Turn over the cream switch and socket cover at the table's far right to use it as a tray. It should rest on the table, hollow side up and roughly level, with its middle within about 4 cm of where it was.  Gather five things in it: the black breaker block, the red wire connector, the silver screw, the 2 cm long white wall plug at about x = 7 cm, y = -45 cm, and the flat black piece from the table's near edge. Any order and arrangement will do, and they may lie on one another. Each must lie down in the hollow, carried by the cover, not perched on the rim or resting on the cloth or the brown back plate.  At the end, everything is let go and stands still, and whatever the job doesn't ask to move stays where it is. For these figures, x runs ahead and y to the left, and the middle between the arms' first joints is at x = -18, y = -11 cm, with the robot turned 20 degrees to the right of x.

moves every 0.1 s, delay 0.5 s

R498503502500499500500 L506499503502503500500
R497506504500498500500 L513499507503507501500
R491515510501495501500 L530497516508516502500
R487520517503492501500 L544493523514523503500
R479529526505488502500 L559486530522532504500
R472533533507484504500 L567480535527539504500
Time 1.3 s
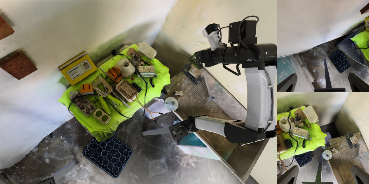C571 R590641335483589542592499539092 L387642252485589542594499535092

R466539540508480505494 L571478540530543504500
R463542545509479506494 L572478543531545504500
R460542547510478507494 L573478545531545504500
R459540547511477507500 L574475545533546504500
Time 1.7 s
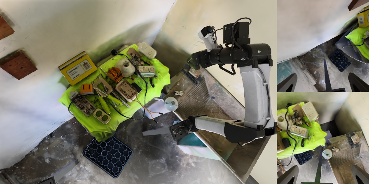C571 R590648337483590539591499541092 L396645256492588547598498520092

R459537546512477508500 L577474545534546504500
R460536544512477508500 L579476546534546504500
R463532539511480507500 L582481549534547504500
R465529535510482507500 L584486551533547503500
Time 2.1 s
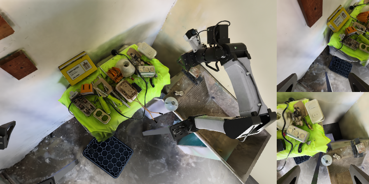C571 R583665345476590536584501554086 L418644266514576563598500478092

R467524530509485506500 L585490552534547503500
R469523525508488506500 L587490551535548502500
R471522521506491505500 L587487552537548501500
R472523518504493505500 L587481552539549500500
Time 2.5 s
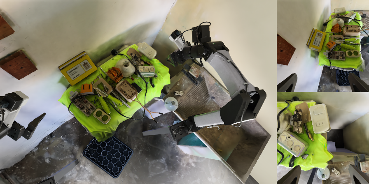C571 R574681357467588534573501568084 L442641278542560568578513439092

R474520516504494505500 L583481546538547499500
R477517514503495505500 L578486540535545499500
R481510510503496505500 L568492528528537499500
R484506507502497504500 L560499518521531500500
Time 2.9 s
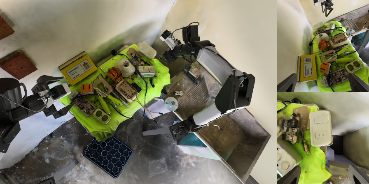C571 R568692365461586534565500576084 L467649294569550553544529415092

R486502505502497504500 L548505504512522500500
R488501503501497504500 L540508499506515500500
R490501502501498504500 L528509494501509500500
R490500501500498504500 L520506495500506499500
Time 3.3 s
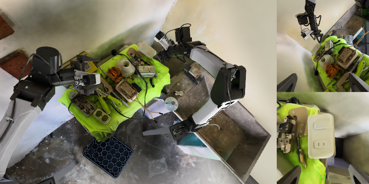C571 R563699369460585534563499578084 L492649313587537532507556417092

R491501500500498504500 L511504496499504499500
R491501499499498503500 L506501498499503499500
R492501499499498503500 L504501499
R494501499 L504501499
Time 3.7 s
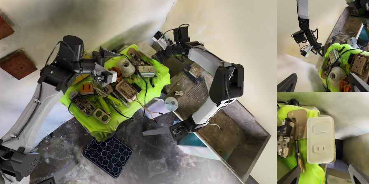C571 R562700370459584535562498579084 L508650319592534520491567427092

R496499501 L504502499
R498498501 L504502499
R499498502 L504502498
R500498502 L503502497
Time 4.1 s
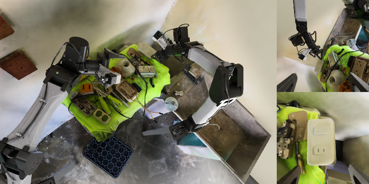C571 R560700371457583535561498579084 L510651318592534518490567427092

R500498502 L502500497
R500498502 L501499497
R500498502 L501499498
R500498502
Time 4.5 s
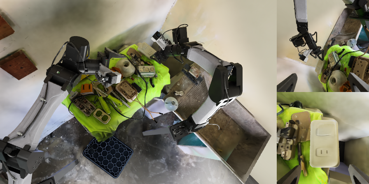C571 R559701370455583534560500580084 L511651318592534518490568427092

R500498502
R500498502
hold
hold
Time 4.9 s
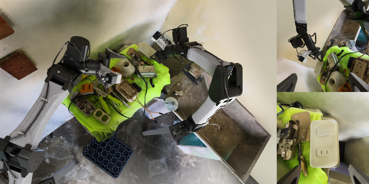C571 R559701370455583534560500580084 L511651318593533516489567426092

hold
hold
R498508501
R496516502
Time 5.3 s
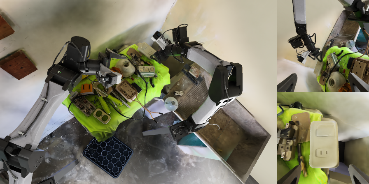C571 R559701370455583534560500580084 L511651317593533516489567426092

R496515502
R497510501
R500504500
R501502500
R501503499
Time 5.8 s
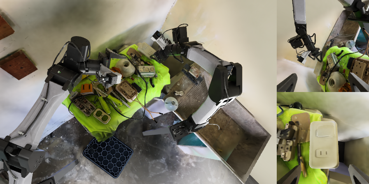C571 R559701371455583534560500580084 L511651317593533516489567426092

R502503499
R499509500
R496514502
R494519503
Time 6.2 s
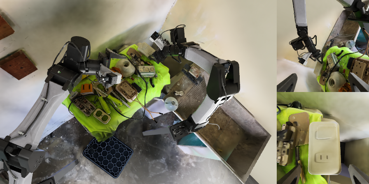C571 R557704372455583534560500580084 L511651317593533516489567426092

R494521503
R495516504
R496512506
R498506506
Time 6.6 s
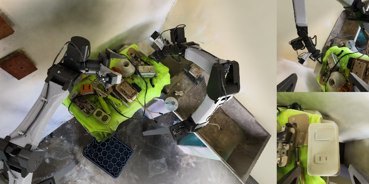C571 R557704372454582535560500580084 L511651317593533516489567426092

R500503505
R501500504
R501499504
R501500503
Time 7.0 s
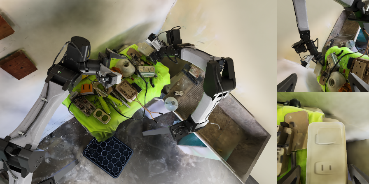C571 R555710373454583533560501580084 L511651317593533516489567426092

R501500503
R501500503
R501500502
hold
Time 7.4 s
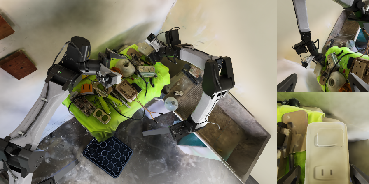C571 R554711373454583533560501580084 L511651317593533516489567426092

R500499502
R500499502
R500498501
R499498501
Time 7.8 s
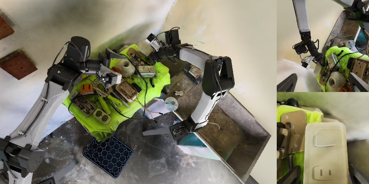C571 R554711373455583534560500580084 L511651317593533516489567426092

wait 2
R500499500500499500472
R500500499500499500472
R500500499500499500485
R500501499500499500490
R500501499500499500490
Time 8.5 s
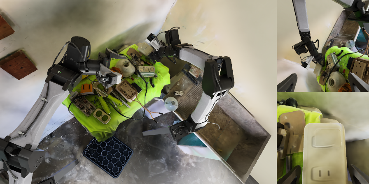C571 R554711374456583534560500580084 L511652317593533516489567426092

R500501499500499500490
hold
hold
R500494499
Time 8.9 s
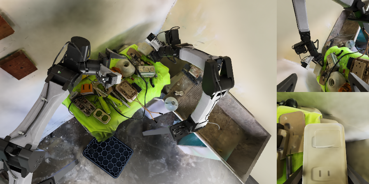C571 R554711374455583534560500580067 L511652317593533516489567426092

R500487499
R500468496501499500490
R499450493503498500490
R496435480510493502490
R492423468517488503490
R486425448527481504490
R483438431533475505490
R480449423537471506490
R477447428542469507490
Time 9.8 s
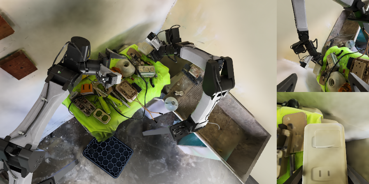C571 R554707373456583533560500580067 L511652317593533516489567426092

R475440436545470509490
R475437439546471510490
R474443448539475510490
R473451455532480508490
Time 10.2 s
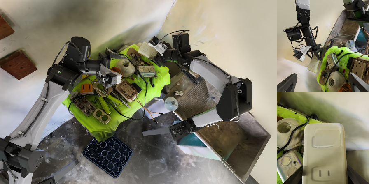C571 R551688356447573542545482588067 L511652317593533516489567426092

R469462471522487506490
R469471482514494505490
R478478495509500504490
R485479504507504504490
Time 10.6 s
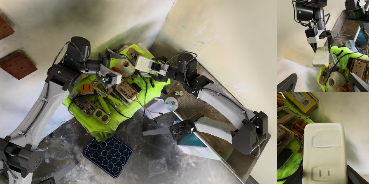C571 R544674333429552547519450585067 L511652317593533516489567426092

R492476509506505505490
R496475509506505506490
R498477508505504506490
R499480506505504506490
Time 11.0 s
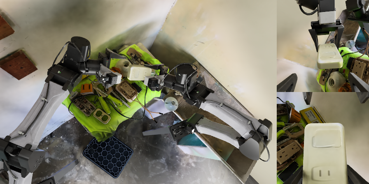C571 R533667321419542541506436577067 L511652317593533516489567426092

R499480506504503506490
R498480505504503507490
R499481504503502506490
R499485503503502505490
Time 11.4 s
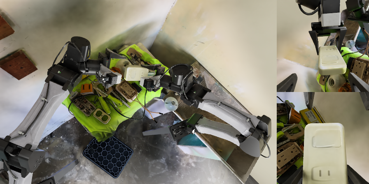C571 R531666321420542542505434575067 L511652317593533516489567426092

R500489501502501503490
R501493500
R501495499
R501497499
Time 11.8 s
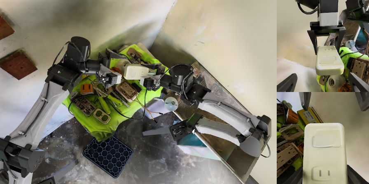C571 R531665322420540544508433574067 L511652317593533516489567426092

hold
hold
R500503499
R500503499
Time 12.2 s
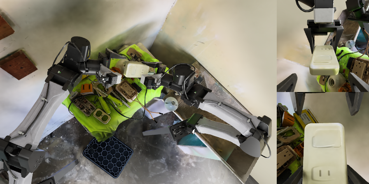C571 R530662323419537546511432573067 L511652317593533516489567426092

R500503499
R500503500
R500502499
R500503499
R500503500
R500502500
R500502500
R500502500
R500502500
R500502500 L507503502
R500502500 L513505503
R500502500 L524510506
R500502500 L532514510
L530517512
L523522512497498500500
L512520511497498501500
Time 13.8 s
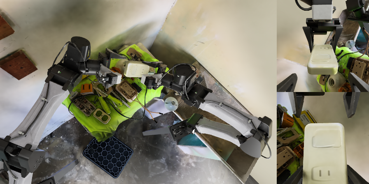C571 R530661323419536546511432572067 L512652317593534516488567426092

L505512511498497500500
L503508510
L503509508
L503509507
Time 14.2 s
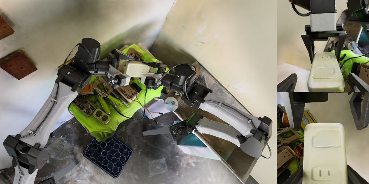C571 R530661323419536546511432572067 L520652317593533515487569429092

L503509507
L503508506
L502507505
L501504502
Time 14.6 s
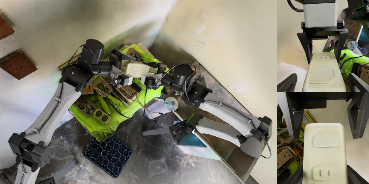C571 R530661323419536546511432573067 L522654318593534516487569428092

hold
L500497500
L500498499
L500498499
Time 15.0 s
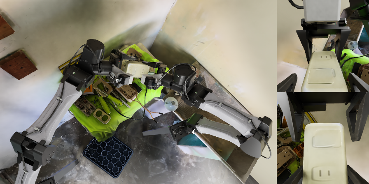C571 R530661323419536546511432573067 L522656320593534516488568427092

L500498499
hold
hold
hold
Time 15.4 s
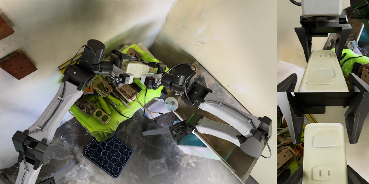C571 R530661323419536546511432573067 L522657320593534517489567427092

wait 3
L500499499500501500464
L500499499500501500464
L500499499500501500481
R500502499 L500500499500501500490
R501502499500500500526 L500500499500501500490
R501502499500500500526 L500500499500501500490
R501502499500500500518
R501502499 L500504499
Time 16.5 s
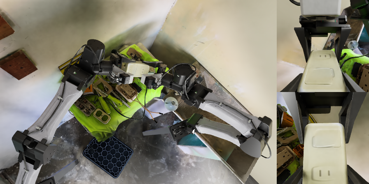C571 R530661323419536547511432572067 L522656320593534517489567427067

R501502499 L500506499490498499490
R501502499 L500505499482495497490
R500502499 L500504500465489494490
R500502499 L500503500450484491490
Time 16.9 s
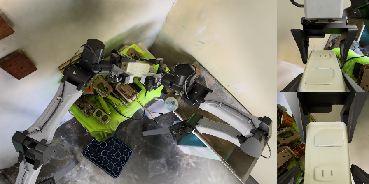C571 R530660323419536547511432572091 L522655320593533517489568428067

R500502499 L500503500437479489490
R501502499 L500503500428476487490
R501502499 L499501500421474486490
L500501500417472485490
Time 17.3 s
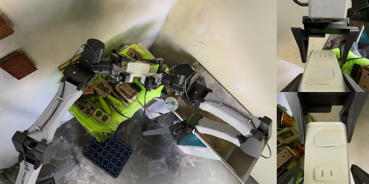C571 R530660323419536547511432572092 L522655320593533517492562422067

L499501501415471485490
R500498500 L499501501414471484490
L499502501413470484490
L499502501413470484490
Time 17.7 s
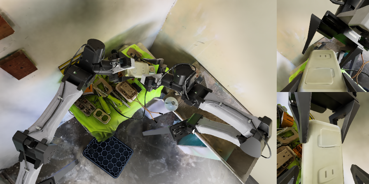C571 R530661323419536546511432572092 L522656320593534516513511402067

L499502502415471485490
L499502501417471485490
L499502501422473486490
L499502501426474487490
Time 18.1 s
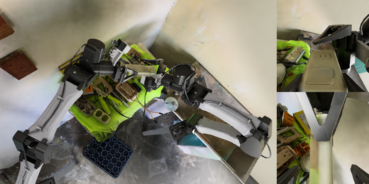C571 R531661323419536546511432572092 L522656320593534516535437431067

L499503501439479489490
L498503501450483491490
L499503501468489494490
L499503501481493496490
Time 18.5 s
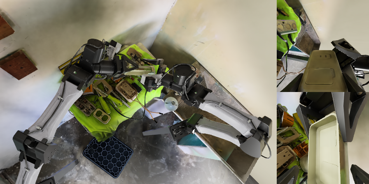C571 R531661323419536546511432572092 L522656320593534516533406509067

L498503501490496498490
L499503501494497499490
L499500501497498499490
hold
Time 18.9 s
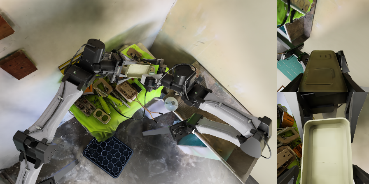C571 R531661323419536546511432572092 L522656320593534516517425563067

L499499501
L499496501
L499492501503500499490
L499490501504500499490
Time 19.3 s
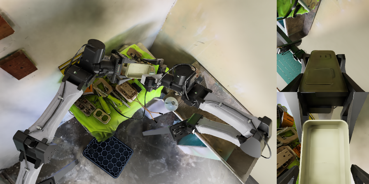C571 R531661323419536546511432572092 L522657320593534515513433573067

L499490500503500499490
L499491500
L499492499
L499492499
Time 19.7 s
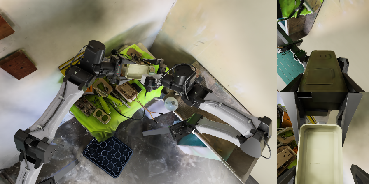C571 R531661323419536546511432572092 L522660320593535515512435575067

L500492499
L499493499
L499493499
L499493499
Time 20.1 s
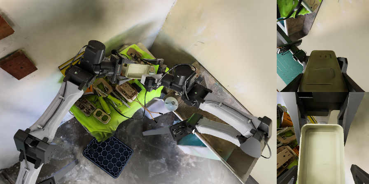C571 R531661323419536546511432572092 L522659320593534515512435575067

L500493499
L500493499
L500494499
L500495499
L500496500
L500498500
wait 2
L500502500
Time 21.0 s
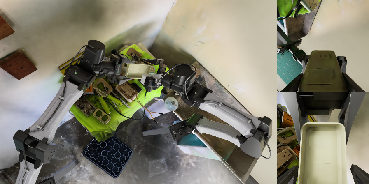C571 R531661323419536546511432572092 L522658320593534515512434574067

L500502500
R501498498 L500502500
R502497496 L500502500
R503496495 L500503500
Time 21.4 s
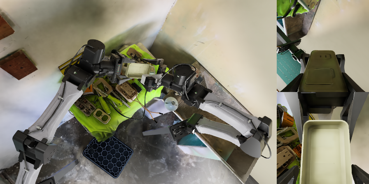C571 R531661323419536547511432572092 L522657320593533516511433573067

R503498495499499499500 L500503500
R503503497498500498500 L500503500
R502506498497500497500 L500503500
R502506499497500497500 L500503500
R502506499497500498500 L500502500
R502505499498500498500 L500502500
R502503499 L500502500
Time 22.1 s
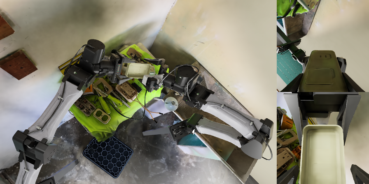C571 R531658322418533547512430571092 L522657320593533516512433573067

R501502500498500499464 L499502500
R500500500499500500465 L499502500
R500498500500500500481 L500502500
R499498499500499500490
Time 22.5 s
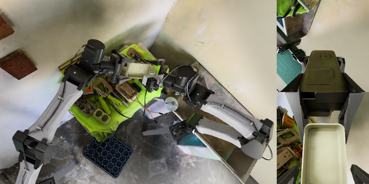C571 R531659322418534546512431572092 L522657320593533516512433573067

R500499500500500500490 L500501501500500500526
R500499500500500500490 L499501501500500500526
R499498500 L500501501501500500518
R499495501
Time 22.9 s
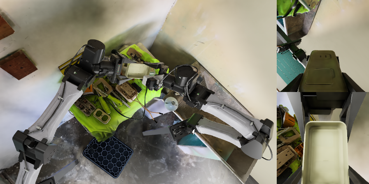C571 R532660322419536546511432572067 L522657320593534515512434574067

R505496504 L493499501
R512498506 L485497501500499500500
R523504511499503502490 L470492498
R531513515497504501490 L457486495
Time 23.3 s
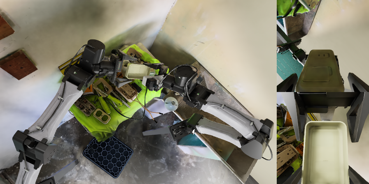C571 R532661321419538546510433573067 L522657320593534515512434574091

R531526527489511499490 L448479488
R528531540482518499490 L445479482
R519537549473524500490 L445481467
R515538558466530501490 L446482456500503499500
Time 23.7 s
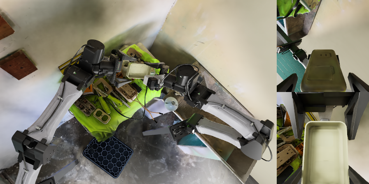C571 R534660322419536546511433573067 L521657320593534515512434574091

R515531565465536502490 L447484449500504499500
R518528568465539502490 L447483448500504499500
R521532567465541501490 L452489451499504499500
R523538564463541500490 L456496454496504500500
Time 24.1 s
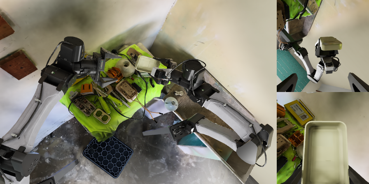C571 R543665332426541552521440577067 L504651317592534519510433574092

R523544555465538499490 L466503461494504500500
R523547546468535499490 L473507467493504500500
R521554529474527498490 L482510474492504499500
R518558517480520497490 L488511479492503499500
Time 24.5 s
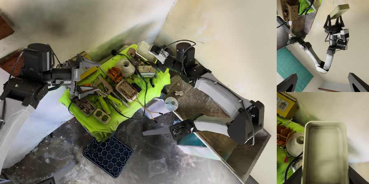C571 R546674352442559556547468582067 L486642303592533521509430571092

R514558506487513497490 L493511485492503499500
R510553503492509497490 L497511488492503499500
R508542503496506497490 L498509491493502499500
R508535503498505497490 L499508493493502498500
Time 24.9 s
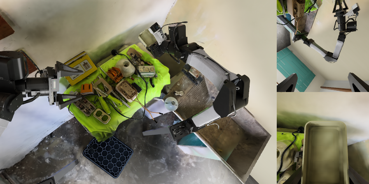C571 R549682371459575552573493568067 L474637293592533521510428569092

R507527504499504497490 L499507494494501498500
R508522503500504497490 L499507494494501498500
R508520503499504497490 L498508495494501499500
R508520501498503497490 L499505497495501499500
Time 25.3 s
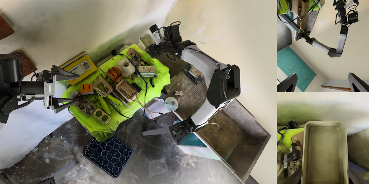C571 R551695373465582546580501560067 L472638290592534519511429569092

R508520501498503497490 L499503498
R508520501498503497490 L500502500
R508519500498503497490 L500502502
R506513499498502498490 L500502502
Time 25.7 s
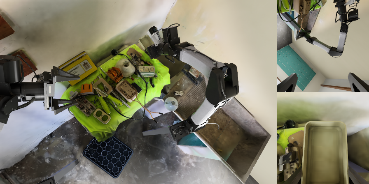C571 R551698374465581547580501560067 L472639289593533518511431571092

R503504501 L500502503
R501498502 L500502503
R500498501 L500502503
L500502503
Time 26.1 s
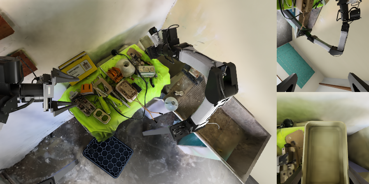C571 R552701374466582546581500559067 L472639288593533516511433573092

L501502502
L501502502
L500501503
L500501502
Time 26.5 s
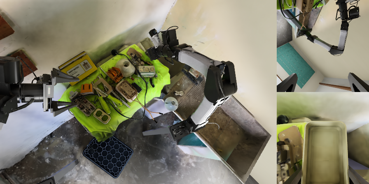C571 R554704374468583546582500557067 L472639288593533516511433573092

L500501502
hold
hold
hold
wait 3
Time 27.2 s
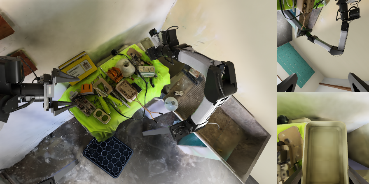C571 R554704374468583546582500557067 L472640288593533516511433574092

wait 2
R497507499
R495515498
R495515498
R497515497
R498511497
R497507498
R497507498
R498508498
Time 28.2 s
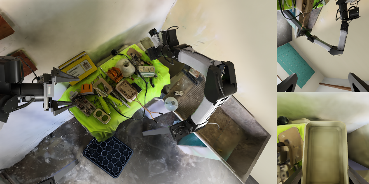C571 R553704374468582547582500557067 L472639288593533516511433573092

R498513497
R498516497
R498516498
R498513500
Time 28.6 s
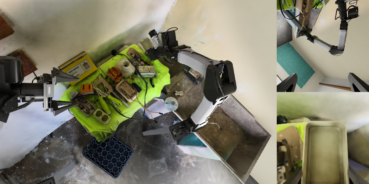C571 R553705374468582547582500557067 L472639288593533516511433573092

R499506502
R499502502
hold
hold
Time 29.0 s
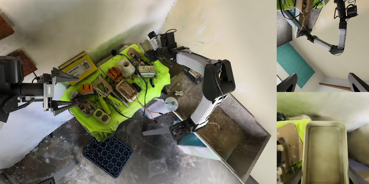C571 R553709374468583546582500557067 L472639288593533516511433573092

hold
hold
hold
R500501499500500499515
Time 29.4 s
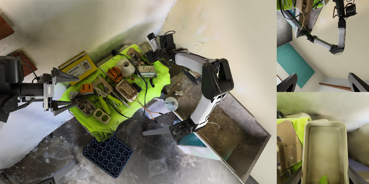C571 R553712374468583546582500557067 L472639288593533516511433573092

R500501499500500499515
R500500499500500499511
R500500499
R501494499
R501488499
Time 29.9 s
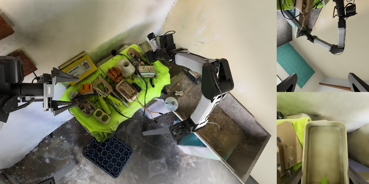C571 R553712374468583546582500557068 L472639288593533516511433573092

R501470498
R501452498
R502436486499501499494
R503425474498503499494
R507441447494505497484
R511463428488508494487
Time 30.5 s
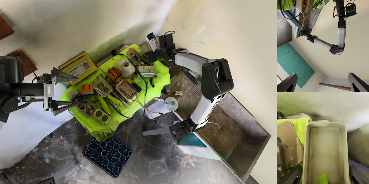C571 R553712374468583546582500557080 L472639288593533516511433573092

R517486413484510492481
R523500406480512490487
R526503409481513489482
R526499416483514490489
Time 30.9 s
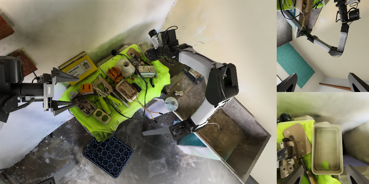C571 R553699370470584545582499557072 L472639288593533516511433573092

R524503430485513491487
R523510440487512492493
R520520464490510493495
R517526481494508495500
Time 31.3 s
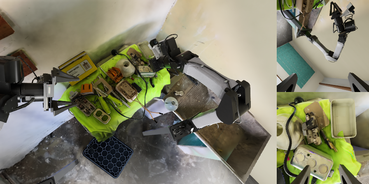C571 R553693346477591535585501552048 L472639288593533516511433573092

R512519495497506497500
R506514501499504498500
R503506504501503499500
R503502503
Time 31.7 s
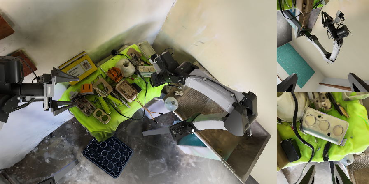C571 R556696326486596525589501545033 L472639288593533516511433573092

R505500501
R506499500
R507500499
R507500498
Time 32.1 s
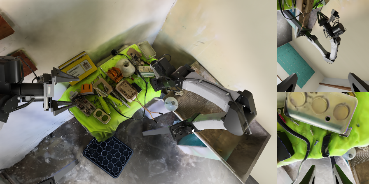C571 R559703322490597521591500541032 L472639288593533516511433573092

R506499498
R505499498
R504499498
R504499498
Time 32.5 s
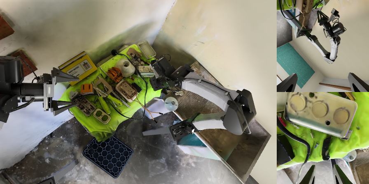C571 R558703323490597522591500541032 L472639288593533516511433573092

R504499498
R503498498
R502498499
R500498499
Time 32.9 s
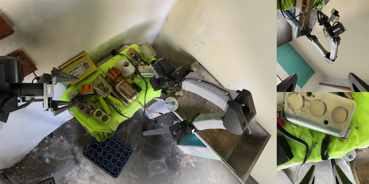C571 R559703323491597523592500540032 L472639288593533516511433573092

R500498500
R499498501
R499498501
hold
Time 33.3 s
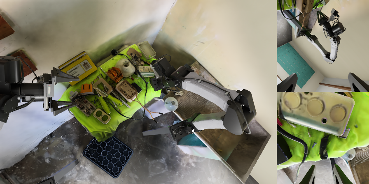C571 R559703323491597522592499540032 L472639288593533516511433573092

hold
R497507501500501500500
R495515501500502500500
R496515500
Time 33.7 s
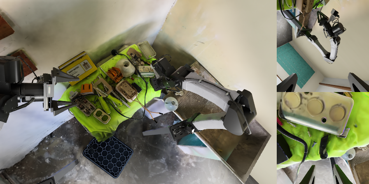C571 R559703323491597522592499540032 L472639288593533516511433573092

R495513502
R494509504
R493508504
R494508503
R495508503
R495512504
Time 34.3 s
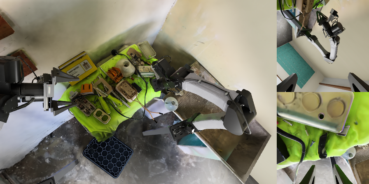C571 R560705322492597522593499538032 L472639288593533516511433573092

R497514505
R497516505
R498516505
R497513506
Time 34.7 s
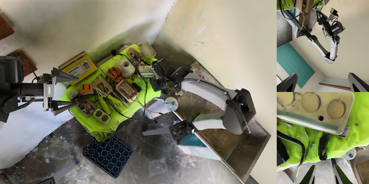C571 R560706323492597522593499537032 L472639288593533516511433573092

R497511505
R497507504
R499504503
R500502502
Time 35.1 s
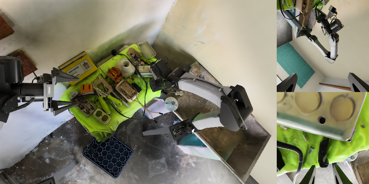C571 R559710323493597521593499537032 L472639288593533516511433573092

hold
hold
hold
hold
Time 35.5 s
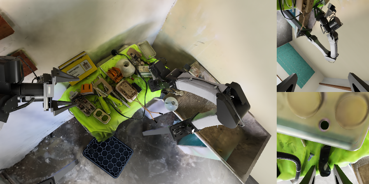C571 R558713324492597522593499537032 L472639288593533516511433573092

R501501500499499500468
R501501500499500500468
R501501500499500500479
R500501500499500500479
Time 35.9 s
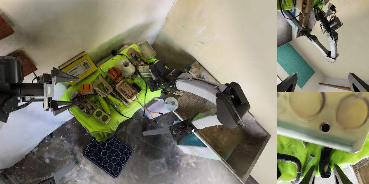C571 R558713325492597522593499537032 L472639288593533516511433573092

R500501499499500500479
hold
hold
hold
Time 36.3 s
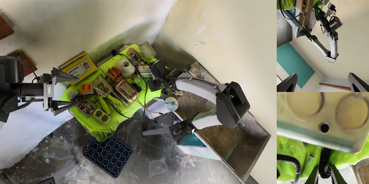C571 R558714325492597522593499537022 L472639288593533516511433573092

R500493497
R499486494
R501471491
R502455488
R503437495
R502426501502501503490
R499443528
R499464550500501500490
R499484568498501499490
R495495574497499498490
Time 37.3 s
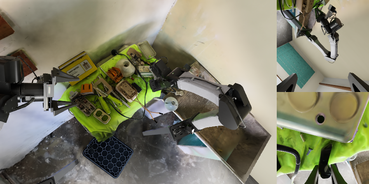C571 R560709323494598520593498538022 L472639288593533516511433573092

R491494573498498499490
R488490572500497501490
R489494560500497501490
R491500549499497501490
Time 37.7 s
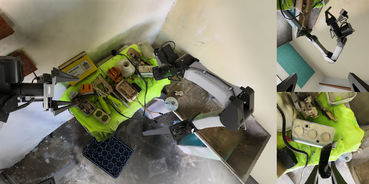C571 R559693336492597524594499534022 L472639288593533516511433573092

R494513526498497500490
R495523511497497500490
R495520500498498501490
R494516500
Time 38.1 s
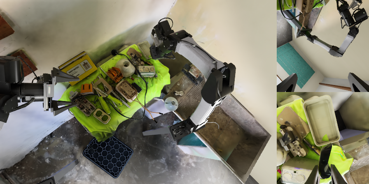C571 R556694364494597524595498532022 L472639288593533516511433573092

R494509501
R494503502
R494500502
R495500501
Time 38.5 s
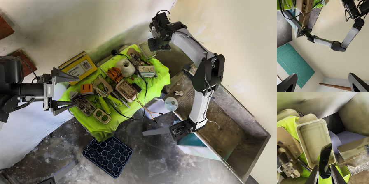C571 R556700374495597522594498533022 L472639288593533516511433573092

R495500501
R495500500
R496500500
R497500500
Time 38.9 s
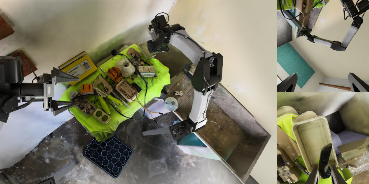C571 R556703373495598521594498533022 L472639288593533516511433573092

R498500499
hold
hold
hold
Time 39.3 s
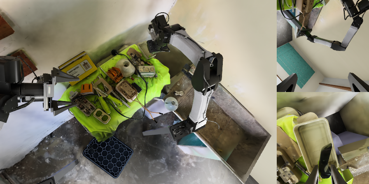C571 R555703374494597522594499533022 L472639288593533516511433573092

hold
hold
hold
R496507501
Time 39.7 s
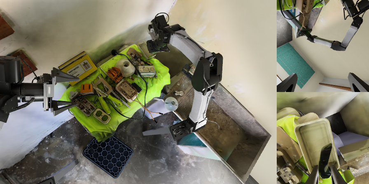C571 R555703374493597522594499534021 L472639288593533516511433573092

R492515501
R493514501
R494512500
R495507499
R497503500
R497503500
R498503499
R498507499
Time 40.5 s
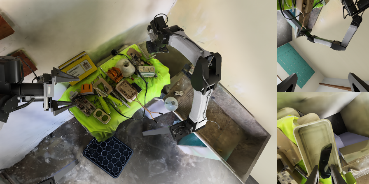C571 R554706374493597522594499534021 L472639288593533516511433573092

R499511500
R500514500
R501514500
R501512501
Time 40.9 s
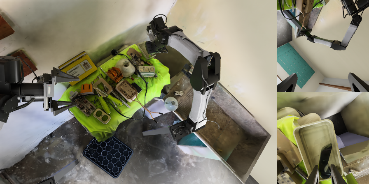C571 R554706374492597522594500534021 L472639288593533516511433573092

R500509502
R500506503
R500503502
R500502501
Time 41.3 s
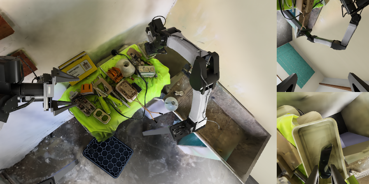C571 R553709374493597521594499535021 L472639288593533516511433573092

hold
hold
hold
R501501500500501499514
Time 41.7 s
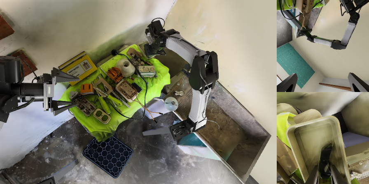C571 R553712374493597522594499535021 L472639288593533516511433573092

R501501500500501499509
R501500500500500499508
hold
R501493500
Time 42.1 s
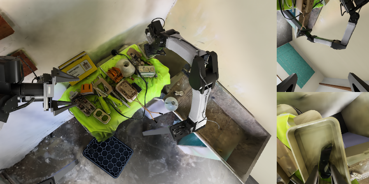C571 R553712374492597522594500534021 L472639288593533516511433573092

R501486500
R501467500
R501448499
R497437491501489500508
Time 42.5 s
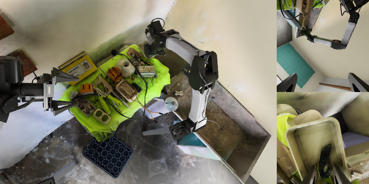C571 R553712374492597522594500534031 L472639288593533516511433573092

R496435480502479501508
R494448464502464501518
R490458456503452502514
R487470450503444503519
R485479449503440504512
R483482451503438505515
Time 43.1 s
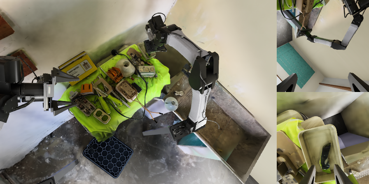C571 R552704375492597522593499536036 L472639288593533516511433573092

R482480452504438507509
R481478452504437508510
R482477449503437509505
R484478447502437509500
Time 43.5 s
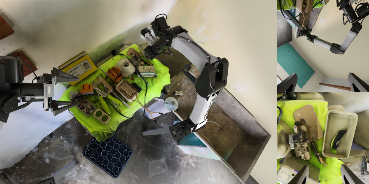C571 R550697362485598516571500570059 L472639288593533516511433573092

R487480444500437508500
R490481444499440508500
R492481444498442507500
R492486447498449507500
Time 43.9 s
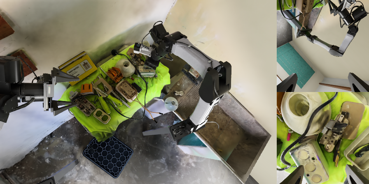C571 R545697349476597504522501598075 L472639288593533516511433573092

R492491450497454506500
R492501458497468506500
R493510465496479504500
R496511474496489504500
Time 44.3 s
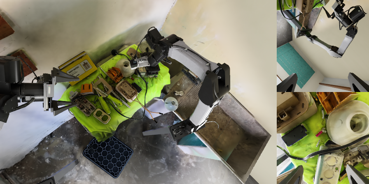C571 R540697337474596489465501594076 L472639288593533516511433573092

R493505485498494505500
R494498492498496505500
R495494494498497505500
R497492494498497504500
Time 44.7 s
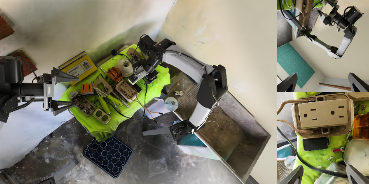C571 R537699324478595479431500572076 L472639288593533516511433573092

R497492493497497504500
R498493492497497504500
R498493492497498504500
R499493493497498503500
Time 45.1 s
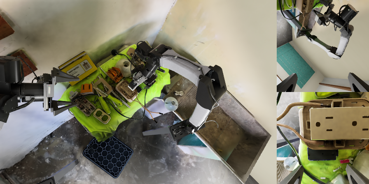C571 R536703321480595477427501568076 L472639288593533516511433573092

R500494494498499502500
R501494496
R502495497
R503495497
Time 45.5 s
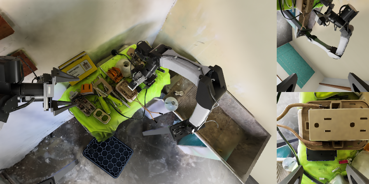C571 R535703321478595477426500568076 L472639288593533516511433573092

R503496498
R503496499
R502497500
hold
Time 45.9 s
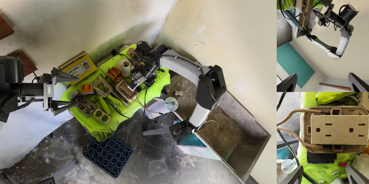C571 R534702320476594475426499567076 L472639288593533516511433573092

hold
hold
hold
R499508499
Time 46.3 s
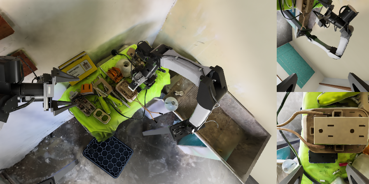C571 R535701319476594474425499567076 L472639288593533516511433573092

R499516497
R498516498
R494510503
R491505506503500502500
R492504506503500502500
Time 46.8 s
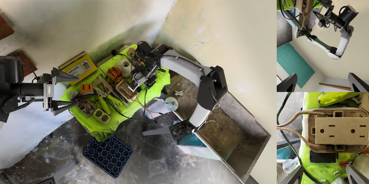C571 R535701319477594474425500567076 L472639288593533516511433573092

R493504505503500502500
R493504505
R493509502
R494513499
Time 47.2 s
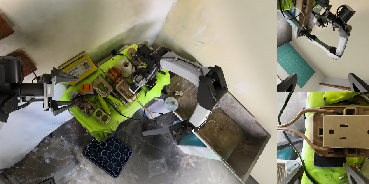C571 R537704317478594472425502567076 L472639288593533516511433573092

R495516496
R495517496
R495517497
R496517498
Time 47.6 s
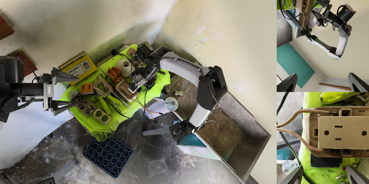C571 R535704318476594474425499566076 L472639288593533516511433573092

R498515499498502498500
R500514499498502497500
R502513499498502497500
R502512499498501497500
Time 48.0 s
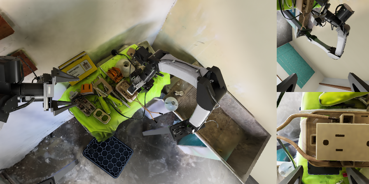C571 R533707316475594475424497565076 L472639288593533516511433573092

R502512499498501497500
R502511499497501497500
R502510499498501497500
R501506499
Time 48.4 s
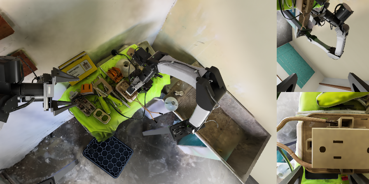C571 R532708316474594476425496566076 L472639288593533516511433573092

R501501500
hold
hold
R501500501500500500460
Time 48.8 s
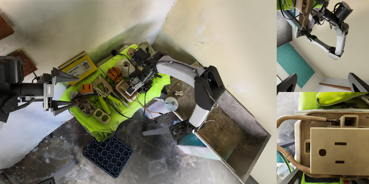C571 R532710316476594475425498566076 L472639288593533516511433573092

R501500501500500500460
R501500501500500500460
R501500501500500500460
R501500501500500500460
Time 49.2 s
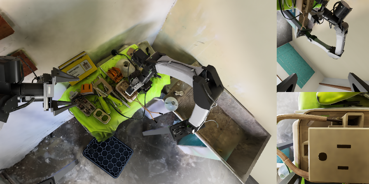C571 R532711316476594474425499566076 L472639288593533516511433573092

hold
hold
hold
R503494503
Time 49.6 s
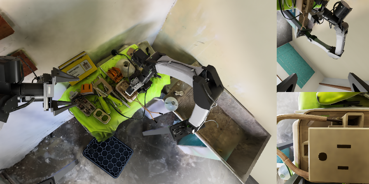C571 R532711316476594474425499566064 L472639288593533516511433573092

R506488507
R511473512
R516459517500500500490
R519445524501500501490
R523436525
R522443540503502502490
R521453553505505504490
R517472567506508505490
R514490574505509504490
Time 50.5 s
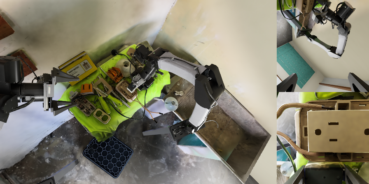C571 R535706320476594474427500568064 L472639288593533516511433573092

R509499575505509505490
R506498575506509506490
R504496567507508507490
R502496560506507507490
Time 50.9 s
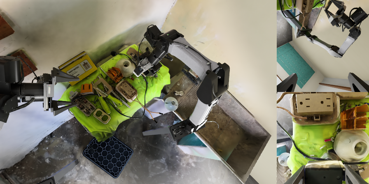C571 R539690337470594483431491572064 L472639288593533516511433573092

R501508537502503505490
R498519521498500503490
R498520505496497502490
R496514501497496503490
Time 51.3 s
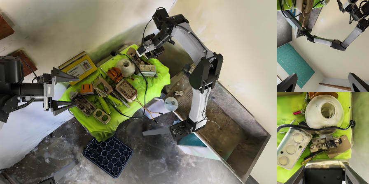C571 R543691364465593494442483579064 L472639288593533516511433573092

R496502500499497504490
R496494500501498504490
R496493501501498504490
R496493501501498504490
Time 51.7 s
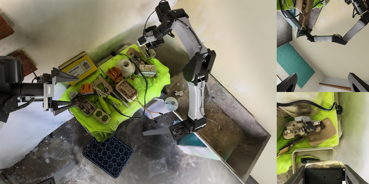C571 R544697378463593499446479582064 L472639288593533516511433573092

R496493501501498504490
R496493501500499504490
R497494501500499504490
R498494501
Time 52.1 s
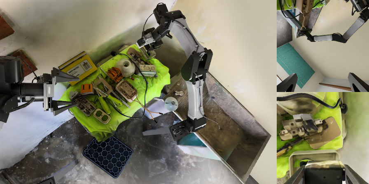C571 R544700378464593497445481581064 L472639288593533516511433573092

R499496501
R500497501
R500497501
R500498501
hold
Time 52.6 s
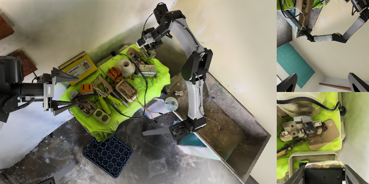C571 R543700377461592496445480581064 L472639288593533516511433573092

R501501498
R501503498
R501503498
R501503498
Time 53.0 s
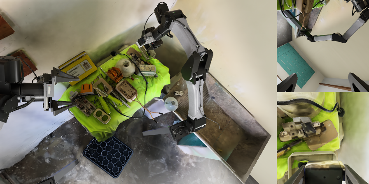C571 R543698378460591497445479581064 L472639288593533516511433573092

R501502499
R501503499
R501502499
R501502499
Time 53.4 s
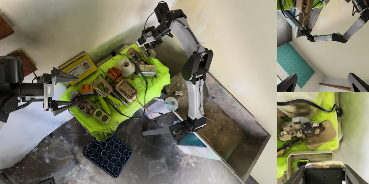C571 R543698378460591497445478580064 L472639288593533516511433573092

R501502499
R501502499
R501502499
R501502499
R503510500500502499490
R505517500500504499490
R503512503502504500490
R500496510506504501490
R497483515509503502490
R497484513508502502490
R497484513508502502490
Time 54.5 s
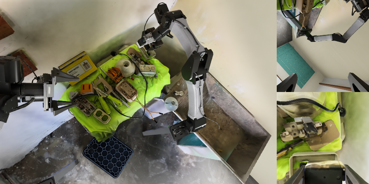C571 R544701376461592494445482581064 L472639288593533516511433573092

R497484513508502502490
R498489511508502501490
R499495508506501501490
R501499503503501500490
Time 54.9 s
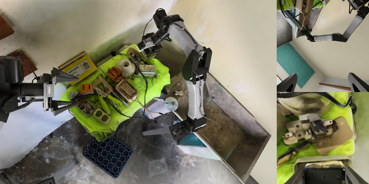C571 R545707374462592490446487583064 L472639288593533516511433573092

R500502502
R501502501
R501502500
R501502500
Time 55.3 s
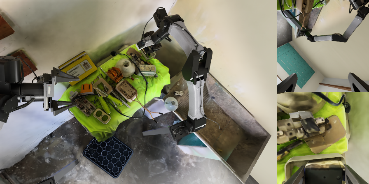C571 R544706377460592496447481583064 L472639288593533516511433573092

R501502500
R501502500
R501502500
R501502500
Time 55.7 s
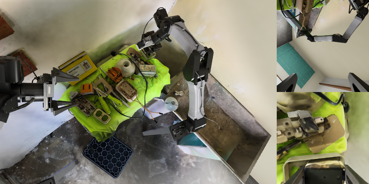C571 R544706377460592497448480583064 L472639288593533516511433573092

R501502500
R501502500
R501502500
R501501500
R501501500
hold
R501501499
R501501500
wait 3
R501501500500499499514
R501501500500500499510
R501501500500500499508
R498499499
R497493498
R497486498
R494469493499502502500
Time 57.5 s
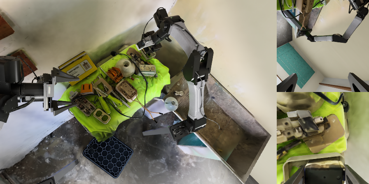C571 R544706378461592498448480583070 L472639288593533516511433573092

R492455487498504501500
R487457466496518498486
R483458447495531496486
R477467433494543494481
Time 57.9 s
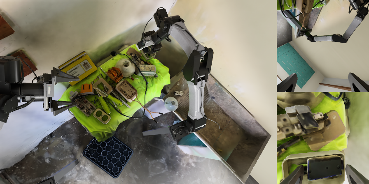C571 R545706378462593499448480583073 L472639288593533516511433573092

R472476438497550494488
R475488447498556493482
R481497450496560493487
R484497454497559493483
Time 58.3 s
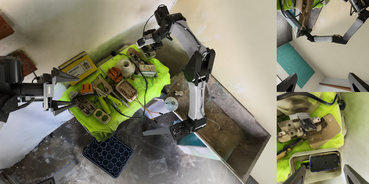C571 R545700374465594500455483588063 L472639288593533516511433573092

R486495456498557493489
R488499462499550495488
R493506465499545495493
R500517478499533496500
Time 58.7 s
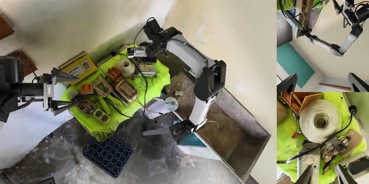C571 R537694349477597505492493599040 L472639288593533516511433573092

R502523491500522497500
R503521500501513499500
R500518505502508500500
R498513505502505500500
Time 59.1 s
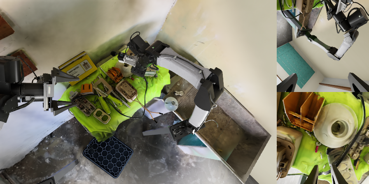C571 R530695334489599511537494593022 L472639288593533516511433573092

R498509505501503500500
R499508503
R500509502
R500509502
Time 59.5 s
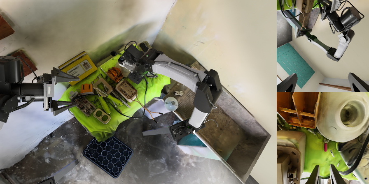C571 R530701329495599511555494583020 L472639288593533516511433573092

R500509502
R501508502
R501506501
R501503501
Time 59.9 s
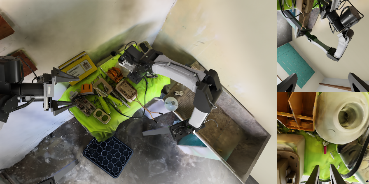C571 R530701330494599512557493582020 L472639288593533516511433573092

hold
hold
hold
R501508502
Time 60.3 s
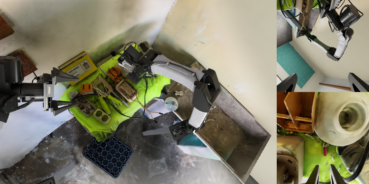C571 R529703330495599512557493582020 L472639288593533516511433573092

R501516505
R501515504
R500509503
R498500502
R497497502
R498497502
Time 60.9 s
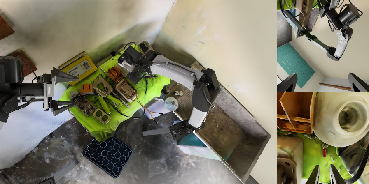C571 R530704330496599512558493581020 L472639288593533516511433573092

R498497501
R498503501
R498508502
R498513503
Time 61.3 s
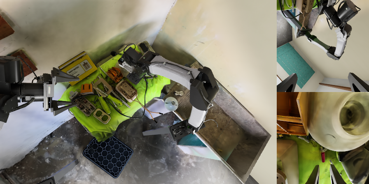C571 R530708331497599511559493581020 L472639288593533516511433573092

R499517502
R499517502
R499514502
R499509502
R499505501
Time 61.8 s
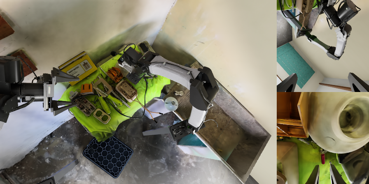C571 R530709332495599512559493581020 L472639288593533516511433573092

R500503500
R500503500
R500503499
R501503499
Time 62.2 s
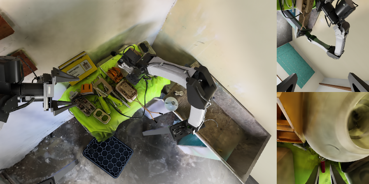C571 R530713332496599512559493580020 L472639288593533516511433573092

R501503499
R501502499
hold
hold
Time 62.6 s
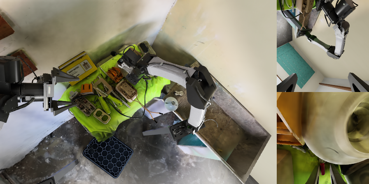C571 R529713332495599513559493580020 L472639288593533516511433573092

R500501499500501500490
R500502499500501500490
R500502500500501500485
R501502500500501500490
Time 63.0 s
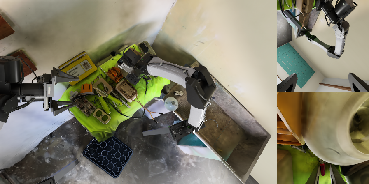C571 R529714332495599512558493581020 L472639288593533516511433573092

hold
R501502500
R501502500
hold
R501502500
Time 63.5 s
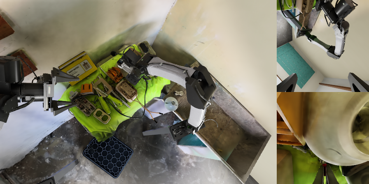C571 R529714332495599512558493581005 L472639288593533516511433573092

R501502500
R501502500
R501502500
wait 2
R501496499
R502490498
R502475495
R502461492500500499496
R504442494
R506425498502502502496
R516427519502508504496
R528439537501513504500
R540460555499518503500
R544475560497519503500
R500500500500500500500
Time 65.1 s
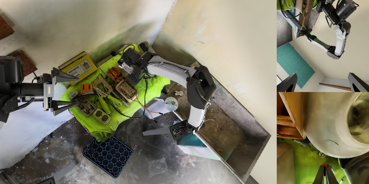C571 R530710332498599510558493581002 L472639288593533516511433573092

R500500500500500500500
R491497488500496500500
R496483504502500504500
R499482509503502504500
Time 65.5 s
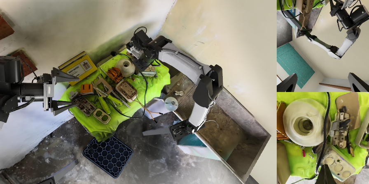C571 R539694347495599515570492571000 L472639288593533516511433573092

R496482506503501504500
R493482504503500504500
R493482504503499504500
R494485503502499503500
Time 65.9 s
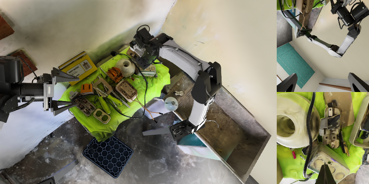C571 R542698348499599512572492569000 L472639288593533516511433573092

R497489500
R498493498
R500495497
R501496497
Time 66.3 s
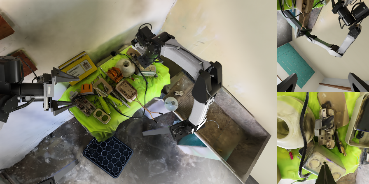C571 R542697350498599513573492568000 L472639288593533516511433573092

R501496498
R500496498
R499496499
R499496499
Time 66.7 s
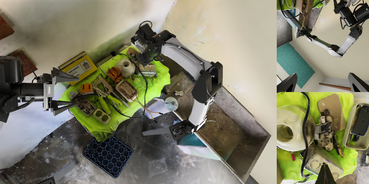C571 R541695351497599516573492568000 L472639288593533516511433573092

R500498500
hold
hold
hold
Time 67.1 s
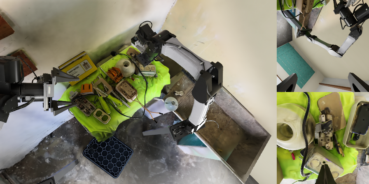C571 R541694351497599515573492568000 L472639288593533516511433573092

hold
hold
hold
hold
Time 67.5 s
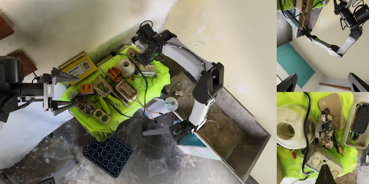C571 R541694350496599515573492568000 L472639288593533516511433573092

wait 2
R495500492501498501514
R491499485501496501506
R484499466502492502509
R478501449502488502500
R475508445502487502512
R473512450503488503507
R479526473502493503505
R485537490502498502500
R490535503502502502500
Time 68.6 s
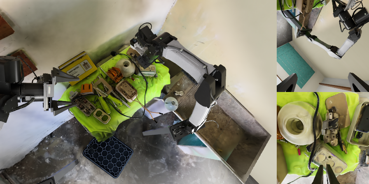C571 R539692344495599516569492572009 L472639289593533516511433573092

R492531507501503502500
R494525507500503501500
R497524504499503499500
R500524501498503498500
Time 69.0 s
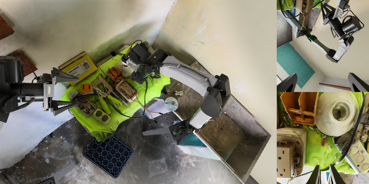C571 R532694328491598516556492582019 L472639289593533516511433573092

R501524500498503497500
R502524500498503497500
R502524500497503497500
R503521500498503497500
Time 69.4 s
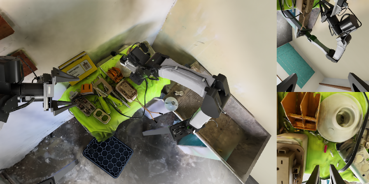C571 R530697329487597518556492582019 L472639289593533516511433573092

R501512500
R500503501
R499498502
hold
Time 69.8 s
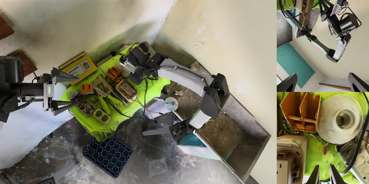C571 R529699329487597518557492582019 L472639289593533516511433573092

hold
hold
R502507505
R503514510
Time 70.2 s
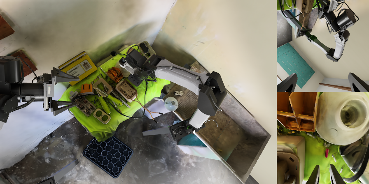C571 R530703329489598517558493581019 L472639289593533516511433573092

R503514509
R504512506
R502506503
R500503501
R501503501
R502503500
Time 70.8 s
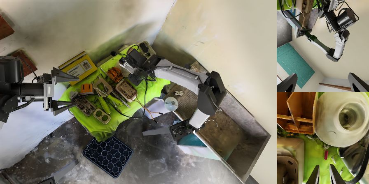C571 R529704330488598517559493580019 L472639289593533516511433573092

R501508501
R500513502
R499516503
R499517503
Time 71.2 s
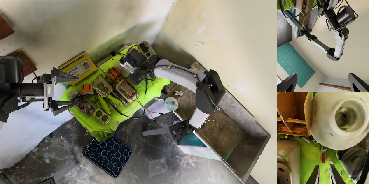C571 R530706331489598517560493580019 L472639289593533516511433573092

R498514504
R497511504
R497506504
R498503502
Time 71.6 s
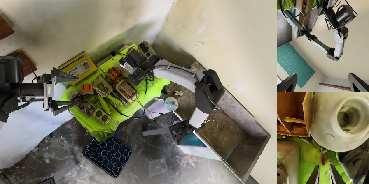C571 R530708331489598517559492581019 L472639289593533516511433573092

hold
hold
hold
R501502500499500499490
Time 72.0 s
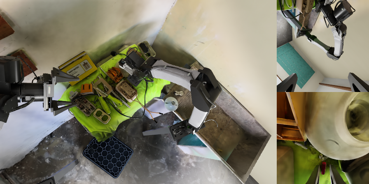C571 R530713332490598517559492581019 L472639289593533516511433573092

R501502500499500499490
R501502500499500499485
R501502500500500500491
hold
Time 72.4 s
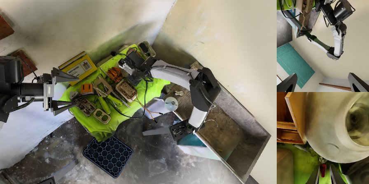C571 R529713332489598517559492581019 L472639289593533516511433573092

R501502501
R501502501
hold
R501502500
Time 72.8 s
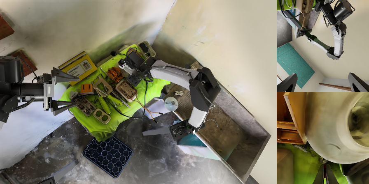C571 R529714332489598517559493581005 L472639289593533516511433573092

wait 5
R502496499500500499506
R503490498
R504476494
R505462491
R508443491
R509425493501501502500
R515426517504507506500
R525438536504512507500
R536461554503516507500
R538475561502517507500
R531481560502515508500
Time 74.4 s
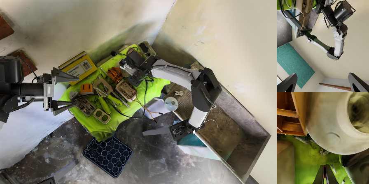C571 R531710331492599515558493581005 L472639289593533516511433573092

R523486558502514509500
R516493550502511508500
R511496545502509508500
R502503532503505507500
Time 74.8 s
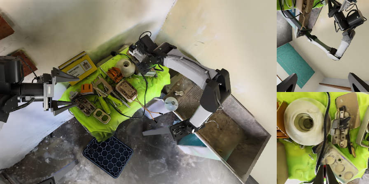C571 R540696345489597521570493571005 L472639289593533516511433573092

R494509522504502507500
R490508511504500506500
R489507505503499505500
R489503502502499504500
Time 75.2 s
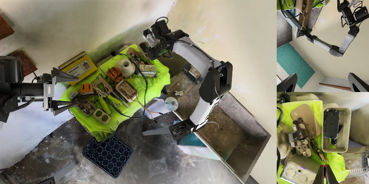C571 R553696363489597524582496557005 L472639289593533516511433573092

R489498502502499504500
R490496502501499504500
R490495500501499503500
R491496500500499503500
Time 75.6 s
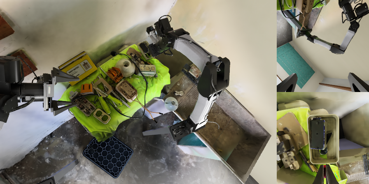C571 R555700370487596526585497552005 L472639289593533516511433573092

R491495500
R493495500
R494495501
R496495502
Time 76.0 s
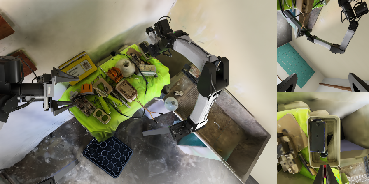C571 R554702370486595527585497553005 L472639289593533516511433573092

R496495502
R497495502
R497496502
R498498501
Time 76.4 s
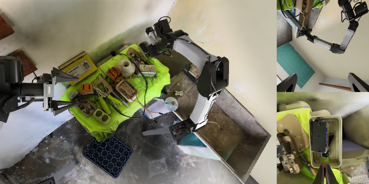C571 R554702370485595526585499553005 L472639289593533516511433573092

hold
hold
hold
hold
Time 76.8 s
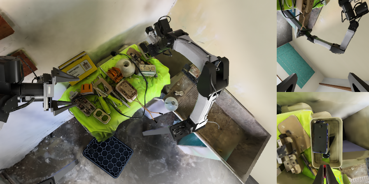C571 R553701370484595527585499553005 L472639289593533516511433573092

R497508498500499499500
R492515496500497499500
R493515496500497499500
R497513497
R502510497
R504509497
R505509496
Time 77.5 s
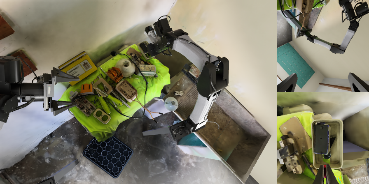C571 R552701371483595527585500553005 L472639289593533516511433573092

R505510496
R505512497
R503512499
R502512501
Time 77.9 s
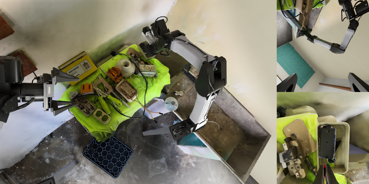C571 R549702371482595528584499555005 L472639289593533516511433573092

R502512501
R502508502
R502504502
R502501502
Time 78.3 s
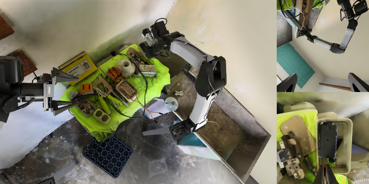C571 R550704369483595526584500555005 L472639289593533516511433573092

R502500501
R502501500
R502501500
R502501500
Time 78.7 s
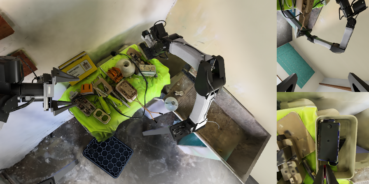C571 R550708369483595526584500555005 L472639289593533516511433573092

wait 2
R501500500500500500514
R501499500500500500510
R500499500500500500505
hold
R500493500
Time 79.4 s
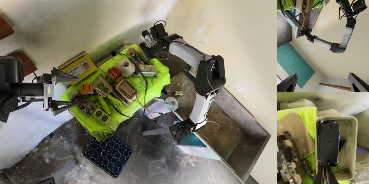C571 R550708369483595526583499555005 L472639289593533516511433573092

R500486500
R501468497500498500500
R501451494500497500500
R504445474501484500500
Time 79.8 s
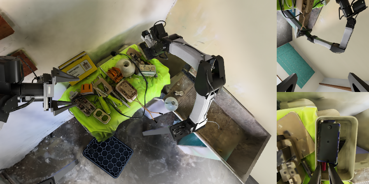C571 R550708369483595526583499556015 L472639289593533516511433573092

R508445452502471500500
R512457428501458500507
R514472416499450499507
R512486416498448499508
R509492420498448499500
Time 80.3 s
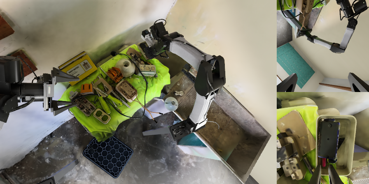C571 R550705369484596524582499557015 L472639289593533516511433573092

R503497430498454500500
R499501439499460501500
R494510458499472502500
R491518474499482503500
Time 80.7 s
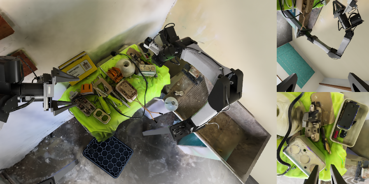C571 R556694350478596519556497583022 L472639289593533516511433573092

R489514488500491504500
R487508496501495505500
R488502499501497505500
R491500498499498504500
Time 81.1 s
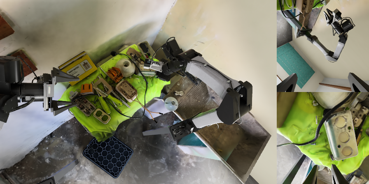C571 R558697331476597506517498599025 L472639289593533516511433573092

R494499496498499503500
R495499494498499503500
R495498494498499503500
R495498494498499502500
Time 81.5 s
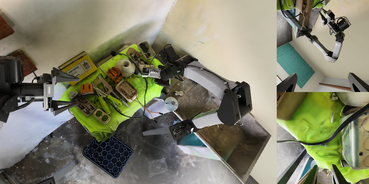C571 R557702326475597503507498600025 L472639289593533516511433573092

R496498495498499502500
R497498496
R499498498
R500498498
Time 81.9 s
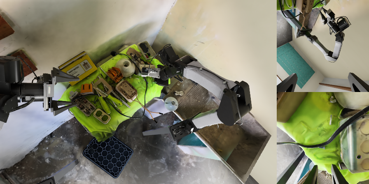C571 R556703327474596504506497600025 L472639289593533516511433573092

hold
hold
hold
hold
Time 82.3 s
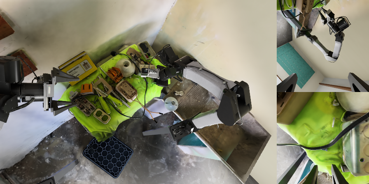C571 R555703326472596503505499600025 L472639289593533516511433573092

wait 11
R499507502
R497515502
R498515502
R499515500
R500513500
R500513500
R501513500
R501513500
R499517500
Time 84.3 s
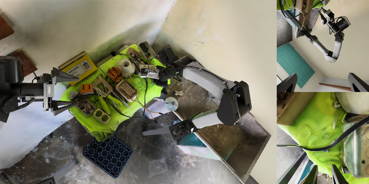C571 R554703326471596503505499600025 L472639289593533516511433573092

R497518501
R496518501
R495516502
R496514503
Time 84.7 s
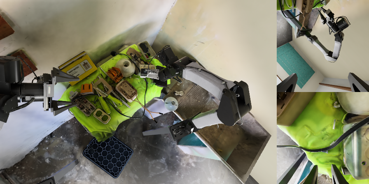C571 R554704326471596503504498600025 L472639289593533516511433573092

R496512503
R495508503
R495504502
R494503501
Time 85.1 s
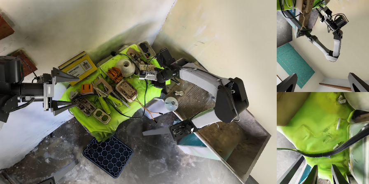C571 R554709325472596501504500600025 L472639289593533516511433573092

R494502502
R496501502
R498500504
R499501505
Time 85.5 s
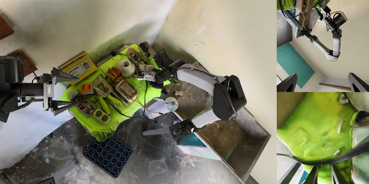C571 R552712325472596501504500600025 L472639289593533516511433573092

R499503505
R499503505
R499502505
R500501504
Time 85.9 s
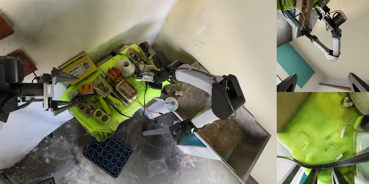C571 R551713325472596501504501600025 L472639289593533516511433573092

R500501504
R500501504
R500501504
R500501504
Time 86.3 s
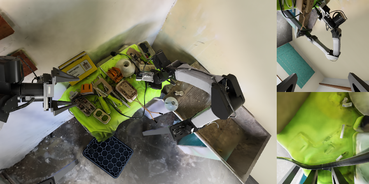C571 R551714325471596501504500600025 L472639289593533516511433573092

R500501503
R500501503
R500501503501500499495
R500501503501500500495
R500501503501500500492
R500501502500500500492
R500501502500500499492
R501501502501500499493
R501501501501500499495
R501501501500500500495
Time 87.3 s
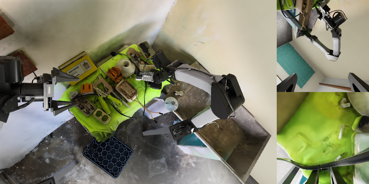C571 R550714325471596502505500600020 L472639289593533516511433573092

R501501501500500499506
hold
hold
hold
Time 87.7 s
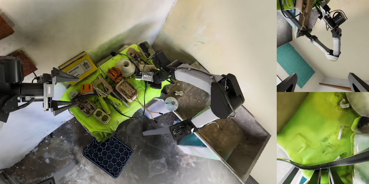C571 R550714326471596502505500600015 L472639289593533516511433573092

hold
hold
R506499501
R511496501
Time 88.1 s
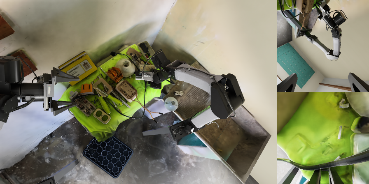C571 R550714326471596502505500600015 L472639289593533516511433573092

R515482501
R519469499
R522451498
R521435496501499501500
R517435514501509501500
R515445529498520499500
R510467550495535497500
R505486562492546496500
R504499565490551496500
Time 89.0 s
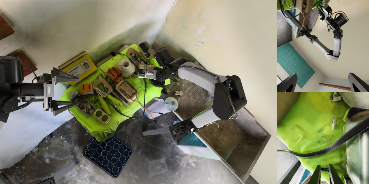C571 R554708328473596503507499600015 L472639289593533516511433573092

R504499565491553496500
R505499557493548497500
R506501548494543497500
R509514526494531498500
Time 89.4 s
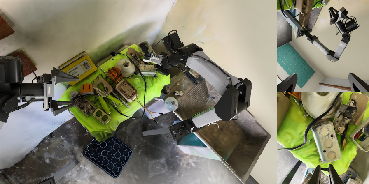C571 R555692343473595513528495596015 L472639289593533516511433573092

R511525509494521498500
R512523498495512498500
R510518497497507499500
R507511499498504499500
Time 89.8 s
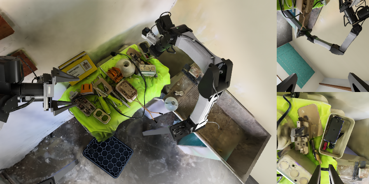C571 R552694367483597519569498573015 L472639289593533516511433573092

R506505500
R506502500
R506500499
R506499499
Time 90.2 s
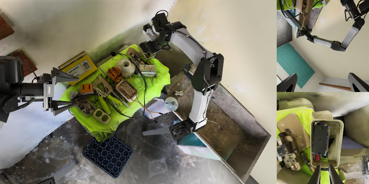C571 R553701372488598517582499558015 L472639289593533516511433573092

R506499499
R505499499
R504499498
R503499498
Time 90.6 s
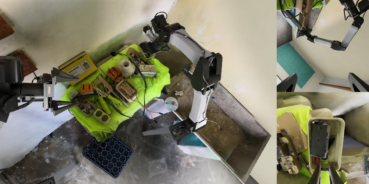C571 R553703372489598517583500556015 L472639289593533516511433573092

R501499497
R501499498
R501498498
R501498498
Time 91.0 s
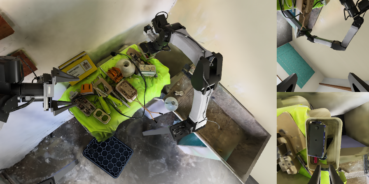C571 R554703372489598517583500555015 L472639289593533516511433573092

R500497499
R500497499
R500497500
R500497500
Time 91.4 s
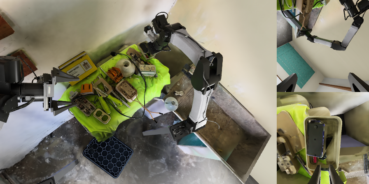C571 R554703372490598516583500555015 L472639289593533516511433573092

R500497500
R500497500
R500497500
R500497500
R500497500
R500497501
R500497501
R500497501
R501504500501501501500
R503511499502502501500
R503511499
R500506503502502501500
R497499508504501502500
R497498507503501502500
R497499507503501501500
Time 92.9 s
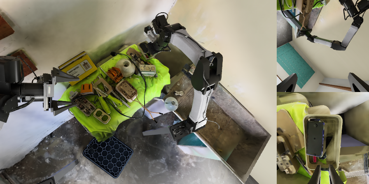C571 R555704371490598515584500555015 L472639289593533516511433573092

R498499506503501501500
R498503506
R498507504
R499510502
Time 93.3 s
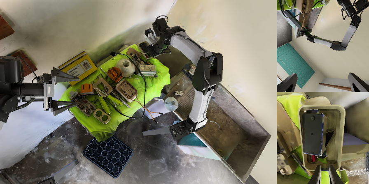C571 R556707370491599514584500554015 L472639289593533516511433573092

R500512500
R500510500
R500508499
R500507499
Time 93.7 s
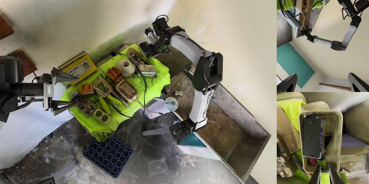C571 R556707371490598517584500554015 L472639289593533516511433573092

R501507499
R501507498
R501507498
R501507498
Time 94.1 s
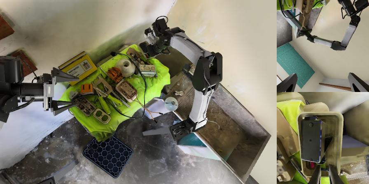C571 R555708372489598518585499553015 L472639289593533516511433573092

R500505499
R500505499
R500505499
R500505499
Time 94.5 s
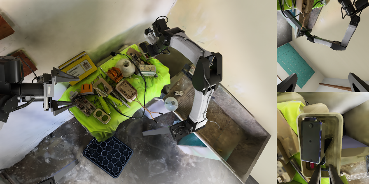C571 R555708372489598518585499553015 L472639289593533516511433573092

R500504499
R500504499
R500504499
R500504499
R500504499
R500504499
R500503499
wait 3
R500500500500500500514
R500500500500500500507
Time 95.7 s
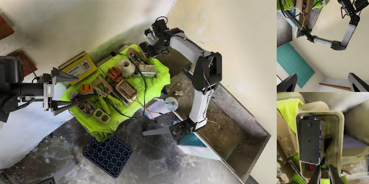C571 R556709371490598518585499553015 L472639289593533516511433573092

hold
hold
R500493499
R500486499
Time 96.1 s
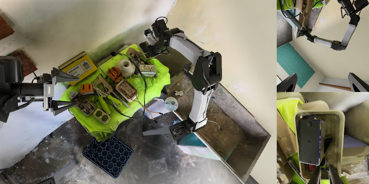C571 R556709371490598517585499553017 L472639289593533516511433573092

R498468497
R496449496
R489442484503514501500
R484444468505526501500
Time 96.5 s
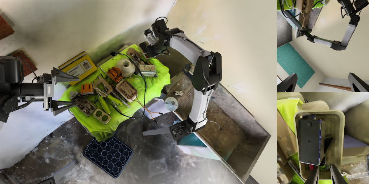C571 R556709371490598517585499553022 L472639289593533516511433573092

R479457450506539501505
R477467442508548501505
R481477444509556501507
R485483449510561501500
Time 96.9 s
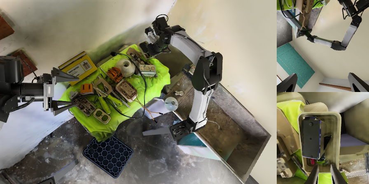C571 R555704372491598517586499552022 L472639289593533516511433573092

R489484451511563500505
R492483451512563500500
R494484453511560499505
R494486458510556499500
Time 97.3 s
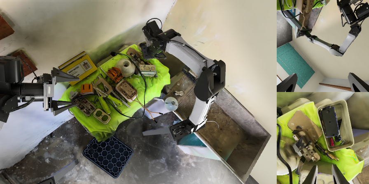C571 R546696358498597524597496522027 L472639289593533516511433573092

R501503468508547498500
R509517474506538496500
R517525487504526495500
R520529497502516494500
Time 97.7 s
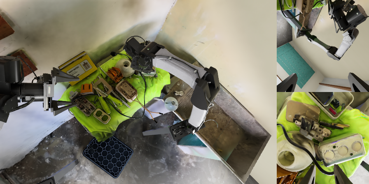C571 R537695341513595529595497469034 L472639289593533516511433573092

R518524501502509495500
R510516504502504497500
R508506505502502498500
R507500505502501498500
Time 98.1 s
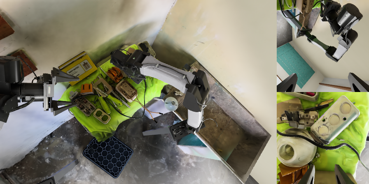C571 R532697331523593528574502432036 L472639289593533516511433573092

R508499503501501497500
R509498502501501496500
R509498501501501496500
R509498501501500496500
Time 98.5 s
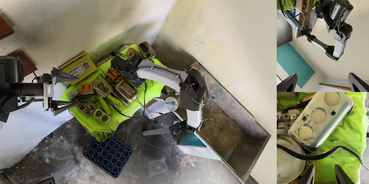C571 R535705330528593526567500426036 L472639289593533516511433573092

R509498501500500496500
R508499500500500497500
R506499499
R505499497
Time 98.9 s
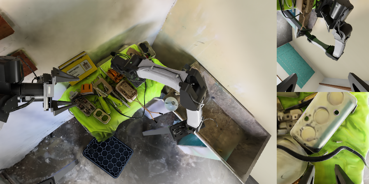C571 R535706331527593526566502425036 L472639289593533516511433573092

R503498497
R502498498
R501498498
R500498499
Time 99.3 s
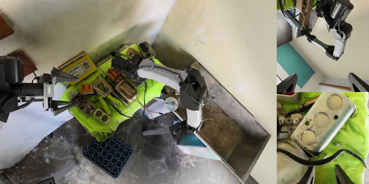C571 R536706332528592528566502425036 L472639289593533516511433573092

hold
hold
hold
hold
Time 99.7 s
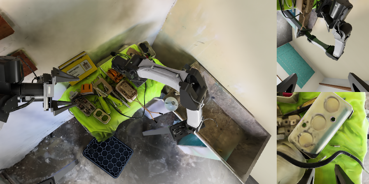C571 R537706331530591527566501425036 L472639289593533516511433573092

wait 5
R498507501
R497515502
R497515502
R494512504
R493510504
R493509504
R494509504
R494509504
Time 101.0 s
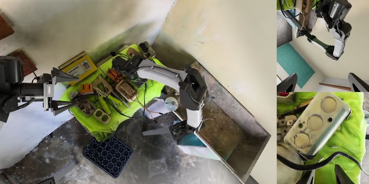C571 R538707331531591526566499425036 L472639289593533516511433573092

R496514504
R498517503
R500517503
R501515503
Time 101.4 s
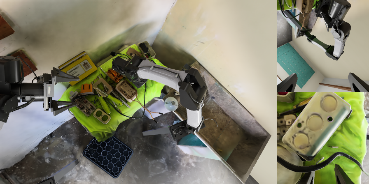C571 R538707331531591527566500425036 L472639289593533516511433573092

R501510503
R501506503
R501504503
R502503502
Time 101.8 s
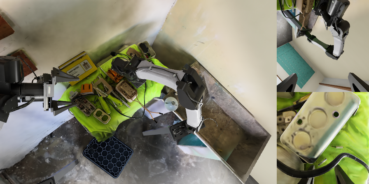C571 R537711331530591527566501425036 L472639289593533516511433573092

R502503502
R502503501
R502503501
R501502500
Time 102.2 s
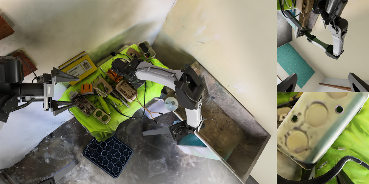C571 R537713332529592527566501425036 L472639289593533516511433573092

hold
hold
R501501500499500499495
R501502500499500499495
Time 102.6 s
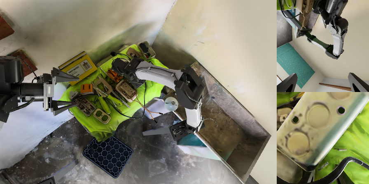C571 R537713332529592527566501425036 L472639289593533516511433573092

R501502500499500499492
R500502500499501500492
R500501501500501500492
R499501501500501500492
R499501500499501500492
R499501500499501500492
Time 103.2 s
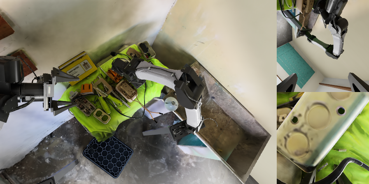C571 R537713332530592527566501425031 L472639289593533516511433573092

R500501499499501500492
R501501498499500500494
R501501498499500500495
R501501498
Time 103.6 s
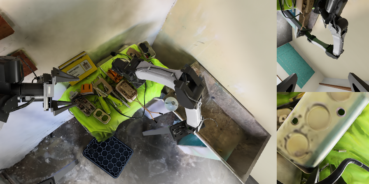C571 R537713332530591527566501425019 L472639289593533516511433573092

R501501498
R501501497
R501501497
R501501497
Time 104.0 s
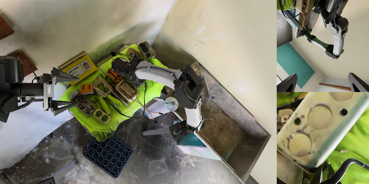C571 R537713333530591528566501425009 L472639289593533516511433573092

R501502497498500500495
R501502497498500500495
R502502496
R502502496
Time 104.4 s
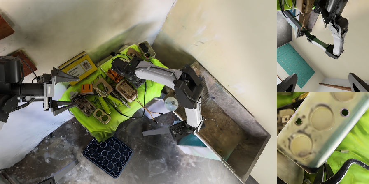C571 R537713333530591528566501425005 L472639289593533516511433573092

R502502496
R502502496498500499506
R502502496
R502502497
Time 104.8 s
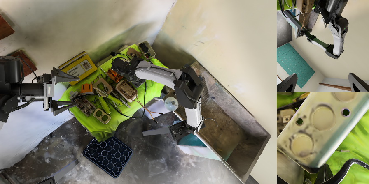C571 R537713333529591528566502425002 L472639289593533516511433573092

R502502497
R502502496
R502502496
R502502496
R500495495
R498489492
R496474490
R494459488
R492440492501497501500
R491429492502495502500
R503437510504480501500
R513446528506466501500
R521458542508453501500
R520466557512446502500
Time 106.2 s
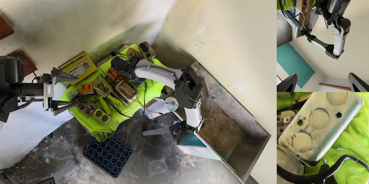C571 R536709332532592525566498425002 L472639289593533516511433573092

R512471564515441504500
R502471565517437505500
R495469565517436507500
R492466564518436508500
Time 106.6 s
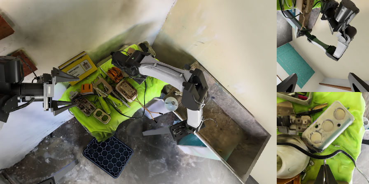C571 R538699334528592527578495438002 L472639289593533516511433573092

R489465560518440509500
R488466554519444509500
R483476541518455508500
R480488530516466507500
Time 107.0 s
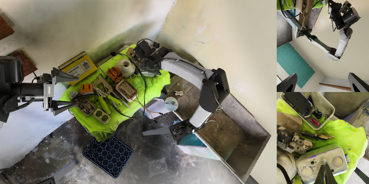C571 R551700348513593535598493482002 L472639289593533516511433573092

R478495520514477506500
R479498514511485506500
R481490513511491506500
R483481515512494507500
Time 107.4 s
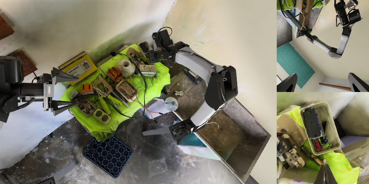C571 R556700363489592538595499530002 L472639289593533516511433573092

R484478516512496507500
R485478514511496506500
R486478513510497506500
R486479513510497506500
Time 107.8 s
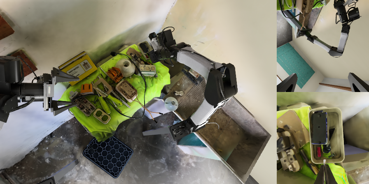C571 R555704365480591537587499549002 L472639289593533516511433573092

R488480512509498506500
R491481510508499505500
R494484507506499503500
R496486504504499502500
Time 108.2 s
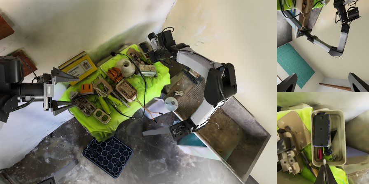C571 R554704366478590538586499551002 L472639289593533516511433573092

R497489502503500501500
R498492501
R498495500
R499498500
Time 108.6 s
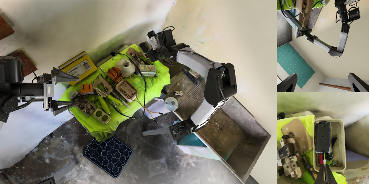C571 R552703369475587542585500552002 L472639289593533516511433573092

hold
hold
hold
hold
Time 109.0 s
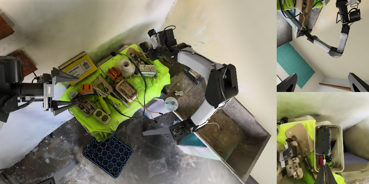C571 R552700370473586544585499553002 L472639289593533516511433573092

R501507500
R501514499500499500500
R501514499
R502514499
R501510500
R501509500
R502510499
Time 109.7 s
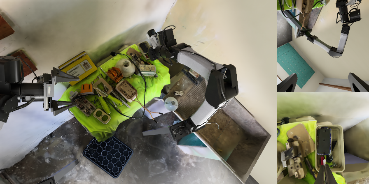C571 R551700369473585545585499553002 L472639289593533516511433573092

R502510499
R502514499
R501516499
R500518499
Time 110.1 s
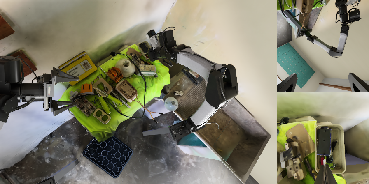C571 R551701369473585546585499553002 L472639289593533516511433573092

R500519499
R500517499
R500515499
R500512499
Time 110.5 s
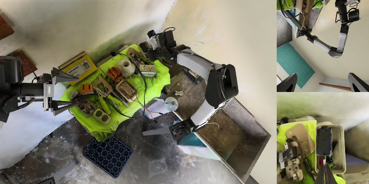C571 R551701369472584546585499553002 L472639289593533516511433573092

R501512499
R501512499497500499500
R501512498497500499500
R501511498497500499500
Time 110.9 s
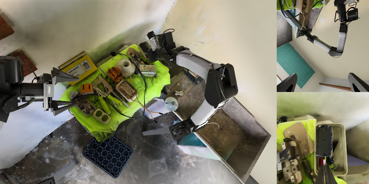C571 R551703369472584546585499553002 L472639289593533516511433573092

R501506499
R500502499
hold
hold
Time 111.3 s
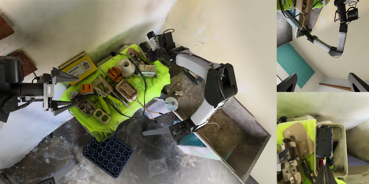C571 R551704370472584546585499553002 L472639289593533516511433573092

R500500500500500500514
R500500500500500500509
hold
hold
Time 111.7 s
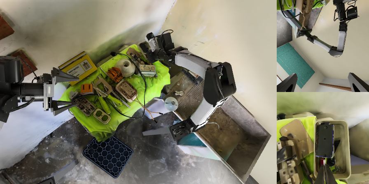C571 R551706369473585545584499554002 L472639289593533516511433573092

R500492500
R500485500
R501466499
R501445500
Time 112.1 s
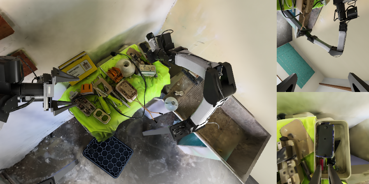C571 R551706369473585544584499554012 L472639289593533516511433573092

R505428496502500501532
R510418488503500501532
R518428478502500501540
R522442474500500500537
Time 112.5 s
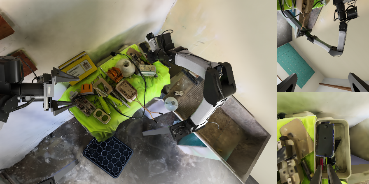C571 R551706369473586543584499554012 L472639289593533516511433573092

R521462477499500499538
R517473482499500499521
R510479489500500500508
R507481493
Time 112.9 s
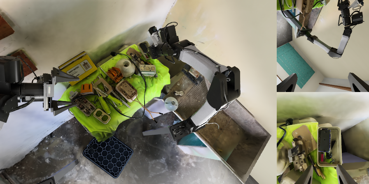C571 R552691368472585544584499554048 L472639289593533516511433573092

R505481495
R504481497
R504480497503500501500
R504480498503500501500
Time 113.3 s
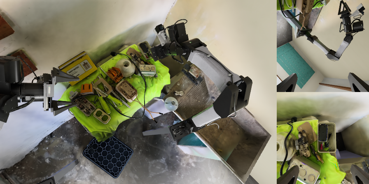C571 R556682363473586543584499554091 L472639289593533516511433573092

R503481499503501501500
R502486501503501501500
R500493501
hold
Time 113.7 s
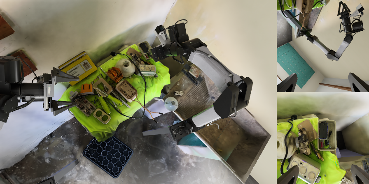C571 R557683362474587542584500554092 L472639289593533516511433573092

hold
hold
hold
hold
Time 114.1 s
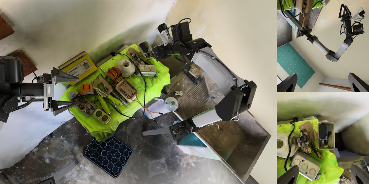C571 R557678361473586544584499554092 L472639289593533516511433573092

hold
hold
hold
hold
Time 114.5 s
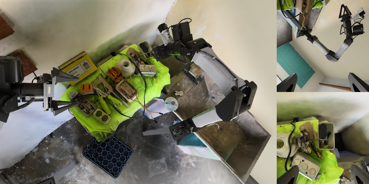C571 R557678361472585544584499554092 L472639289593533516511433573092

hold
hold
hold
hold
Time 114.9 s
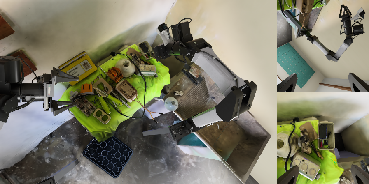C571 R557678361472585544584499554092 L472639289593533516511433573092

done
